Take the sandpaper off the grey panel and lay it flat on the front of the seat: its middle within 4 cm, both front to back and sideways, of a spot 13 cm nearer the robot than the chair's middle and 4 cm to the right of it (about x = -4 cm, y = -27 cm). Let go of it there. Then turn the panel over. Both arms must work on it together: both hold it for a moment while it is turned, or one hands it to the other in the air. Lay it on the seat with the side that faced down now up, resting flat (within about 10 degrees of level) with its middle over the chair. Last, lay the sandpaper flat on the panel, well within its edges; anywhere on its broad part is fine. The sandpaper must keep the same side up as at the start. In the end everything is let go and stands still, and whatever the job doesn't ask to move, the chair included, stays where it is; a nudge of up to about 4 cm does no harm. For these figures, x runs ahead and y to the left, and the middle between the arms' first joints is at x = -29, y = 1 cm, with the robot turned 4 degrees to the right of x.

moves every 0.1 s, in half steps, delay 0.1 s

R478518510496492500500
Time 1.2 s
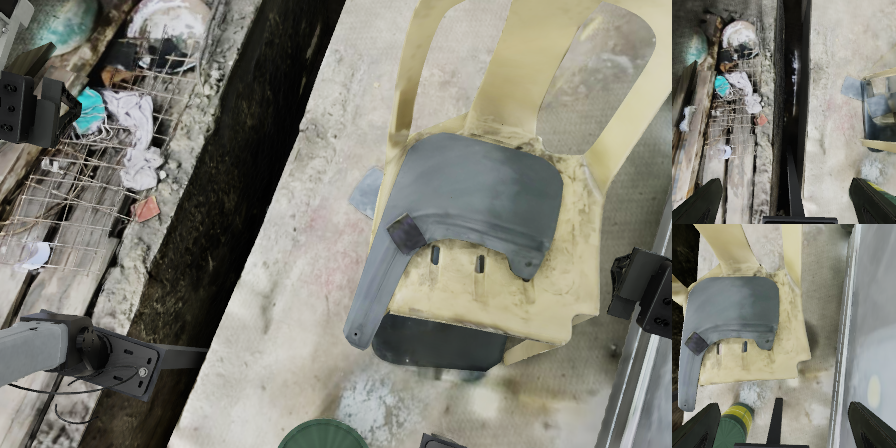C576 R586640270512588547596502472093 L419640322514589544596499472092

R459536521488484499500
R427568537481470498494
R410588549476462496494
R397604553469458495493
R395608554468458493500
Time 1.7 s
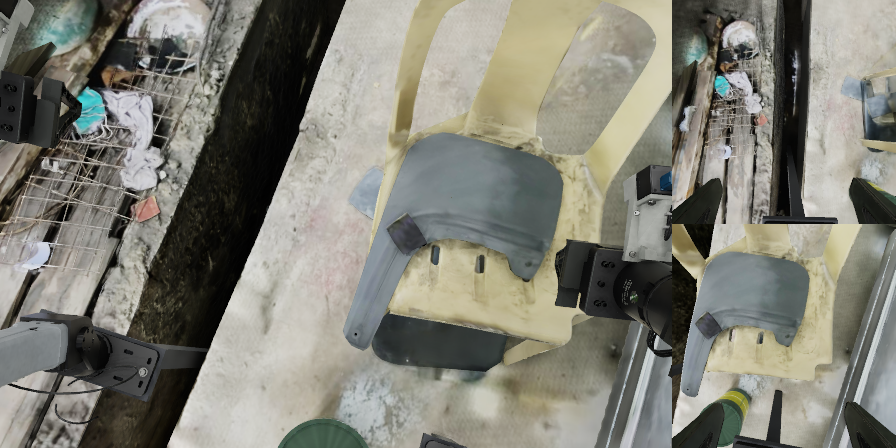C576 R569653278501593537600501495085 L419640322514589544596499472092

R393608555469458490493
R393608555469458490495
R393608555470458492494
R393608555470456492500
R399604558474456492494
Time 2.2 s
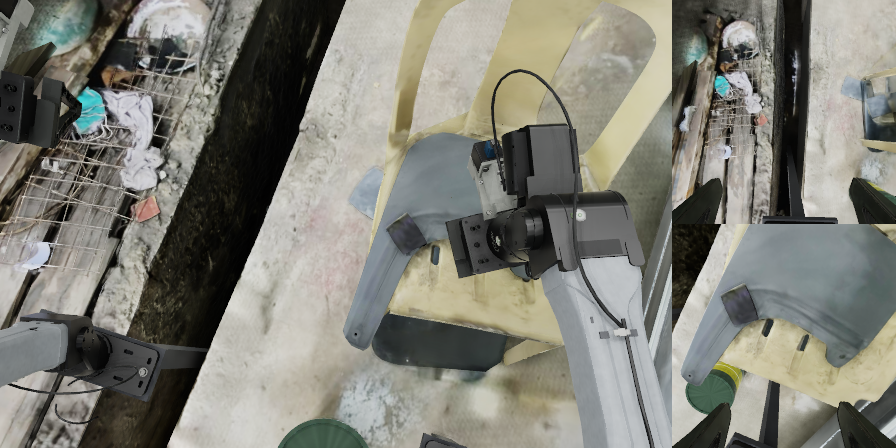C576 R548675287496599514597500524077 L419640322514589544596499472092

R403594566481454493500
R428574558489462494500
R448560549496470495500
R472528535501482497500
R486504526505488497500
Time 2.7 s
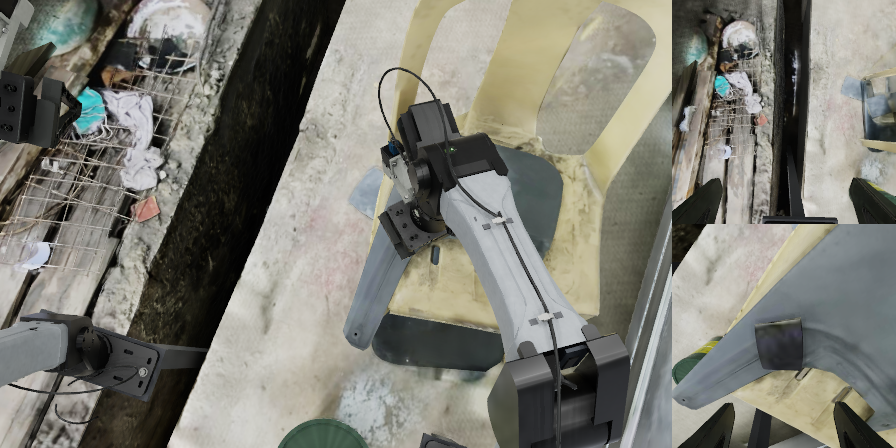C576 R532695295499600496589503546072 L419640322514589544596499472092

R492490521508492498500
R493490519506494499500
R493492514506494499500
R493492514506494499500
R494496510504496498500
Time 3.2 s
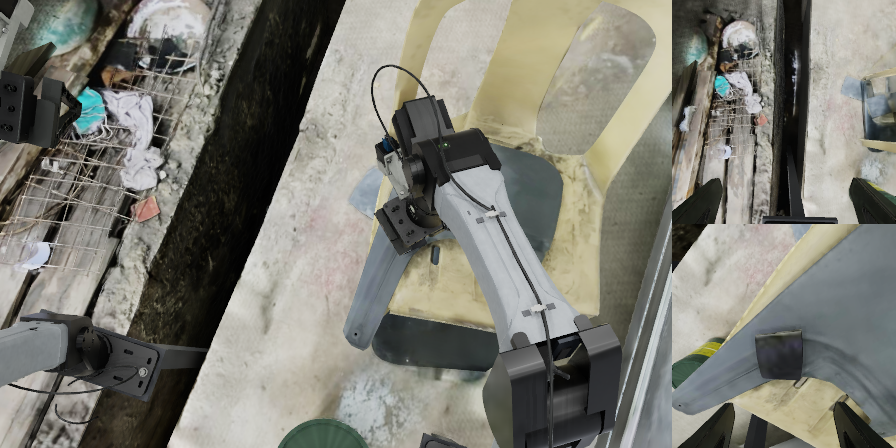C576 R531695297499600497587502549072 L419640322514589544596499472092

R495496509
R498500505
hold
hold
hold
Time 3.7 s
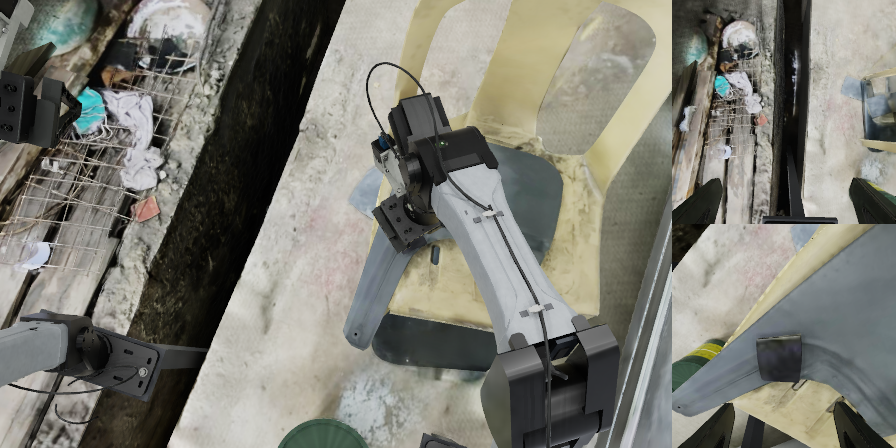C576 R531695298500600498587501550072 L419640322514589544596499472092

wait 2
R496526497
R495550494
R498570481
R503578468490502498500
R504566471490502498500
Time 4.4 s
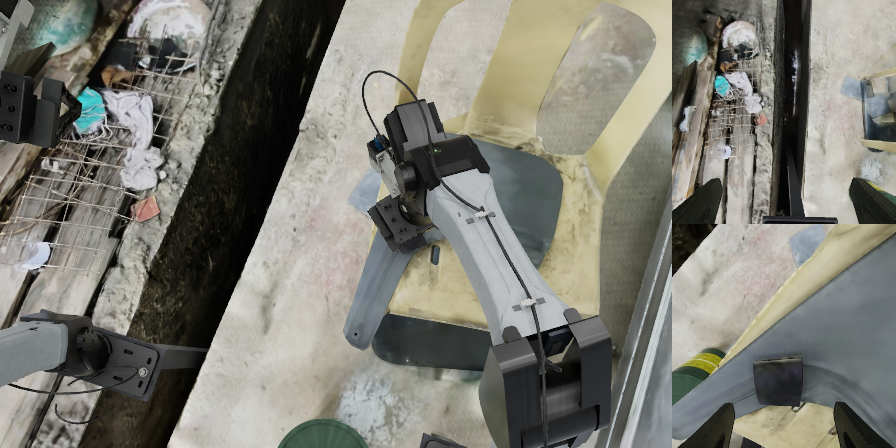C576 R529701300499600503586500550072 L419640322514589544596499472092

R505554473490504498500
R503536479493504499500
R503524479493502499500
R504516480493502499500
R504514480493502499500
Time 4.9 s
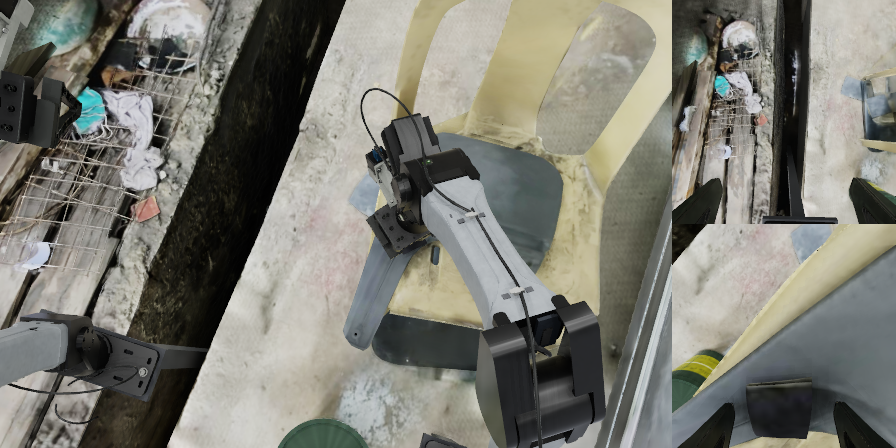C576 R529708299499600502586500551072 L419640322514589544596499472092

R504514480493504499495
R504514480493504499495
R503510483493502499492
R501508488496502500492
R504506489496502500492
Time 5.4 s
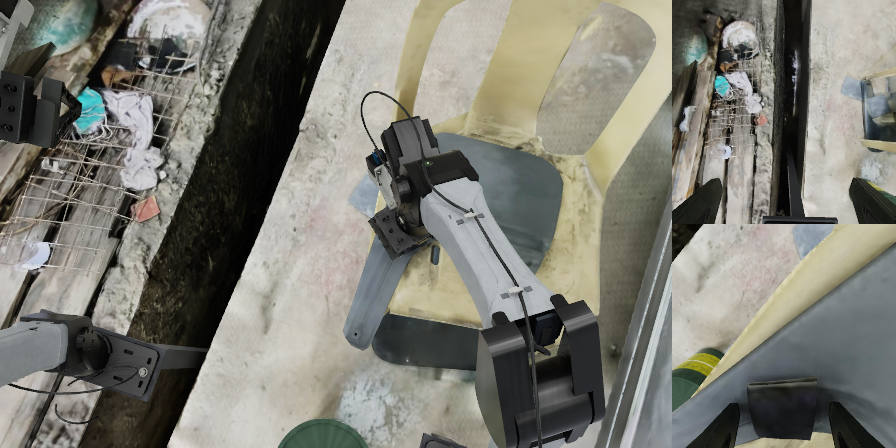C576 R529708298499600500586501550063 L419640322514589544596499472092

R506506490496502497492
R507506492496502497492
R507506492496500497492
R506506493496500497492
R506506493496500497492
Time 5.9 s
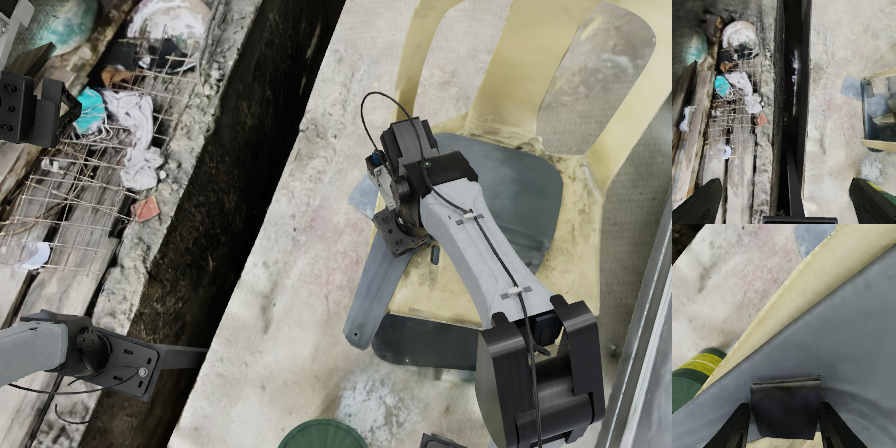C576 R529708298498600500587502550049 L419640322514589544596499472092

R506506495497500499492
R506506495497500499492
R506506495497500499492
R506506495497500499495
R506506495497500499506
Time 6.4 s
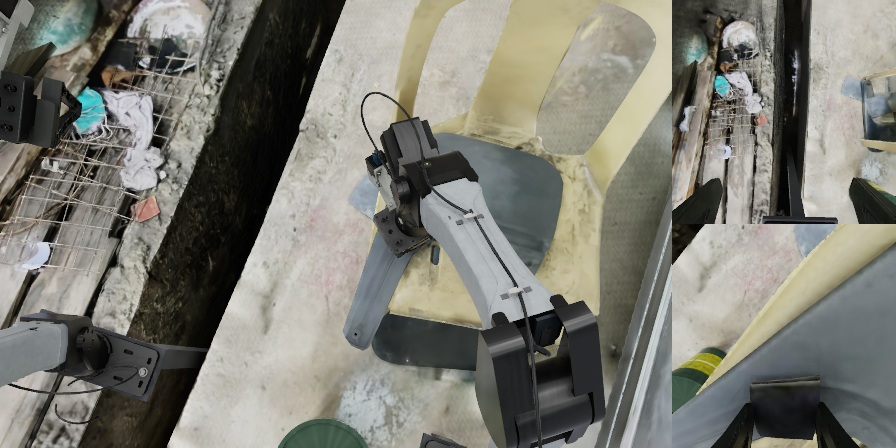C576 R529708298498600500587502550044 L419640322514589544596499472092

R505506496
R504506494
R506506495
R506506495
R506506495
R506506495
R506506495
R505506496
R504506494
R505506496
R506506495
R506506495
R506506495
R503476496
R502448499
R521436488502510499500
R534428497512520503500
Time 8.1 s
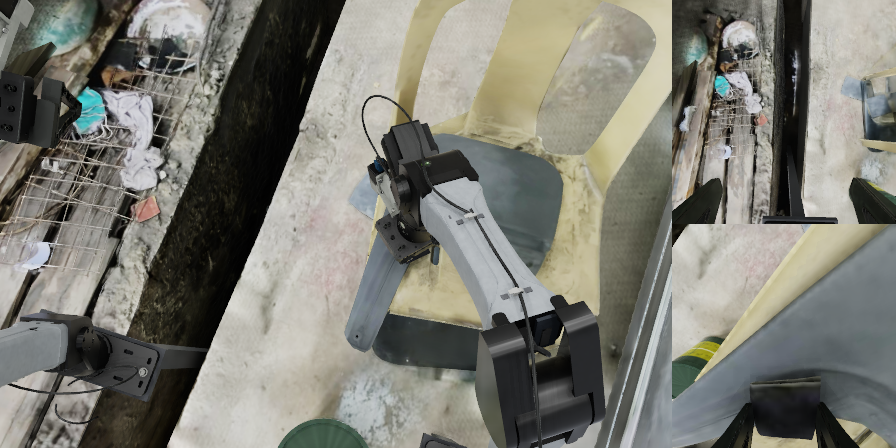C576 R530708293501600493587503549044 L419640322514589544596499472092

R538428496517524503500
R556434483517530503500
R564450472514532502500
R569460463512534501500
R570462465513536500500
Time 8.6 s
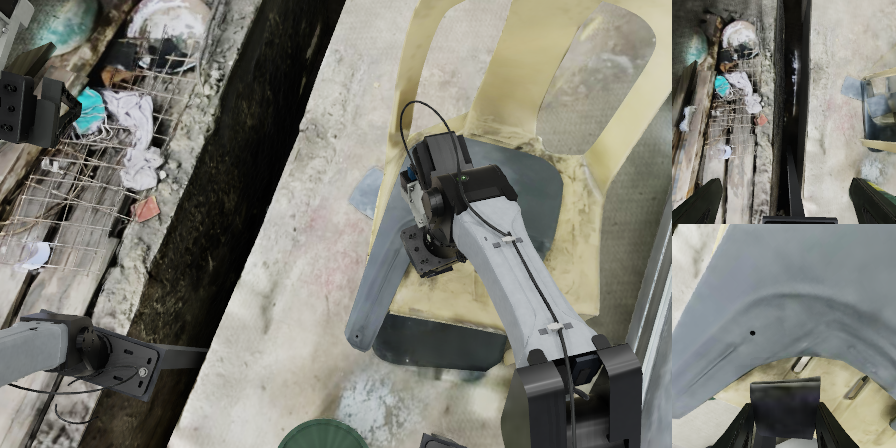C576 R540702286500600492594502535044 L419640322514589544596499472092

R569462468516536501500
R570462469516536501500
R570464469516536501500
R570470469516536501500
R566472471515534499500
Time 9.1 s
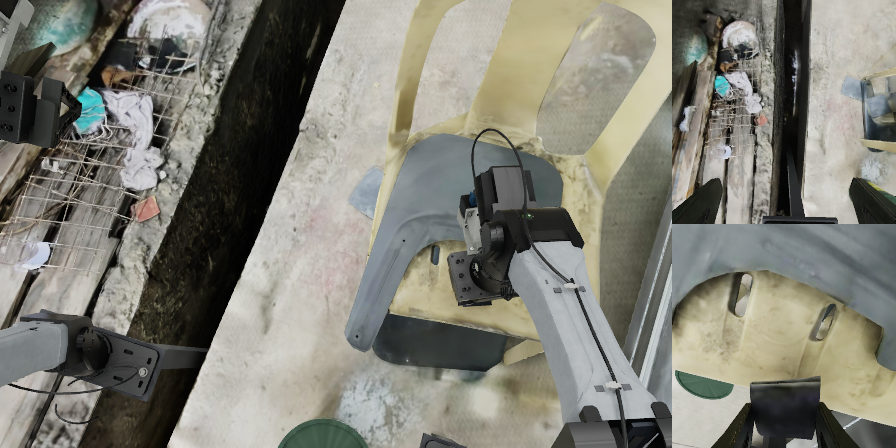C576 R554701275499600493599501511044 L419640322514589544596499472092

R548494484513524500500
R533514495513516500500
R519524502511508499500
R511518508511506499500
R507508514511504499500 L520512486496502500500
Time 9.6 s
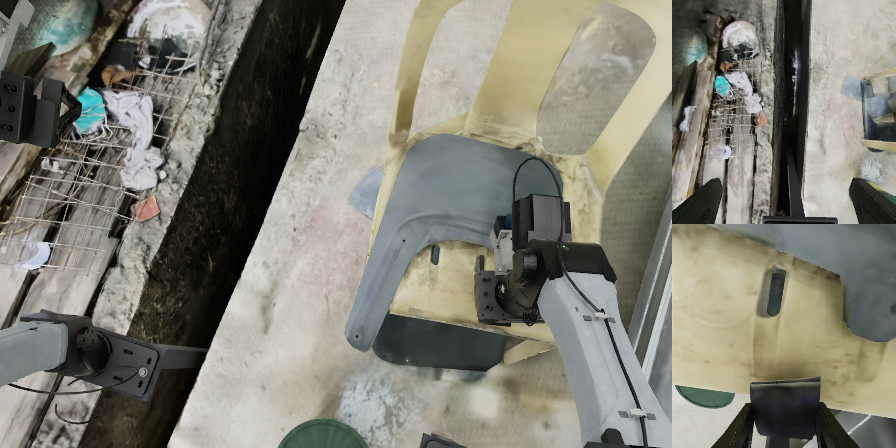C576 R561706269499600495600501498044 L419640322514589544596499472092

R507506514509502500500 L540524472493502499500
R507502514509502500500 L556536458490502498500
R507498514507502501500 L559534452493498499500
R506496513506502499500 L558532453493496499500
R507494514506502499500 L534520469497492499500
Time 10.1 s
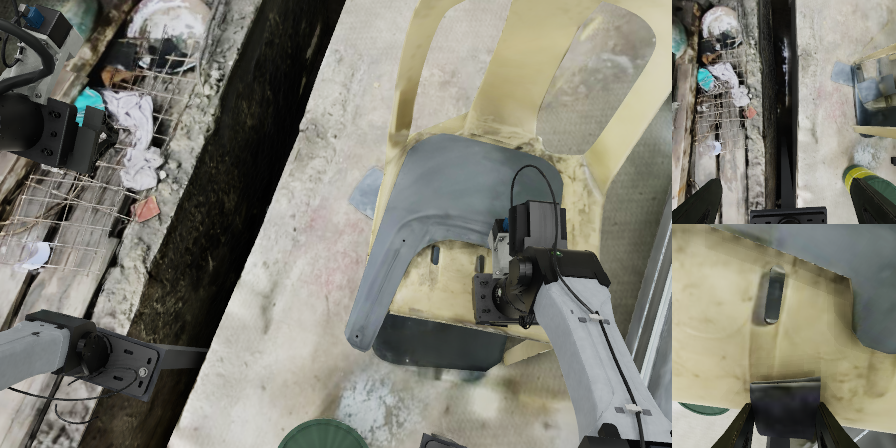C576 R561709269499600496600501498044 L429646315517592536594496465092

R507492514506502499500 L531522472496490500500
R507490514506502499500 L540526468496492500500
R507490514506502499500 L553534457493494499500
R507490514507502501500 L535522470496492497500
R507490514506502499500 L535522470496490497500
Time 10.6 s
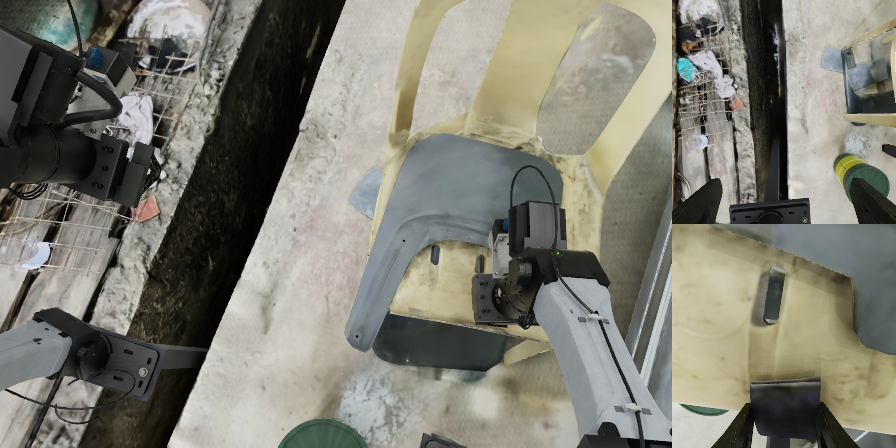C576 R561709269499600496600501498044 L440653308517594530593494463092

R507492514506502499500 L542524467496492497500
R503492512 L555534457493494499500
R502492510 L534524473495492498500
R500492509 L535524475495490498500
R500492509 L544532471493492499500
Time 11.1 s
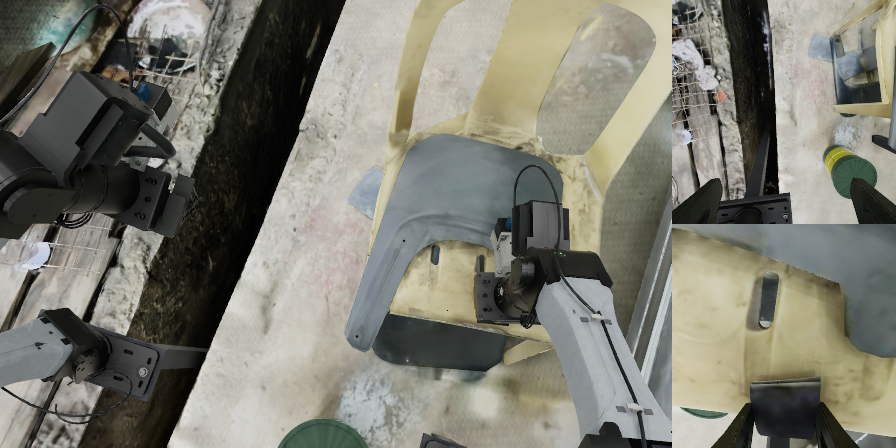C576 R562709270499600497600501497044 L449658300519595525592492463092

R500492509 L558540459489496501500
R502492508 L538532473492492502500
R500494504503500501519 L538534473492492502500
R501496502503500501519 L545536470492492502500
R500498500501500502512 L558544459490496502500
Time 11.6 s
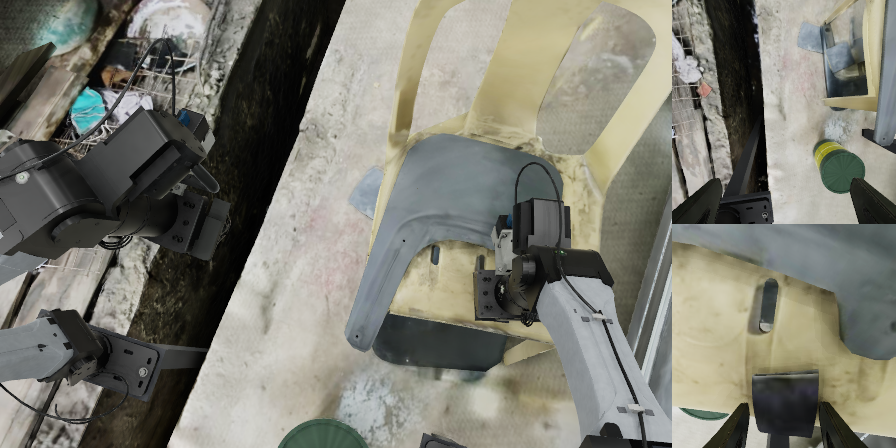C576 R562708271499600499600501497057 L459663293520596520592489462092

L538534473492494502500
L537534471492494502500
L546536467491494500500
L559546457487498501500
L539536466490496502500
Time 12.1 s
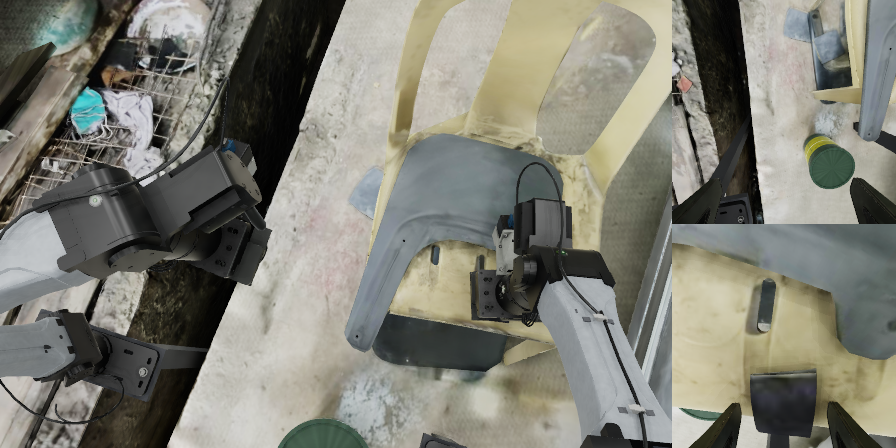C576 R562708271499600499600501496063 L470670287520597515591487461092

R498482501 L540534463489496501500
R498466501 L549536459488496499500
R499454503 L561546451485498501500
R499468503 L540538463488496503500
R506464493502502499505 L541534465488496503500
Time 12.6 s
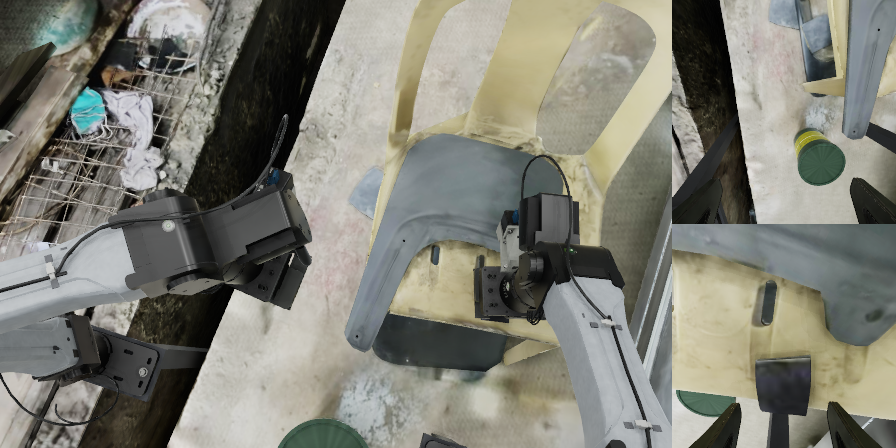C576 R562703271499600500600501496063 L480677280519598509590486460092

R511454481502504499505 L551532463489498501500
R517438479506506499500 L568540457487500501500
R512454492506504499500 L554524468490498498500
R518460483508506498511 L558518473490496498500
R526464466506508499511 L566520471493496499500
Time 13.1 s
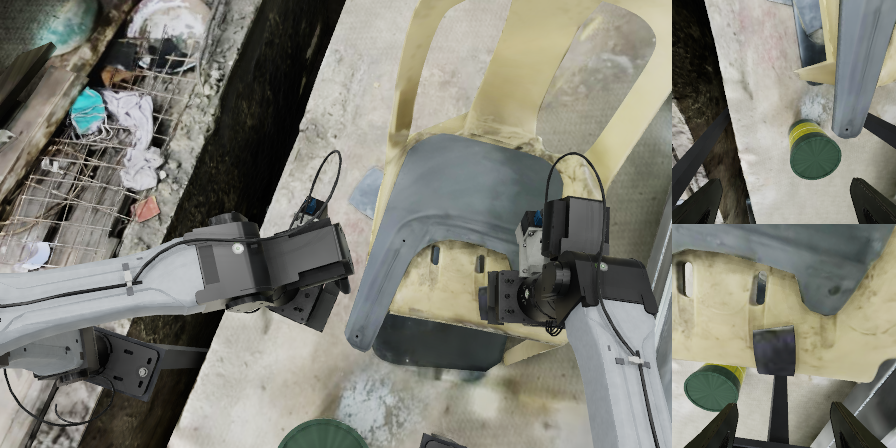C576 R565693269500600504600500492070 L489686273515599503591487460092

R535454453508512498505 L581532466492498502500
R522470463506506499500 L558524473493498503500
R519478465504506500510 L556522483496498506500
R518482463501506502510 L558518488498498505500
R519478460501508502505 L558524488498498510500
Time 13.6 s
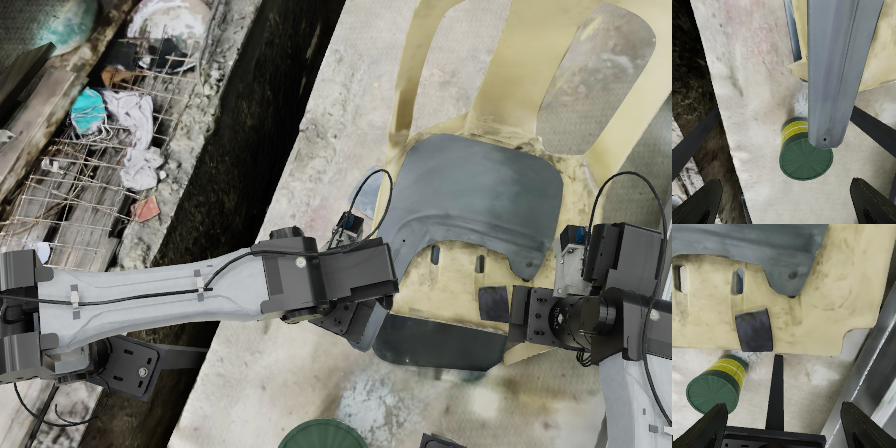C576 R571683262503599512599499484084 L500692269512599499591489460092

R513480467503504501500 L546526489499498512500
R509486478502502504500 L539518493500498509500
R508488483502500504505 L535512495501498506500
R505490487500500504505 L529510495503498505500
R502490490502500504500 L525510497503498505500
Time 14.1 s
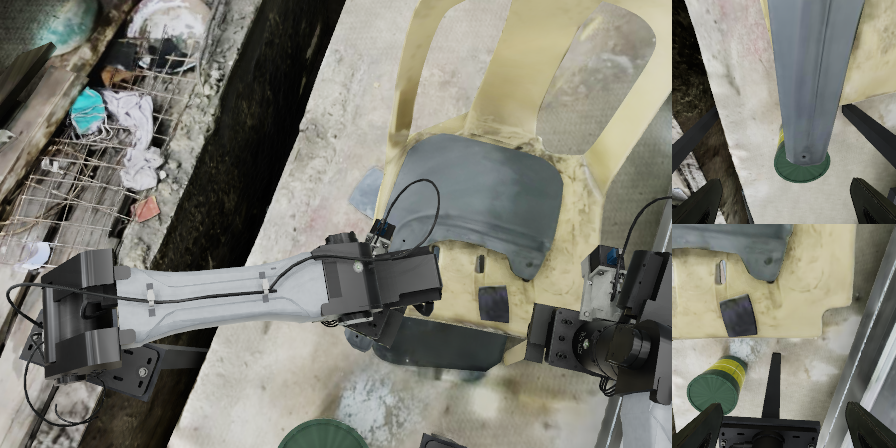C576 R576679256504599514598499478090 L508697268505600498591495459092

R501490493 L521510497503498505500
R500490491502500504500 L522510499504498505500
R500490491 L522510499504498505500
R501490493502500504500 L522510499504498505500
R500494496 L515508499504498505500
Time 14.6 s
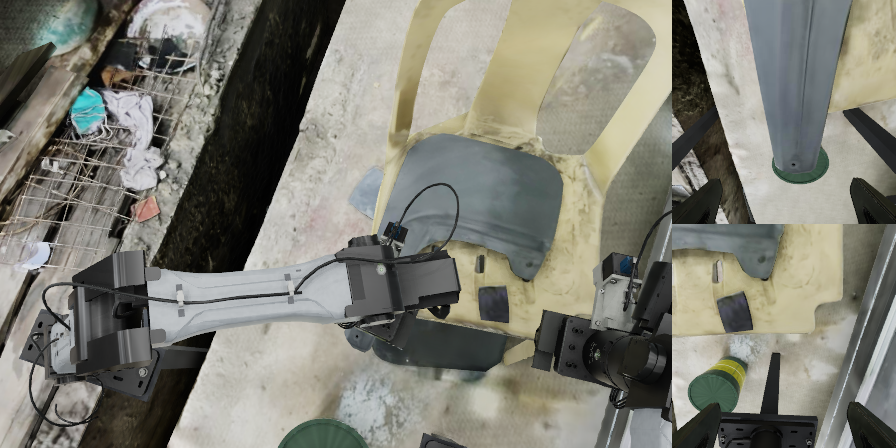C576 R577676254505599516597499476091 L512699267502600498591498459092

L509504500
R493502499 L506502499
R494502501 L506500499
R494502501 L506502499
R494502501 L504502500
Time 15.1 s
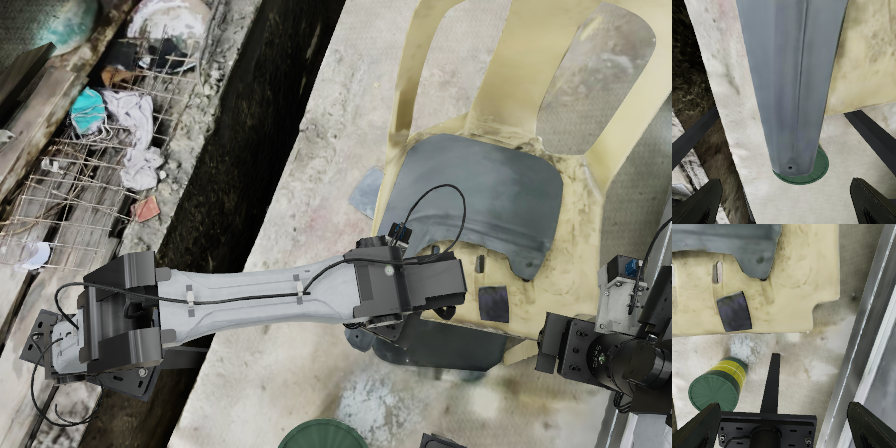C576 R577675254504598517597500476091 L513699267500600498591499459092

R496504502 L504502500
R498504501
hold
hold
hold
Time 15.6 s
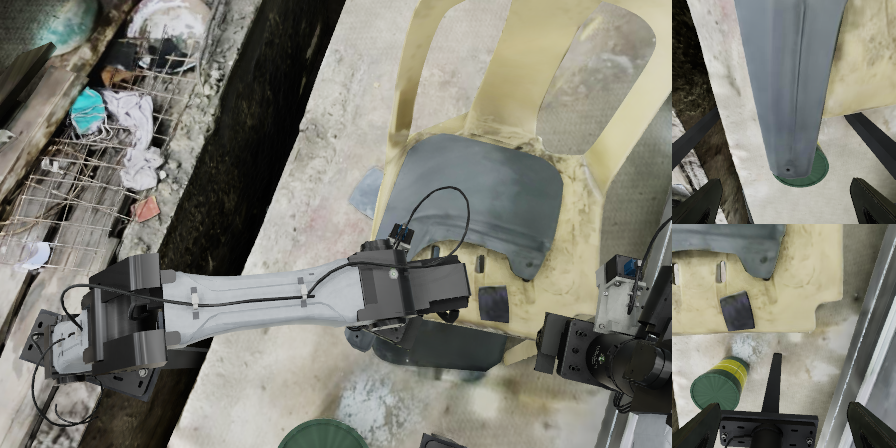C576 R577675254503598517597501477091 L514700267500600499592500460092

hold
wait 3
L504526498
L506550499
L502572499
L488586497499500507500
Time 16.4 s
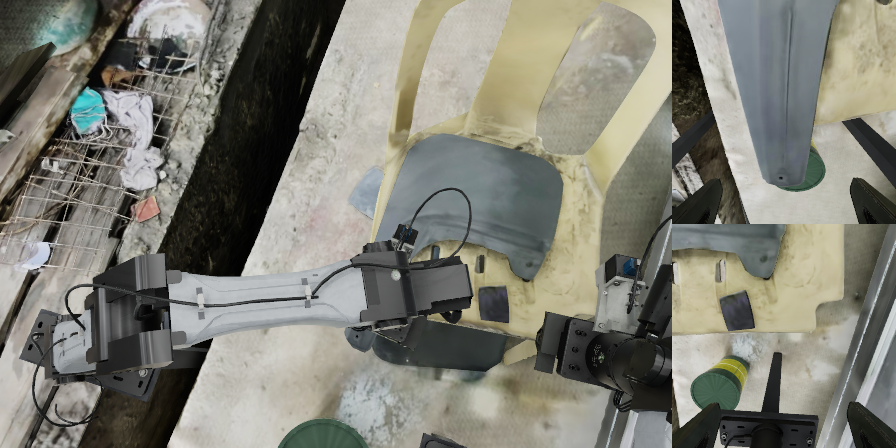C576 R577676254503599517597501477091 L516704268502600500592498460092

L483578497499500507500
L483564497498500505500
L486538498
L486522498
L488514497
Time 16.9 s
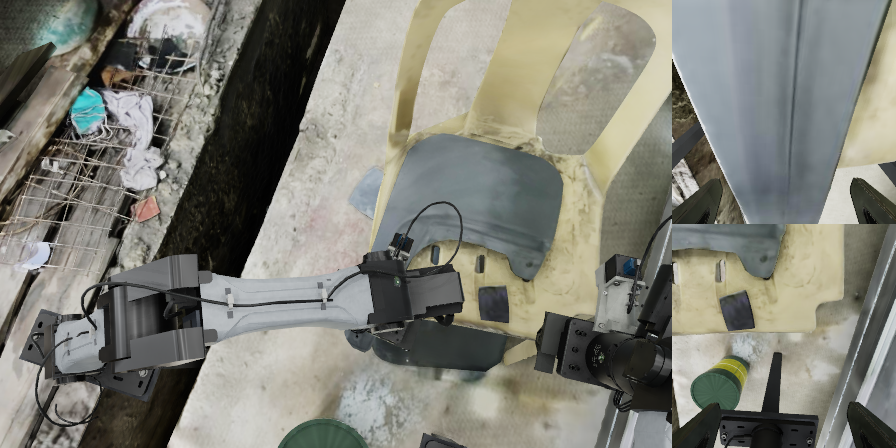C576 R577676254503599517597501477091 L515714267501600500592499460092

L488514499
L488514499
L488514497
L490510498499500503460
L495504498498500501460
L500500500500500500460
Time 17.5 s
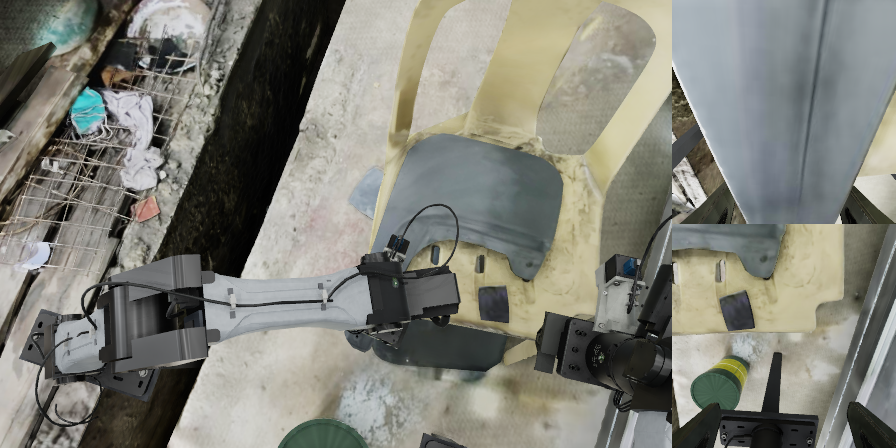C576 R577676254503599517597501477091 L514716267499600500592501460062

L500500500500500500460
L499500498500500500460
L499500498500500500460
L499500498500500500460
hold
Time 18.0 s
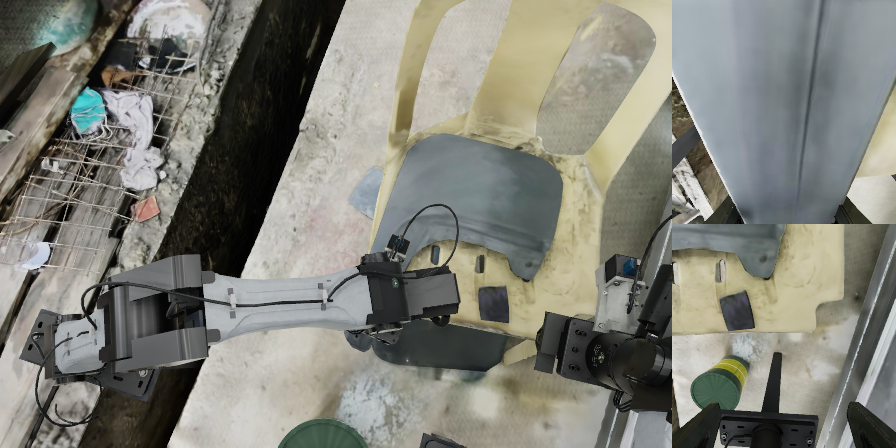C576 R577676254503599517597501477091 L514716267499600500592500460053

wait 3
L501490497496500491490
L500480496491500482490
L501470493484500470490
L500460487479500461490
L502452486475500456490
L503444483472500454490
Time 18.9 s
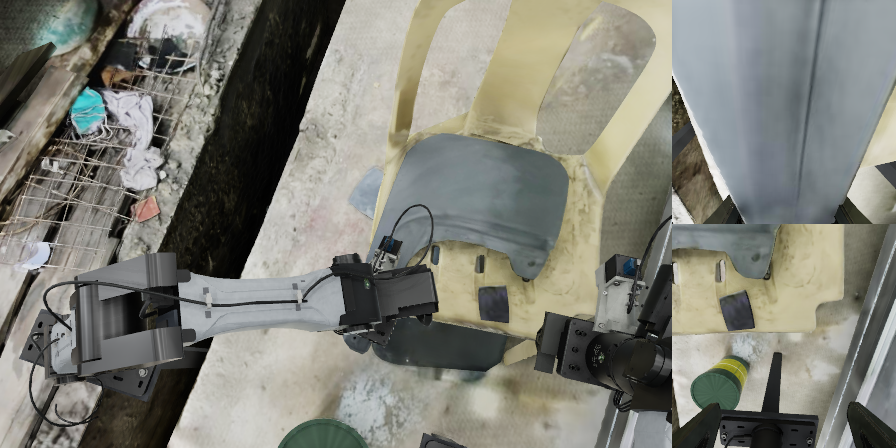C576 R577676254503599517597501477091 L514716266515599496590485460053

L507442481471502452490
L507444481470502450490
R486500502505500506500 L506444480470504450490
R470498507509500515500 L506442480470504450490
R449498513520500528500 L505440478470504450490
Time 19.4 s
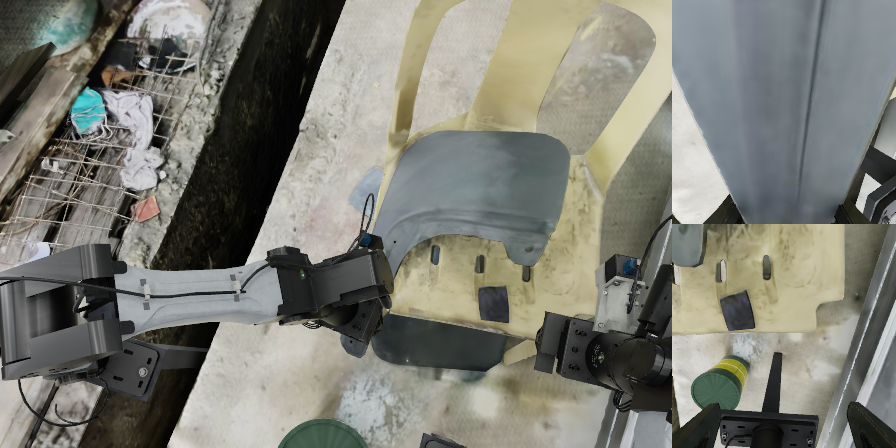C576 R576676254502598517597502477091 L513712264544588483581453465053

R431498517527502538500 L506438475470504450490
R418498519529502544500 L504438476470506450490
R414496518531502547500 L505436478470506450490
R410496520530502550500 L499432483470506450490
R407494519531500552500 L494426483472508449490
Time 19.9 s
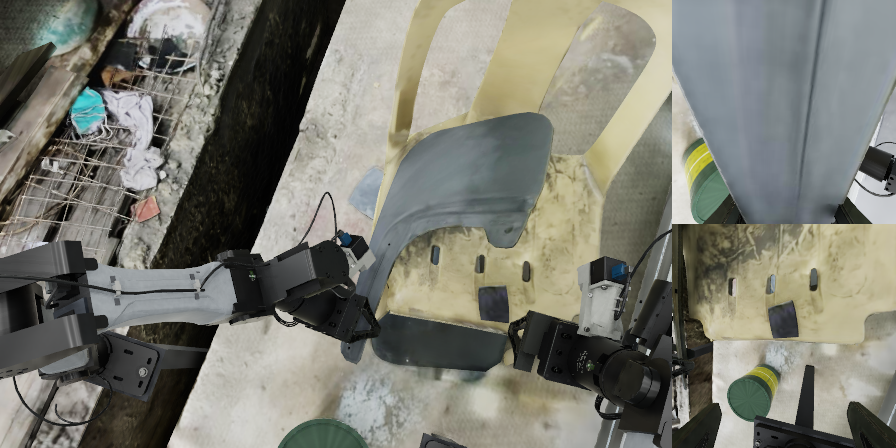C576 R566675257483593533594525479091 L513707262570566472561425474053

R406494520530500554500 L481412489472508449490
R405492518528500555500 L472400493474510450490
R404492516524498555500 L465388501476510449490
R407490513521498554500 L462380504480512448490
R427492505512500545500 L473396504489512457490
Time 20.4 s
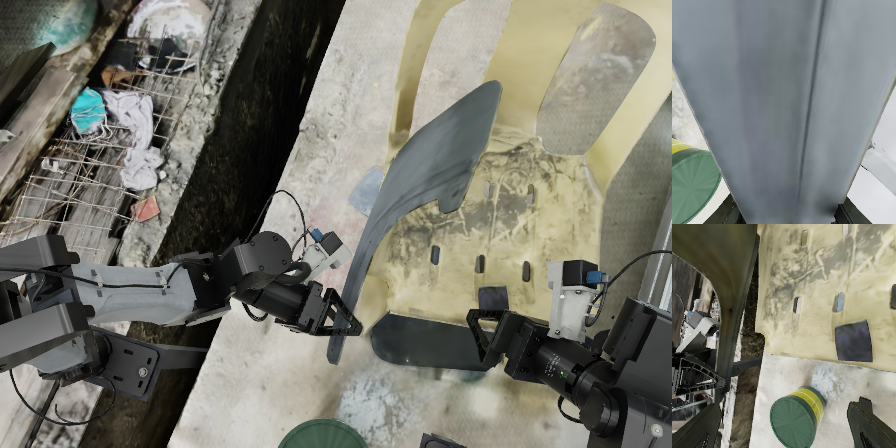C576 R551675263459576551584553488091 L507697261585537463536407491052

R428494503509500547500 L470398501491514458490
R426496508508498549500 L465394501491514453490
R436498501503496543500 L470404503496512458490
R431498499498496547500 L474416501497510466490
R424496507501494550500 L473424499498510468490
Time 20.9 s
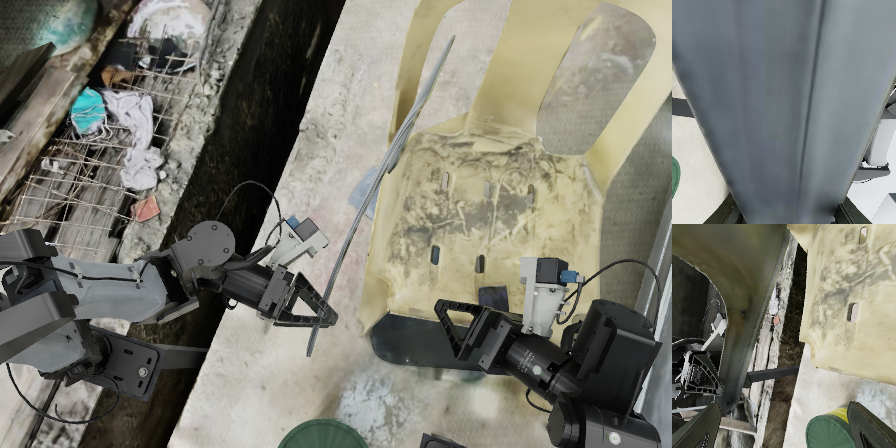C576 R539673266442558558569572496091 L500683262590512459514401502052

R415500507498492556500 L481436502502508472490
R412506501489492561500 L493456503507506481490
R416510500481490562500 L496474502508506489490
R418514499472488564500 L499472503512504488490
R427520499466486560500 L501472506514504487490
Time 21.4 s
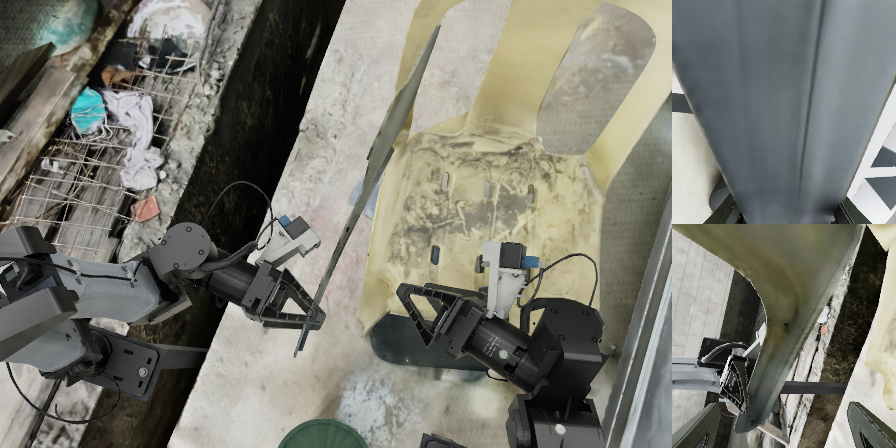C576 R524670273425529559544589514091 L497678262590503456508401509052

R436526495463488553500 L503470505515502484490
R456528490463490539500 L503470505515502484490
R463522491469492532500 L504472503515502484490
R466518494475492527500 L504476505512502488490
R468518493478492524500 L506482504509500491490
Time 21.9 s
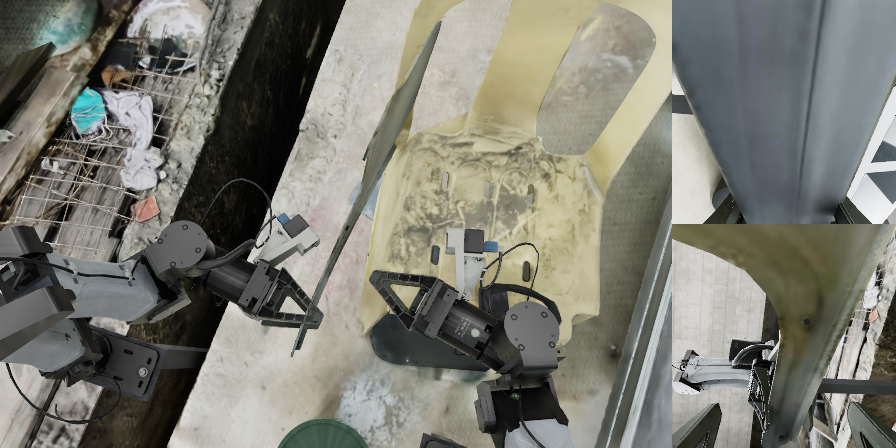C576 R513671276414509551516598509091 L497676262589501455504400504052

R474520492478494519500 L506488504505500496490
R483518492482496513500 L504496503
R486516493485498511500
R484512494490498511500
R483512497490498511500
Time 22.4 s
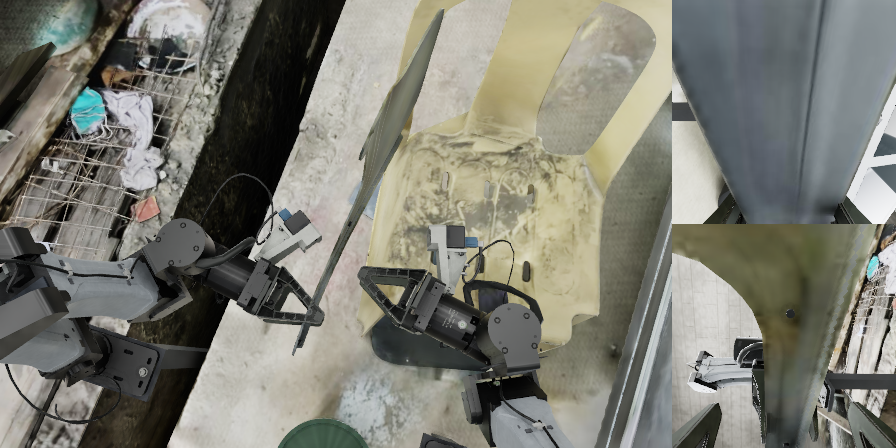C576 R509671276412504547507600504091 L497674262589500455501400501052

R484516499488498512500
R490514498489500510500
R494516496487502506500
R497510495491502504500
R499508494495502503500
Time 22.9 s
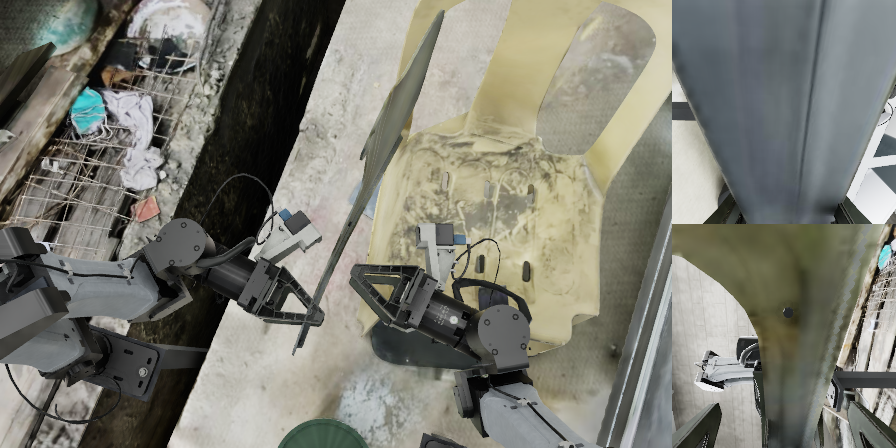C576 R507672277411500545501600502091 L497675262589500455501400502052

R499508494
R499508494
R500504496
hold
hold
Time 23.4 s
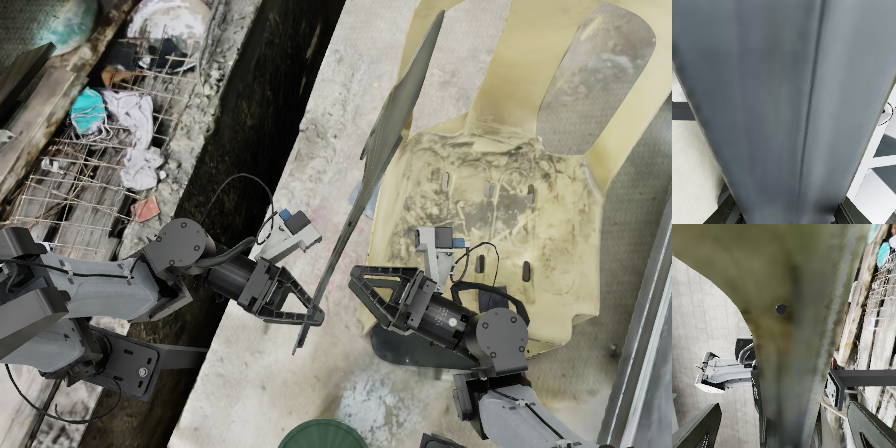C576 R507673276411501546501600499091 L497675262589500455501400502052

hold
hold
R483500501
R465500505
R461502516
R466498531
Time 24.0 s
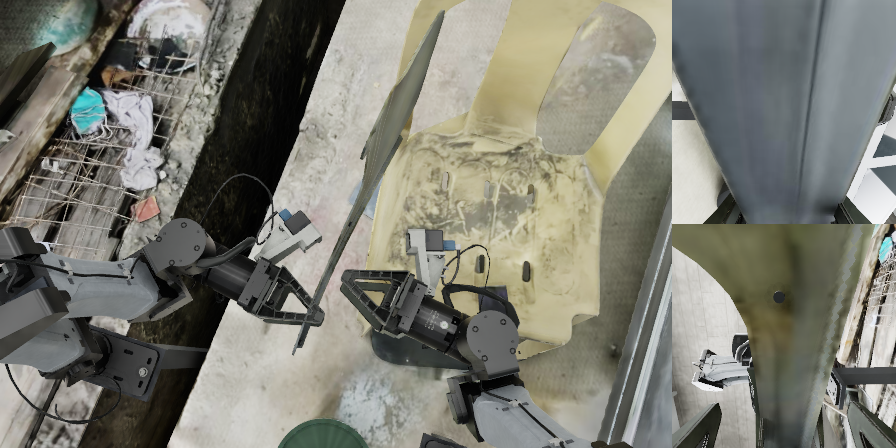C576 R502675275410502544501600498091 L497675262589500455501400502052

R474488548504506500500
R479484554505506502500
R491488555505506502500
R499492554
R504492547
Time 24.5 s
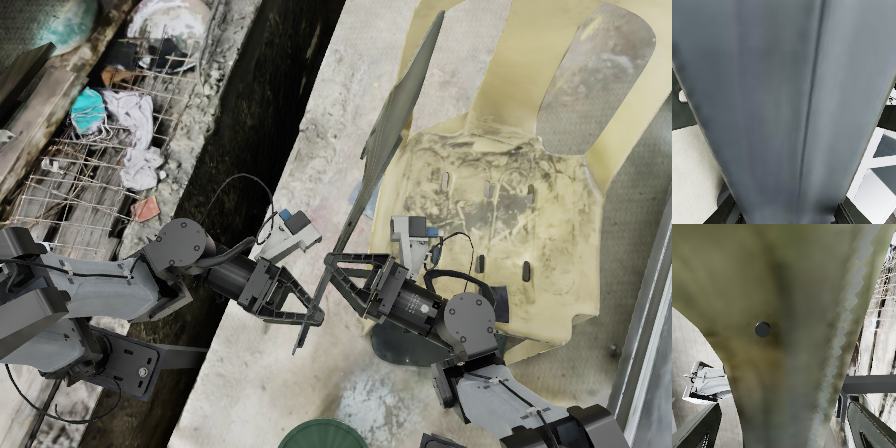C576 R498675281411502546501600498091 L497675262589500455501400502052

R508492540
R510490531
R508490521
R503488516
R502488514
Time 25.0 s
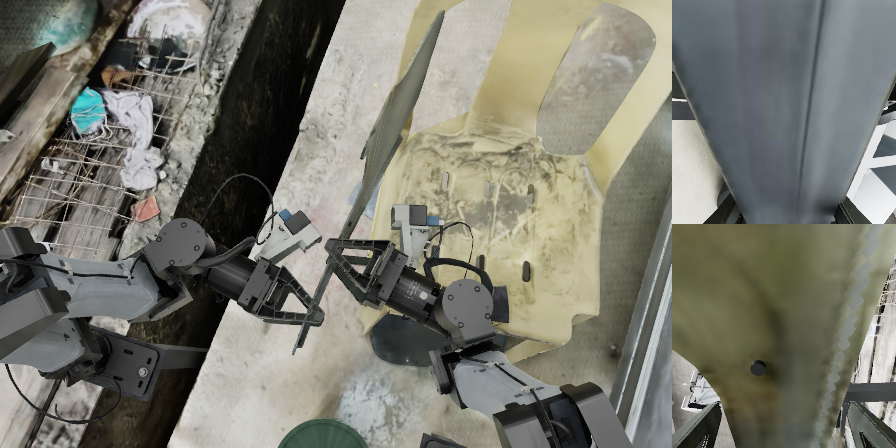C576 R499676285412502548501600498091 L497675262589500455501400502052

R502488514
R502488514
R502492510503498501460
R502498504500498500460
R501498502500498500460
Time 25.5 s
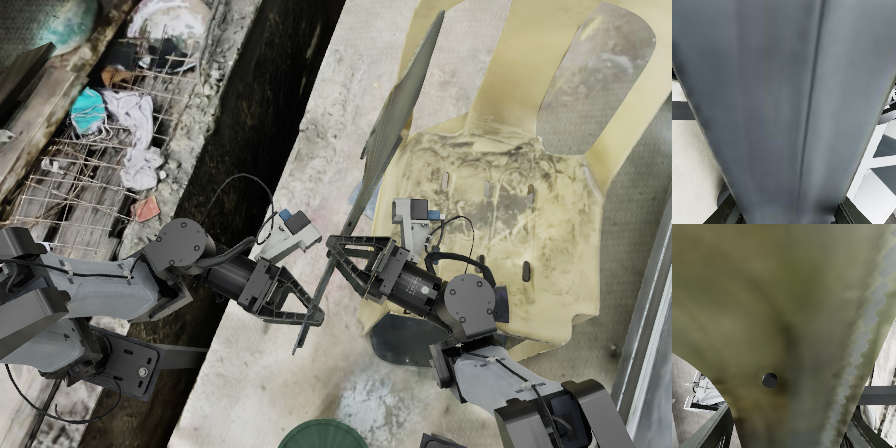C576 R499675287412501547500600499069 L497675263589500455501400502052

R500496500500498500460
R500496500500498500460
R500496500502498499460
hold
hold
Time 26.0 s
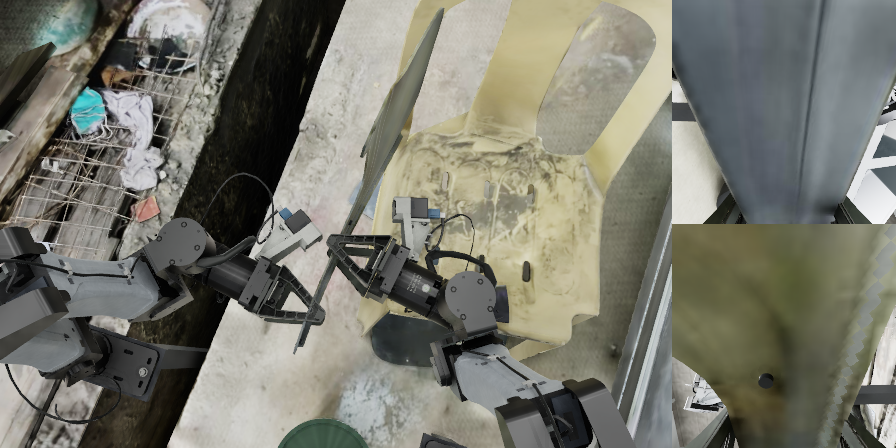C576 R499675287412501547501600499066 L498674263590500455501400502052

hold
hold
hold
hold
L498502496
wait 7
L499502498500500500524
L499502498498500501524
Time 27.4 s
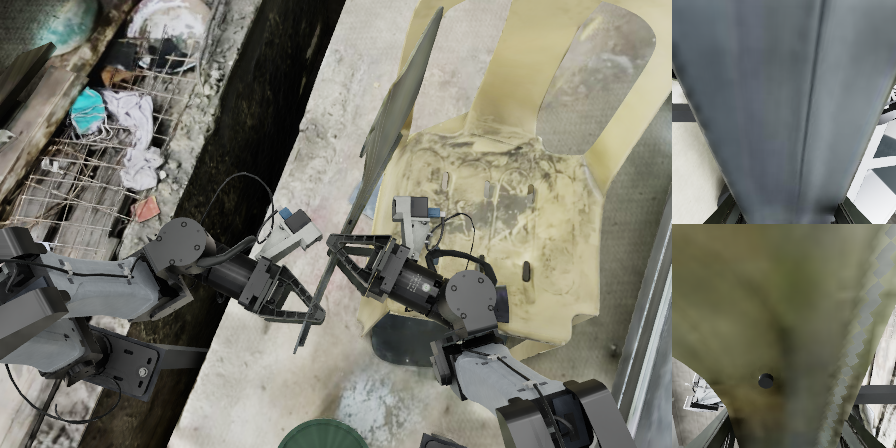C576 R499675287411501546501600499066 L498674263590500456501400501054

L499502498498500501520
R502494504
R502494504
R502494504
R502496504
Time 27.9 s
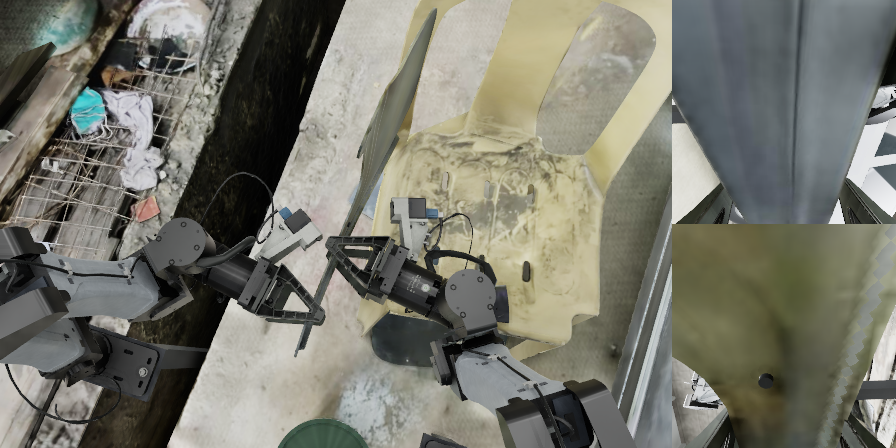C576 R499675287411502545501600498066 L498674263589500455500400500075

R502498504 L498504501
R519504498500504491490 L475504512
R537510494498502481490 L452504525
R552510489500502471490 L433494536499498503500
R555504481507496468490 L426478535503498501500
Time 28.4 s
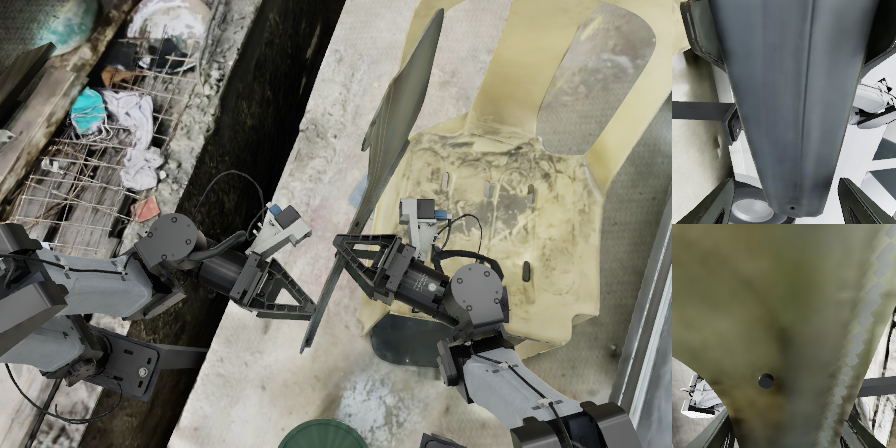C576 R503677287413510548507599491066 L493676266591501458503400503075

R541498479513490472490 L436476523504500500500
R542492482519488469490 L450470515508496503506
R549490486517486466490 L459468512510492506506
R563486488519486460490 L465450519518486505507
R568478495526482457490 L474438530523482502500
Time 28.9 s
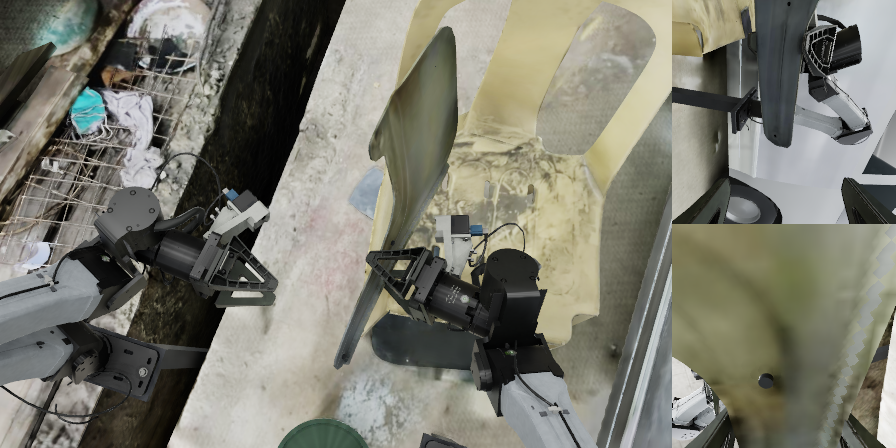C576 R516684281418535545528593478066 L481674271593509463515402512081

R571478495529480453490 L477424540529478504507
R572482497528478451490 L476420549530472508505
R577490499525478449490 L479426550532472507505
R582496501519478447490 L485434547533474504500
R585506502513478448490 L492456535527482501500
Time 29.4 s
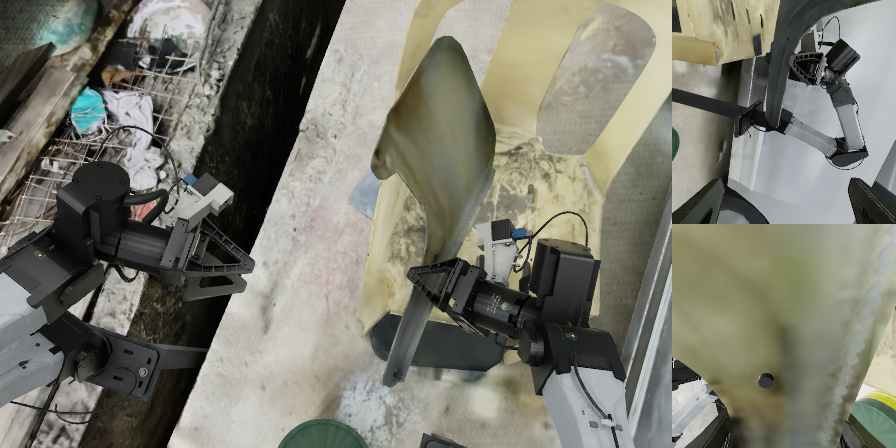C576 R532684276429559539555580478066 L475664276595521476525404512090

R585516502505480449490 L497472526522488499500
R585524498497482451490 L500480518515494499500
R586526495490482451490 L500480513513496499500
R586526495485484454490 L500478513512496497500
R587528492481484456490 L500478513510496498500
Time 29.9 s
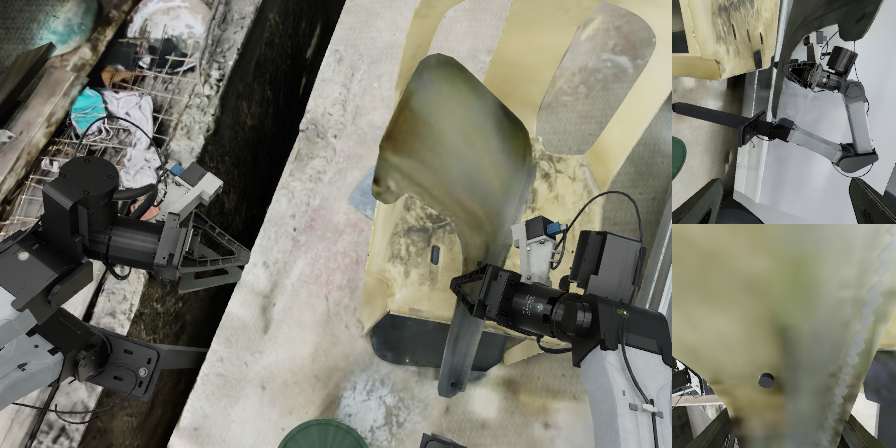C576 R551688273452583529582554482066 L474662278596524482525403507091

R586530490478486457490 L501482511508496498500
R586532490474488459490 L500490504506498499500
R585532489471488458490 L499496503
R586532486470490459490
R587530483470492459490
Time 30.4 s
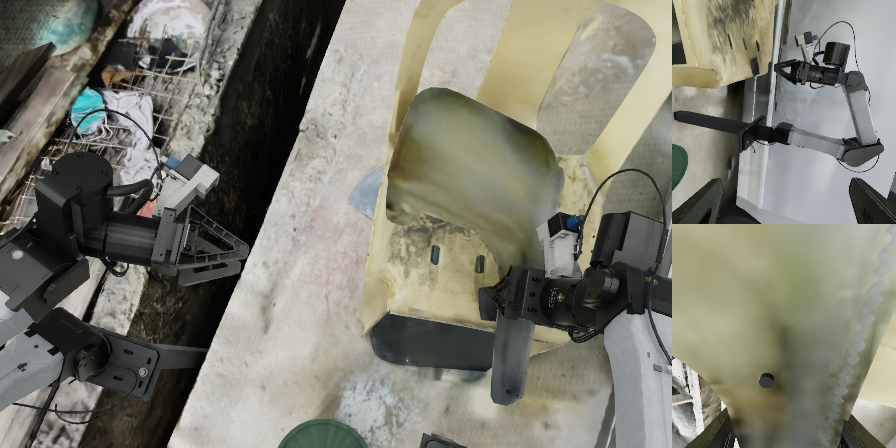C576 R566694271475596514595527483066 L474660279596524485525403504091

R585530482471494461490
R562522486476496473490
R550524488479496479490
R542526491481498483490
R539530493482500484490
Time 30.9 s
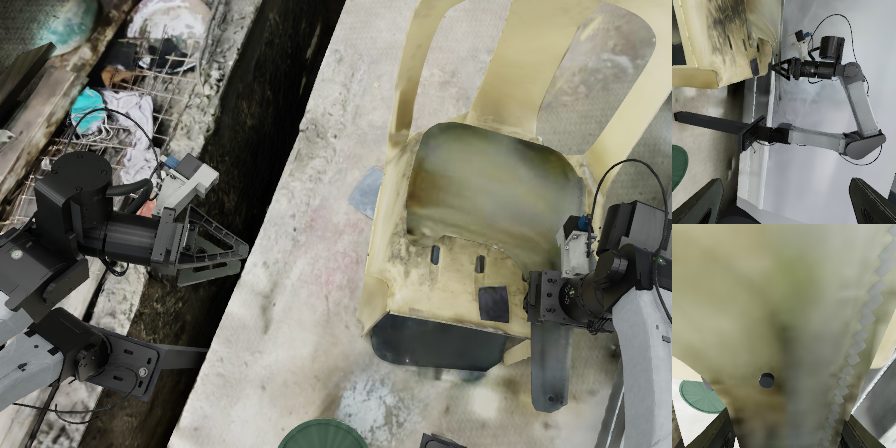C576 R579699268497600500599503486066 L474660279596524485524403504091

R533528495485500487490
R522526496489502492490
R511528495492502497490
R503530492492504502490
R496536486489504505490
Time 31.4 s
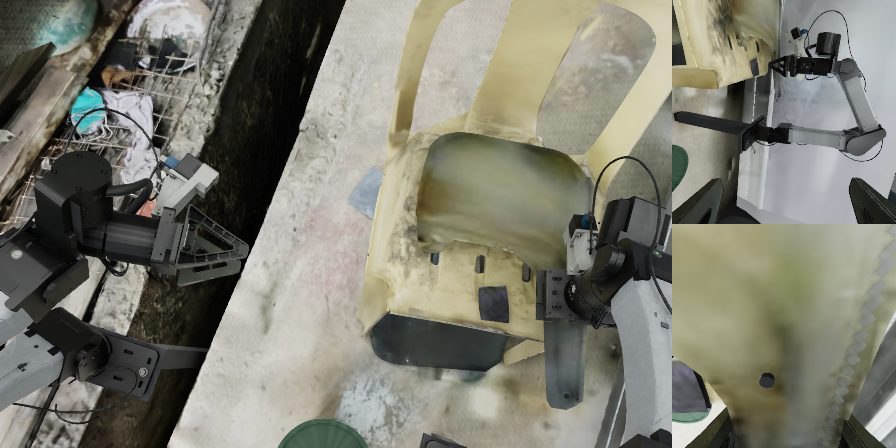C576 R585702269507600497599493488066 L474660279596524485524403504091

R493542481487506506490
R490544478486506507490
R490538478486506507490
R490532478488506508490
R491526480488506508490
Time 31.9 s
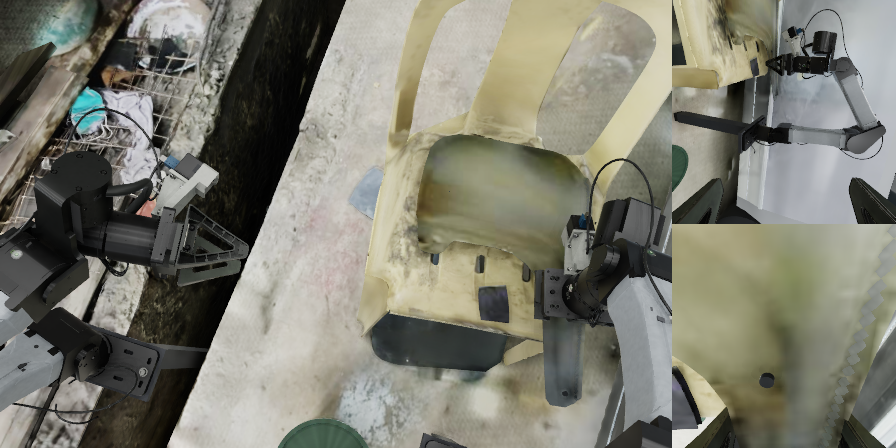C576 R586705269508600497599492488066 L474660279596524485524403504091

R489524481488506508490
R489524481488504508490
R489524481488504508490
R490520483490504507490
R491512486494504505490
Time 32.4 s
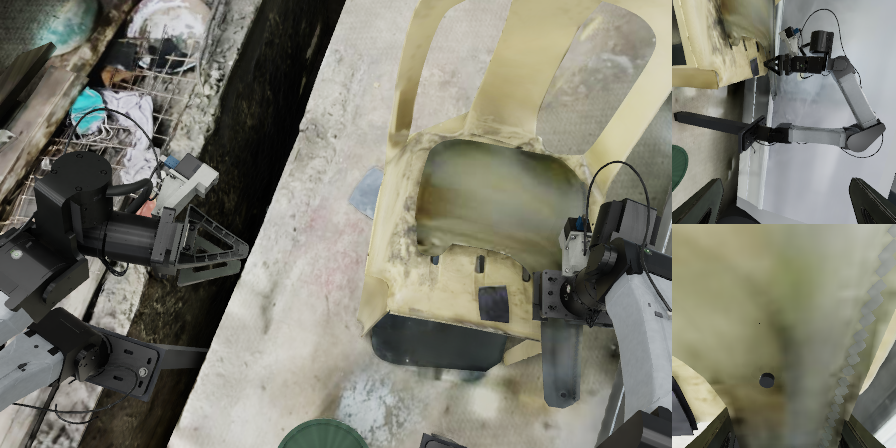C576 R585707268507600494599493488066 L474660279596524485524403504091

R494504492497504504490
R494502496
R496502495
R496502497
hold
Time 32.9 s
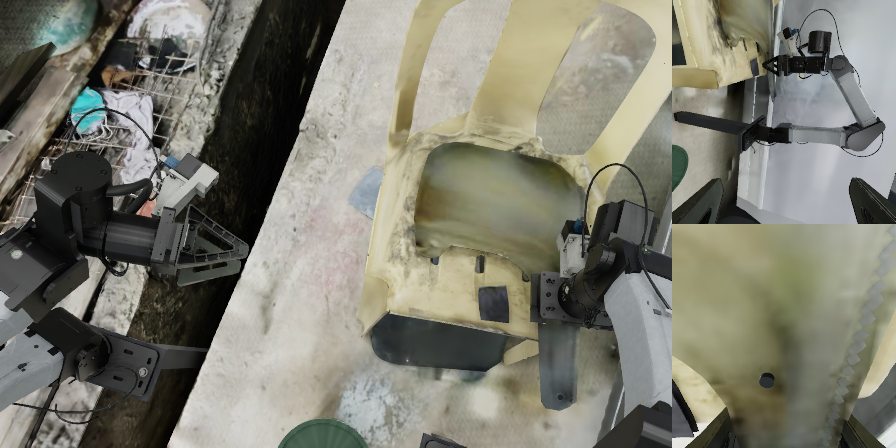C576 R585708268505600493599494487066 L474660279596524485524403504091

hold
hold
R500498500500500500517
R500494500500500500517
R500470500500500500515
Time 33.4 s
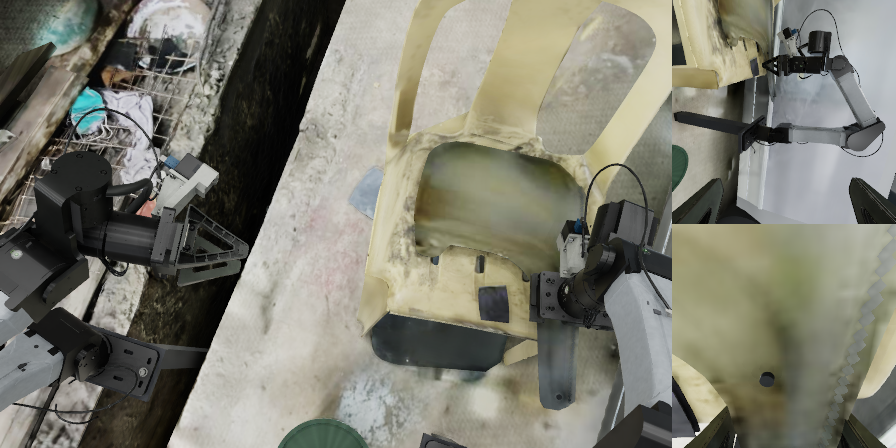C576 R584708267504600493599495486081 L474660279596524485524403504091

R504444503
R483426519508496498500
R461414540520494495500
R440430541523492498491
R435450541522490499491
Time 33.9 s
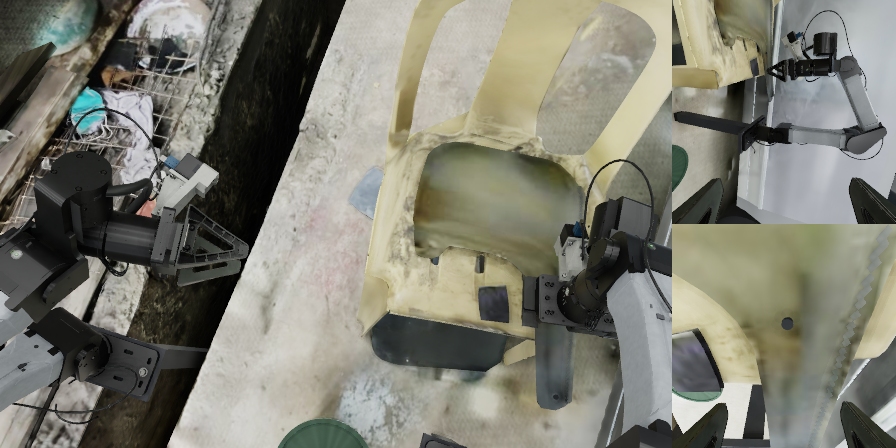C576 R579700265501599488599497486080 L474660279596524485524403504091

R443466533518494500495
R453472527516494501500
R462472522515496499500
R466476518513494500500
R472480515511494499500
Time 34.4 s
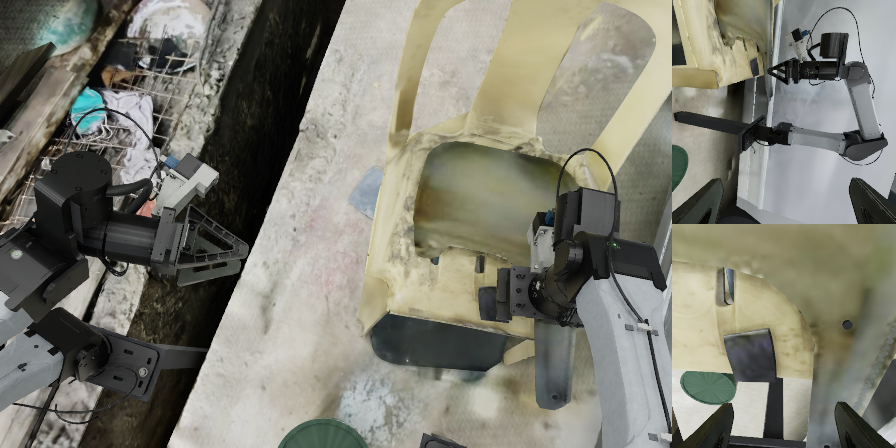C576 R569697268500600494599500488074 L474660279596524485524403504091

R475482512509494500500
R476482511509494500500
R476482511509494500500
R476482511510494498500
R478482510510492498500
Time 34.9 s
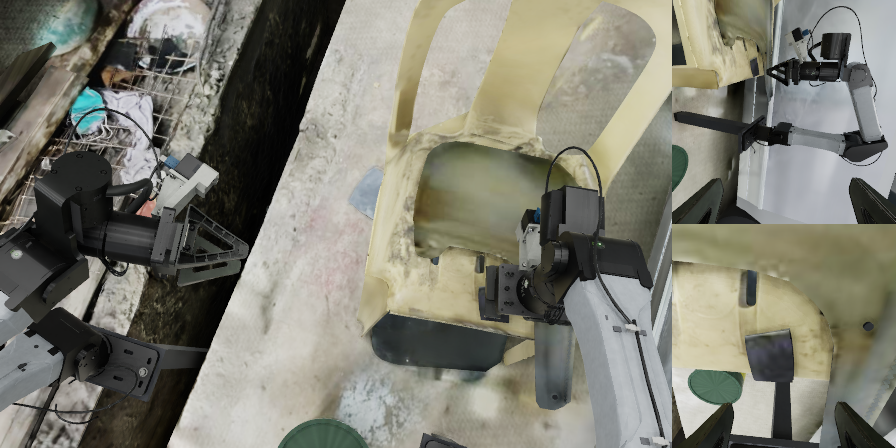C576 R565696269499600495599501488074 L474660279596524485524403504091

R485482509508494498500
R490484507508494498500
R493486508508494498500
R494486507508494498500
R494486507508492498500
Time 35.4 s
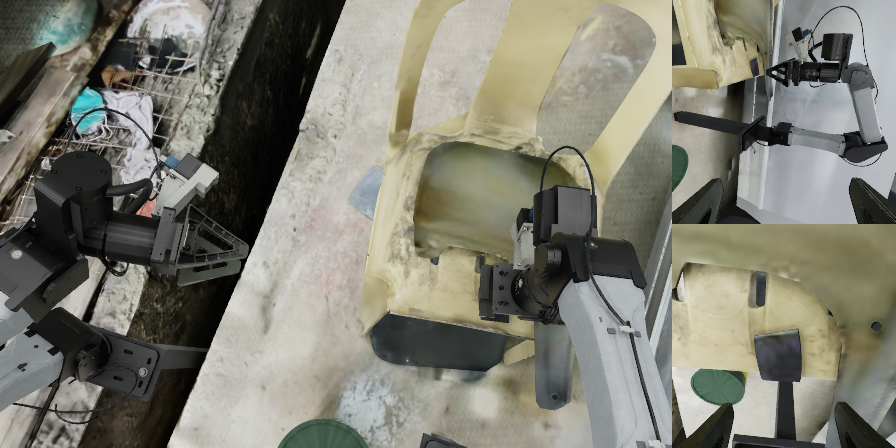C576 R563696269498600496599501488074 L474660279596524485524403504091

R494486507507492497500
R496488506505494497500
R498494505504496498500
R502496504
R502496504
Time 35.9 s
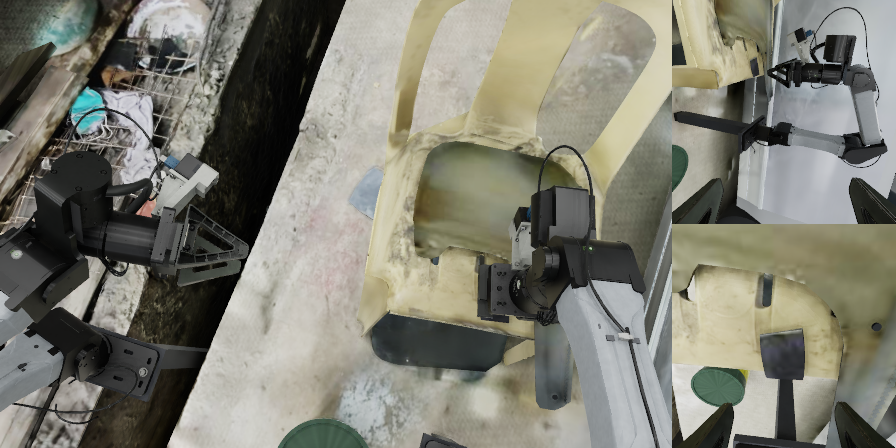C576 R562695270499600498599501490074 L474660279596524485524403504091

R502496504
R502498504
R502498504
hold
hold
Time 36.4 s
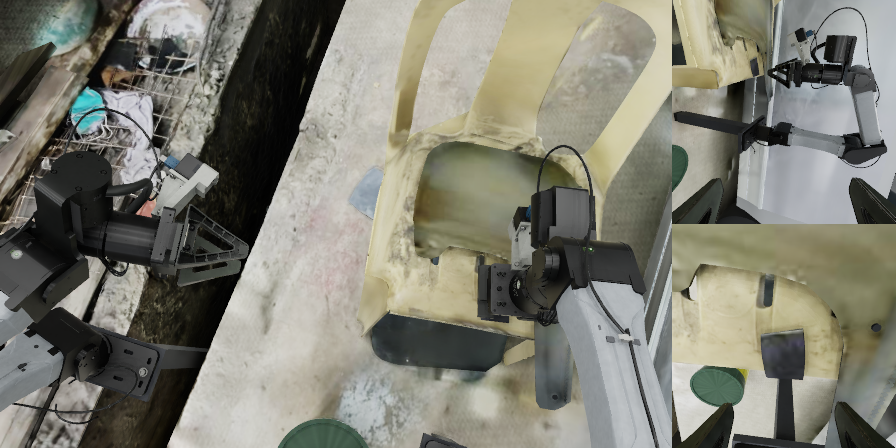C576 R562694270499600499600501491074 L474660279596524485524403504091

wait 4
R499524503502498499495
R499552503502494499495
R497574488496494500500
R496586473487494500500
R497578475485496501500
R498570472483498501500
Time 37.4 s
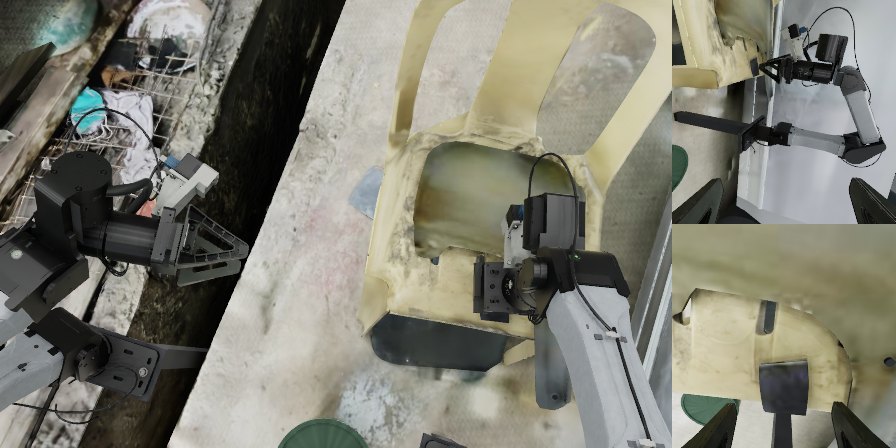C576 R562702273499600506600501494069 L474660279596524485524403504091

R499550474485500501500
R499534474487500501500
R498526477489500501500
R498526477489500501500
R499524478489500501495
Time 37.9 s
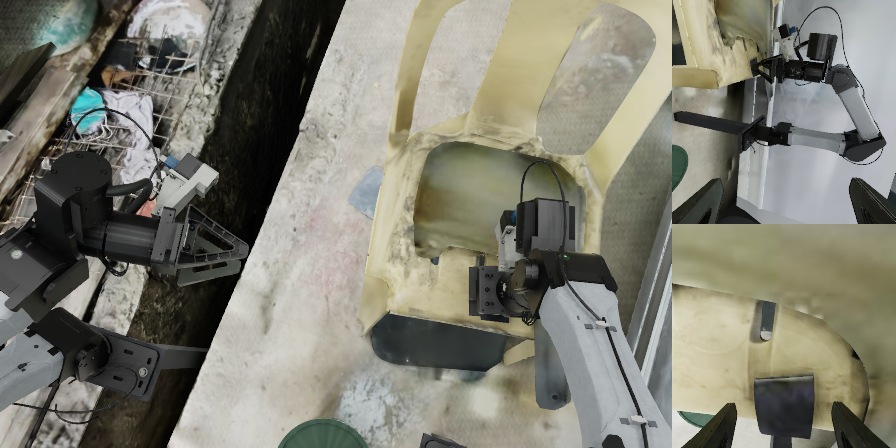C576 R562707273499600504600501494069 L474660279596524485524403504091

R499522478489500501495
R500518482489500501492
R500514487494500501492
R500508491496500500492
R498506492496500500492
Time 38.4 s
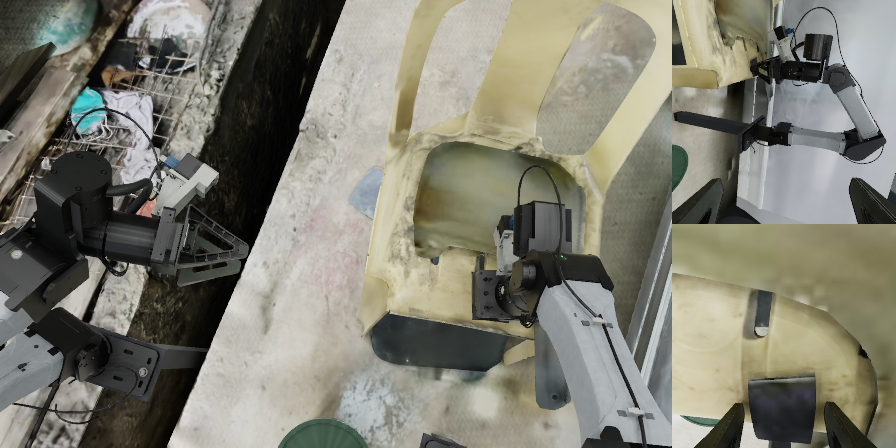C576 R563709271500600501600500495057 L474660279596524485524403504091

R497506493496502502492
R495506494497502504492
R495506494497500504492
R493506494497500504492
R493506494498500505492
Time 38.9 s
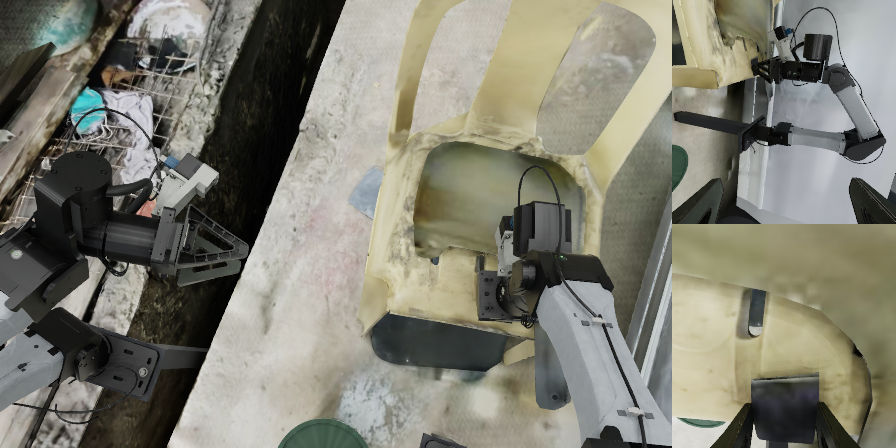C576 R563709271502600501600498495045 L474660279596524485524403504091

R493506494498500505492
R493506494498500505495
R493506494497500504506
R493506494
R493506494
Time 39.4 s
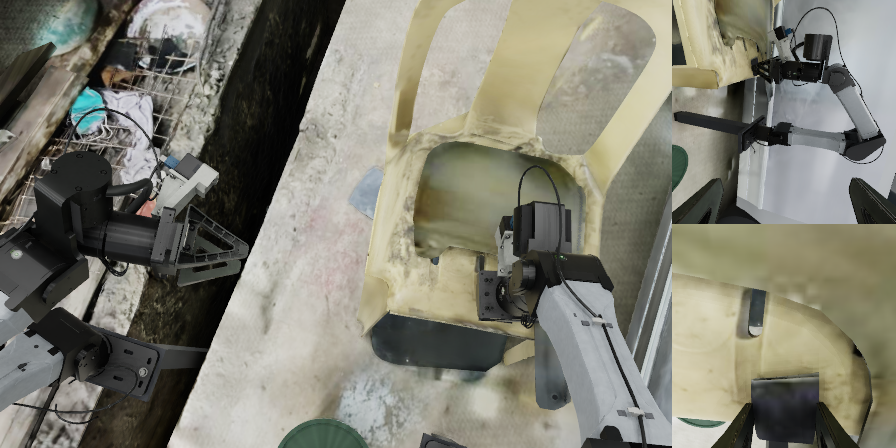C576 R563709271502600501600498495044 L474660279596524485524403504091

R493506494
R493506494
R493506494
R493506494
R493506494
R493506494
R493506494
R493506494
R493506494
R493506494
R493506494
R496478497
R500450500
R499438536
R504428584512500501500
R507438596517502499500
R505454595514502498500
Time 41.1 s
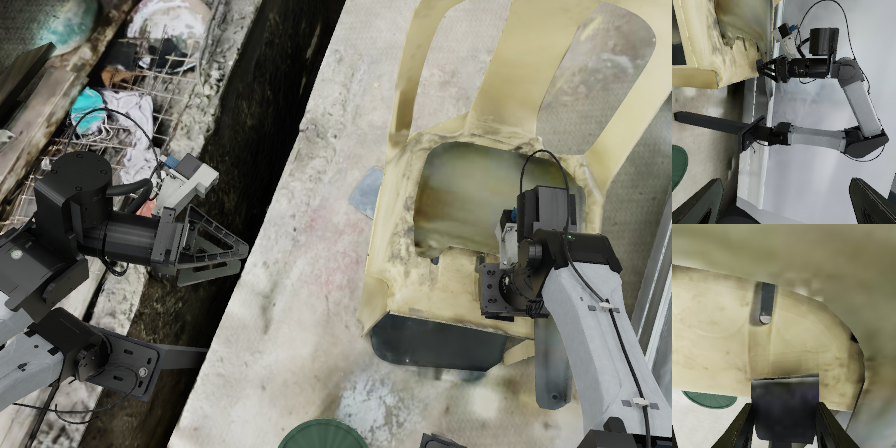C576 R562703273498600494600501495044 L474660279596524485524403504091

R502464598512500497500
R499468611514500496500
R501468615514502498500
R502466612514502498500
R502466612514504496500
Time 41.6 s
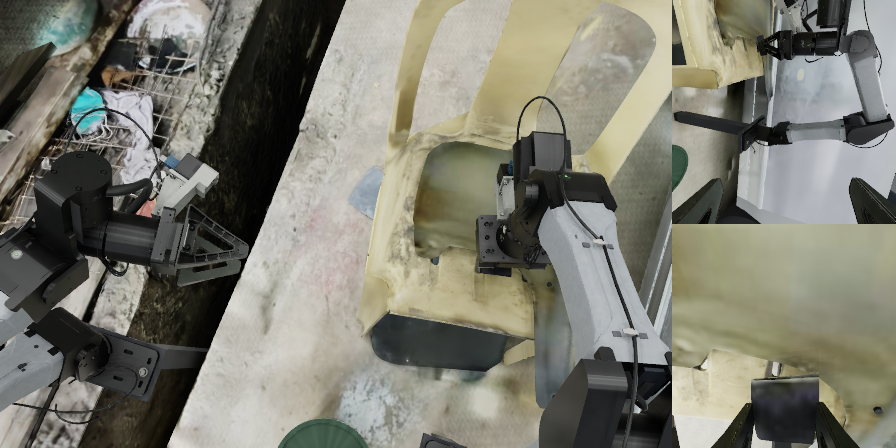C576 R562702289498600494600502496044 L474660279596524485524403504091

R499468611512502497500
R499472611514502496500
R502474603514502496500
R502474574514502496500
R503488554514502496500
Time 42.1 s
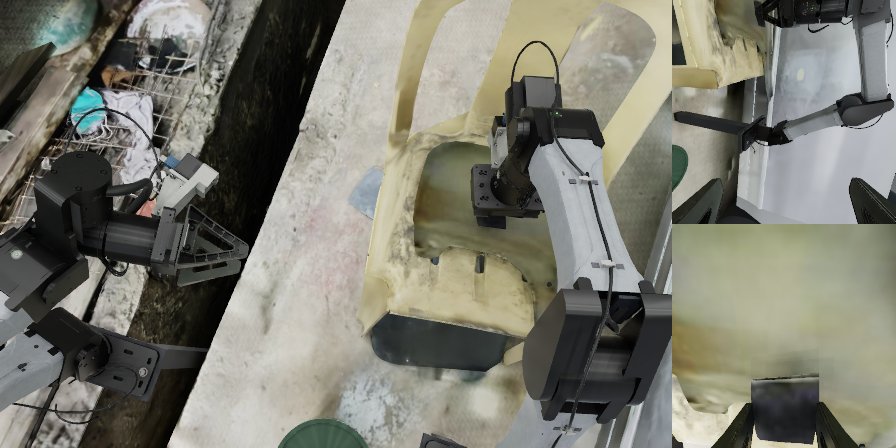C576 R561702308498600495600502495044 L474660279596524485524403504091

R503498540512502497500
R504506536510502498500
R504496536512502497500
R504492531512502497500
R505490529514502496500
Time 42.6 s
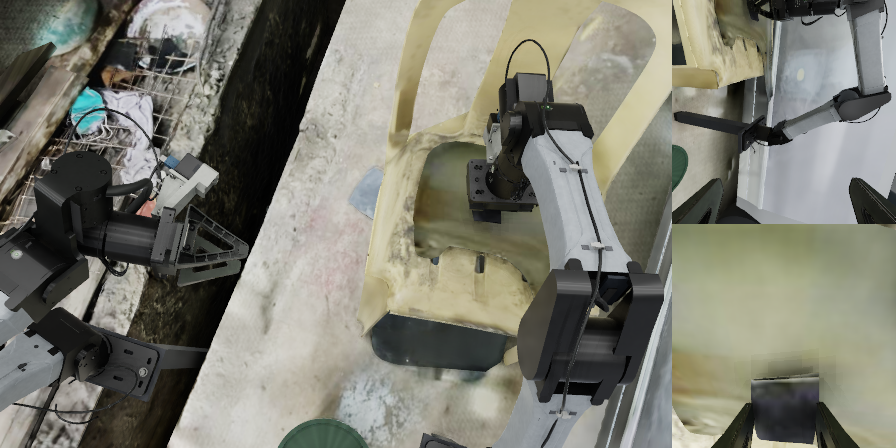C576 R561706309498600493600502495044 L474660279596524485524403504091

R504496527514502496500
R504496518510502498500
R503500512505502497500
R504500514505502497500
R503504516507502497500
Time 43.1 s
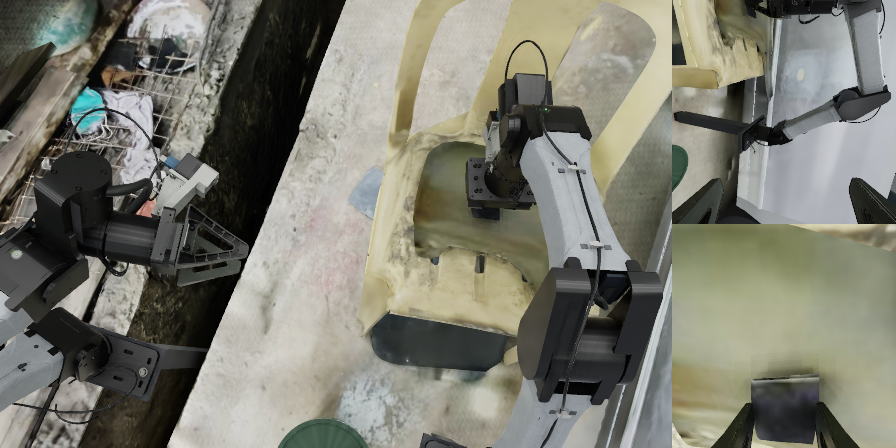C576 R561708311498600496600502495044 L474660279596524485524403504091

R504504514505502497500
R503500512505502497500
R503498512505502497500
R503496512505502497500
R503496512
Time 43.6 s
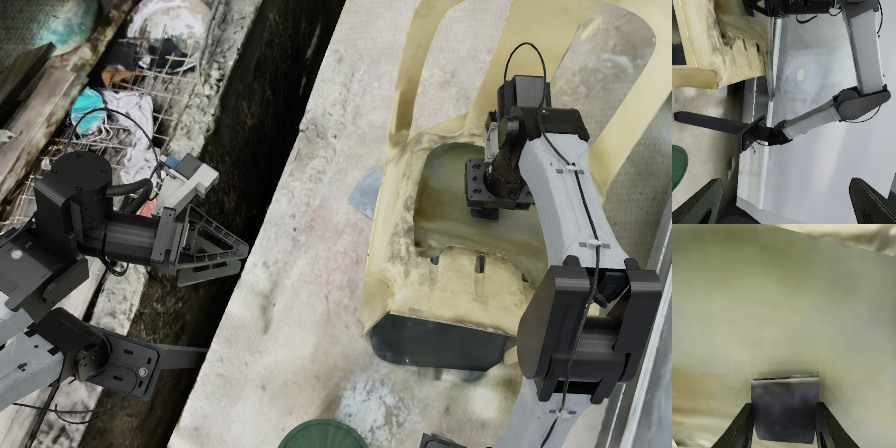C576 R561709311498600497600502495044 L474660279596524485524403504091

R503494512
R503496512
R502494510
R503496507
R504496505
R504496505
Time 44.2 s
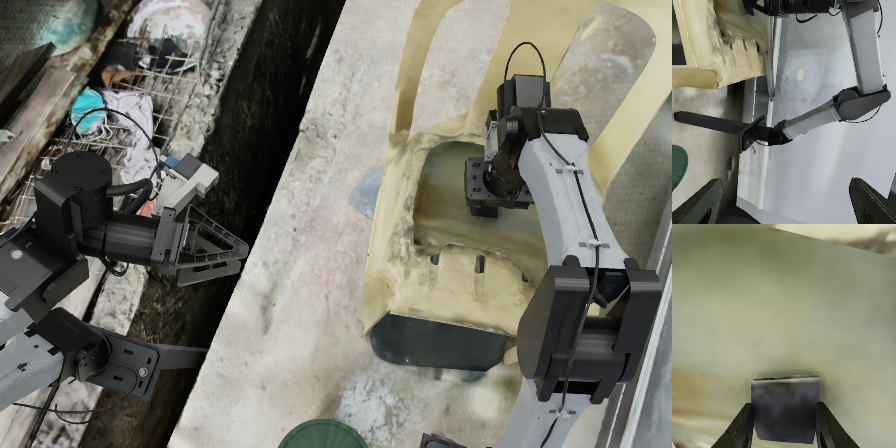C576 R561709312498600498600502494044 L474660279596524485524403504091

R504496503
R502494504
R502494504
R502496504
R502496504
R502496504
R502496504
R502496504
R502496504
R501498502502500499519
R500500500502500499519
R499476498499500498512
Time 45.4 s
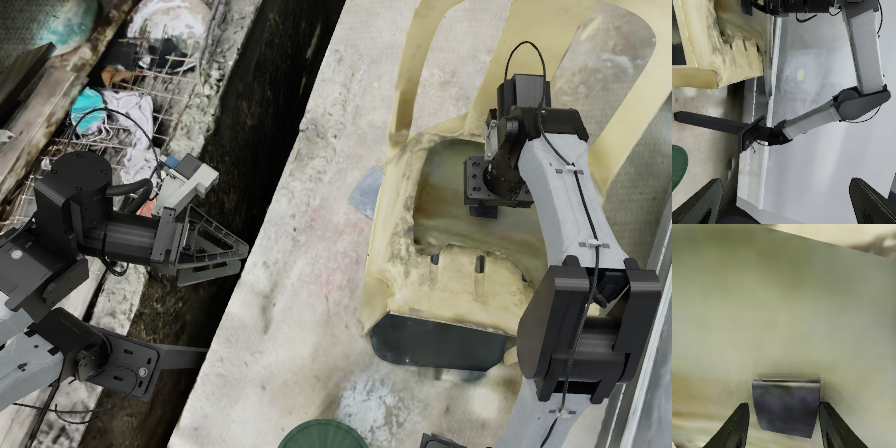C576 R561709313499600499600501494057 L474660279596524485524403504091

R499452494
R500418487506500499500
R501396484515502499500
R505374458526502499511
R508364437532504498511
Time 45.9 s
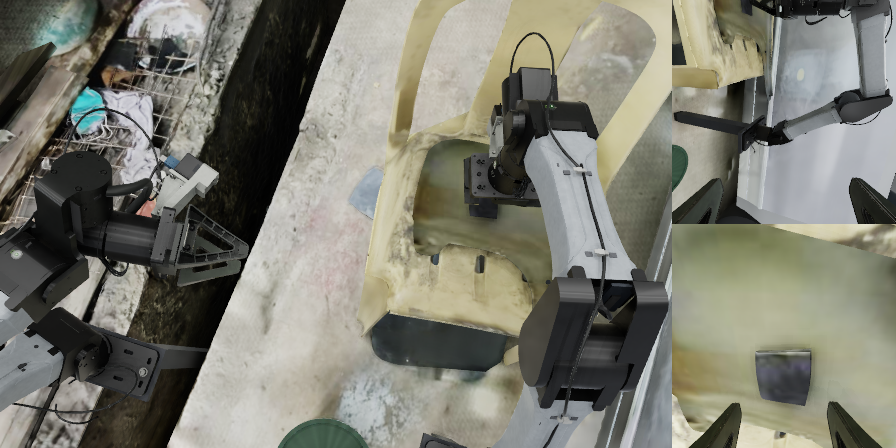C576 R562701311500600500600500494066 L474660279596524485524403504091

R513374419535504499513
R515388418533506500508
R518402412529506500512
R520406415529506500508
R517422428524504500508
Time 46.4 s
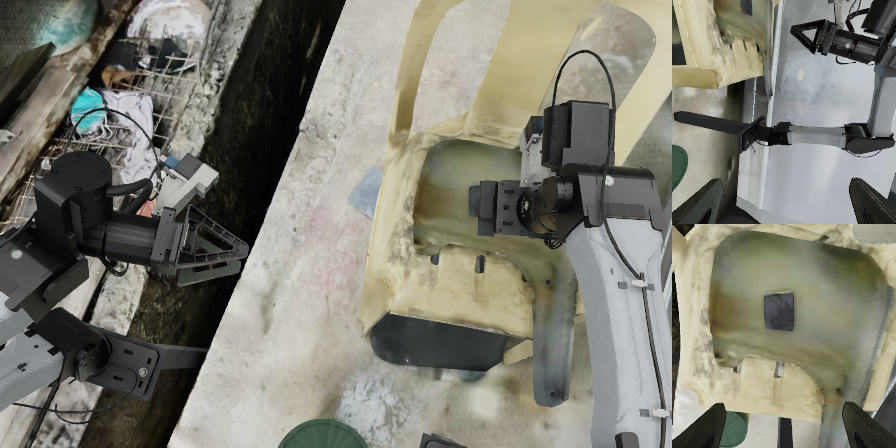C576 R563676296502597523600500492086 L474660279596524485524403504091

R512438441520502500500
R507472459509502500500
R504496471
R503508479
R504506480
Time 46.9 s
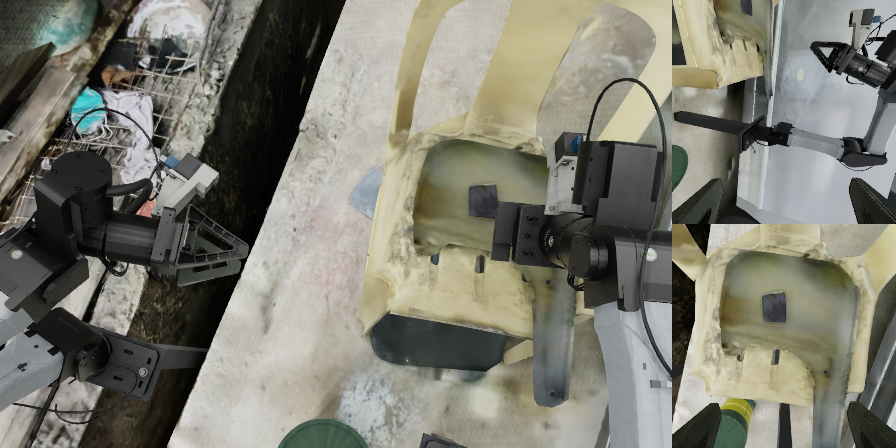C576 R564666290503594535600500490092 L474660279596524485524403504091

R505504482
R502500486
R500498491
R499498494
hold
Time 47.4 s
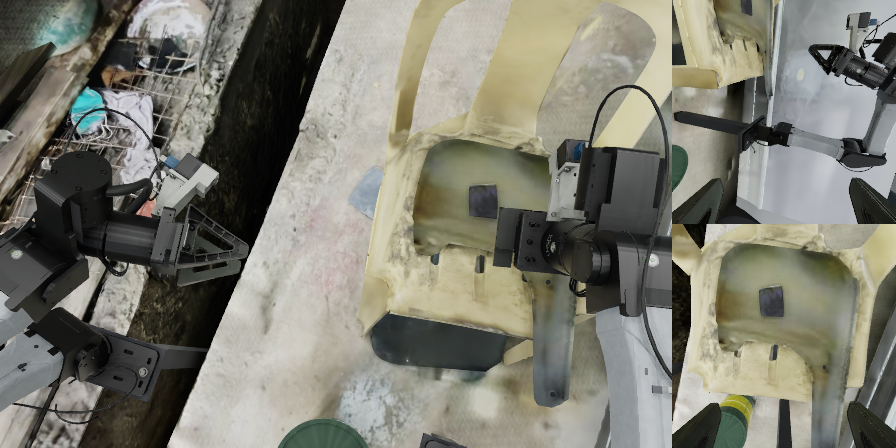C576 R565666287504594534599500490092 L474660279596524485524403504091

hold
hold
hold
hold
hold
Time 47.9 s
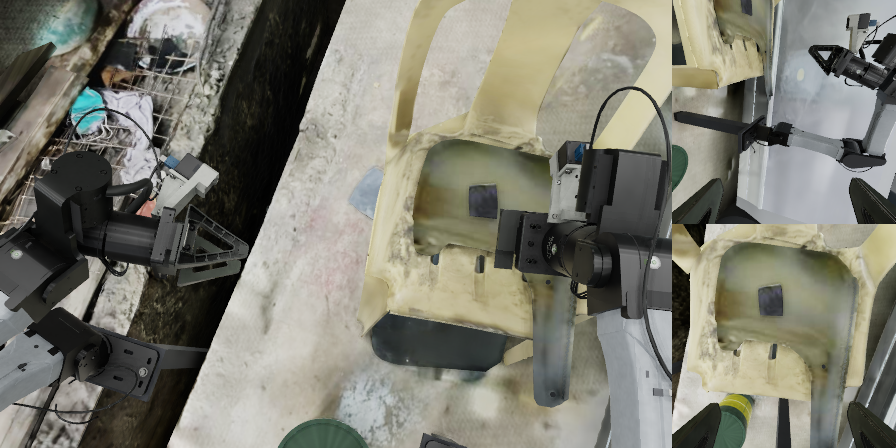C576 R565666287504594533599500490092 L474660279596524485524403504091

hold
hold
hold
hold
hold
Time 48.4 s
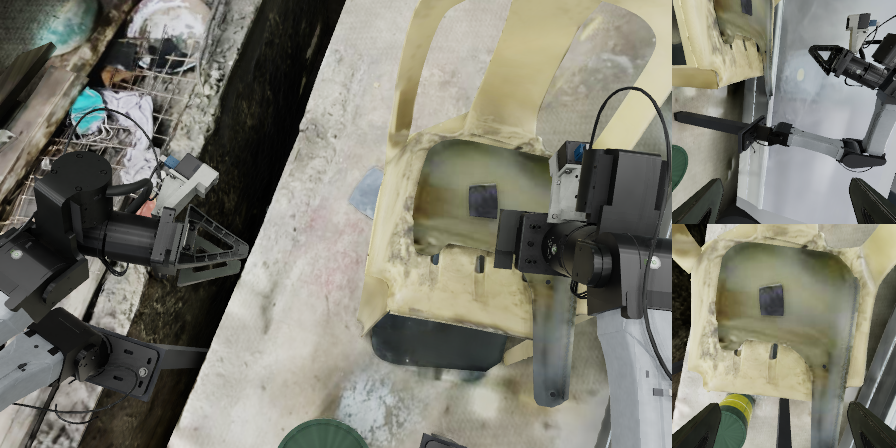C576 R565666287503594533599500490092 L474660279596524485524403504091

hold
hold
hold
hold
hold
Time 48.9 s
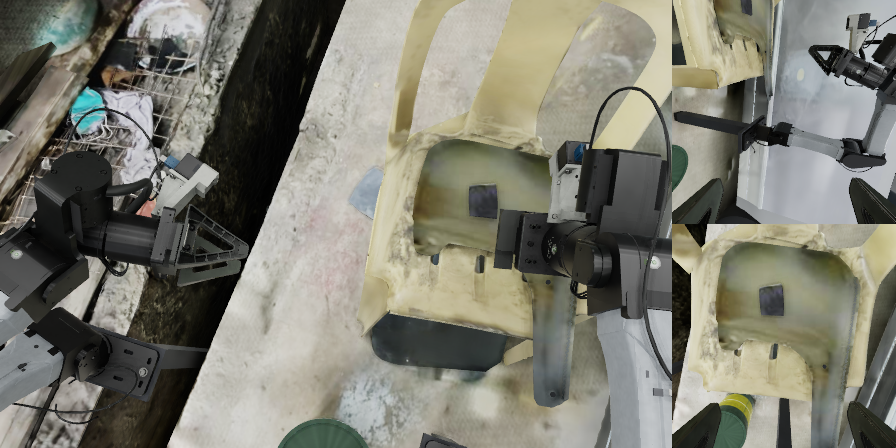C576 R565666287503594533599500490092 L474660279596524485524403504091

done
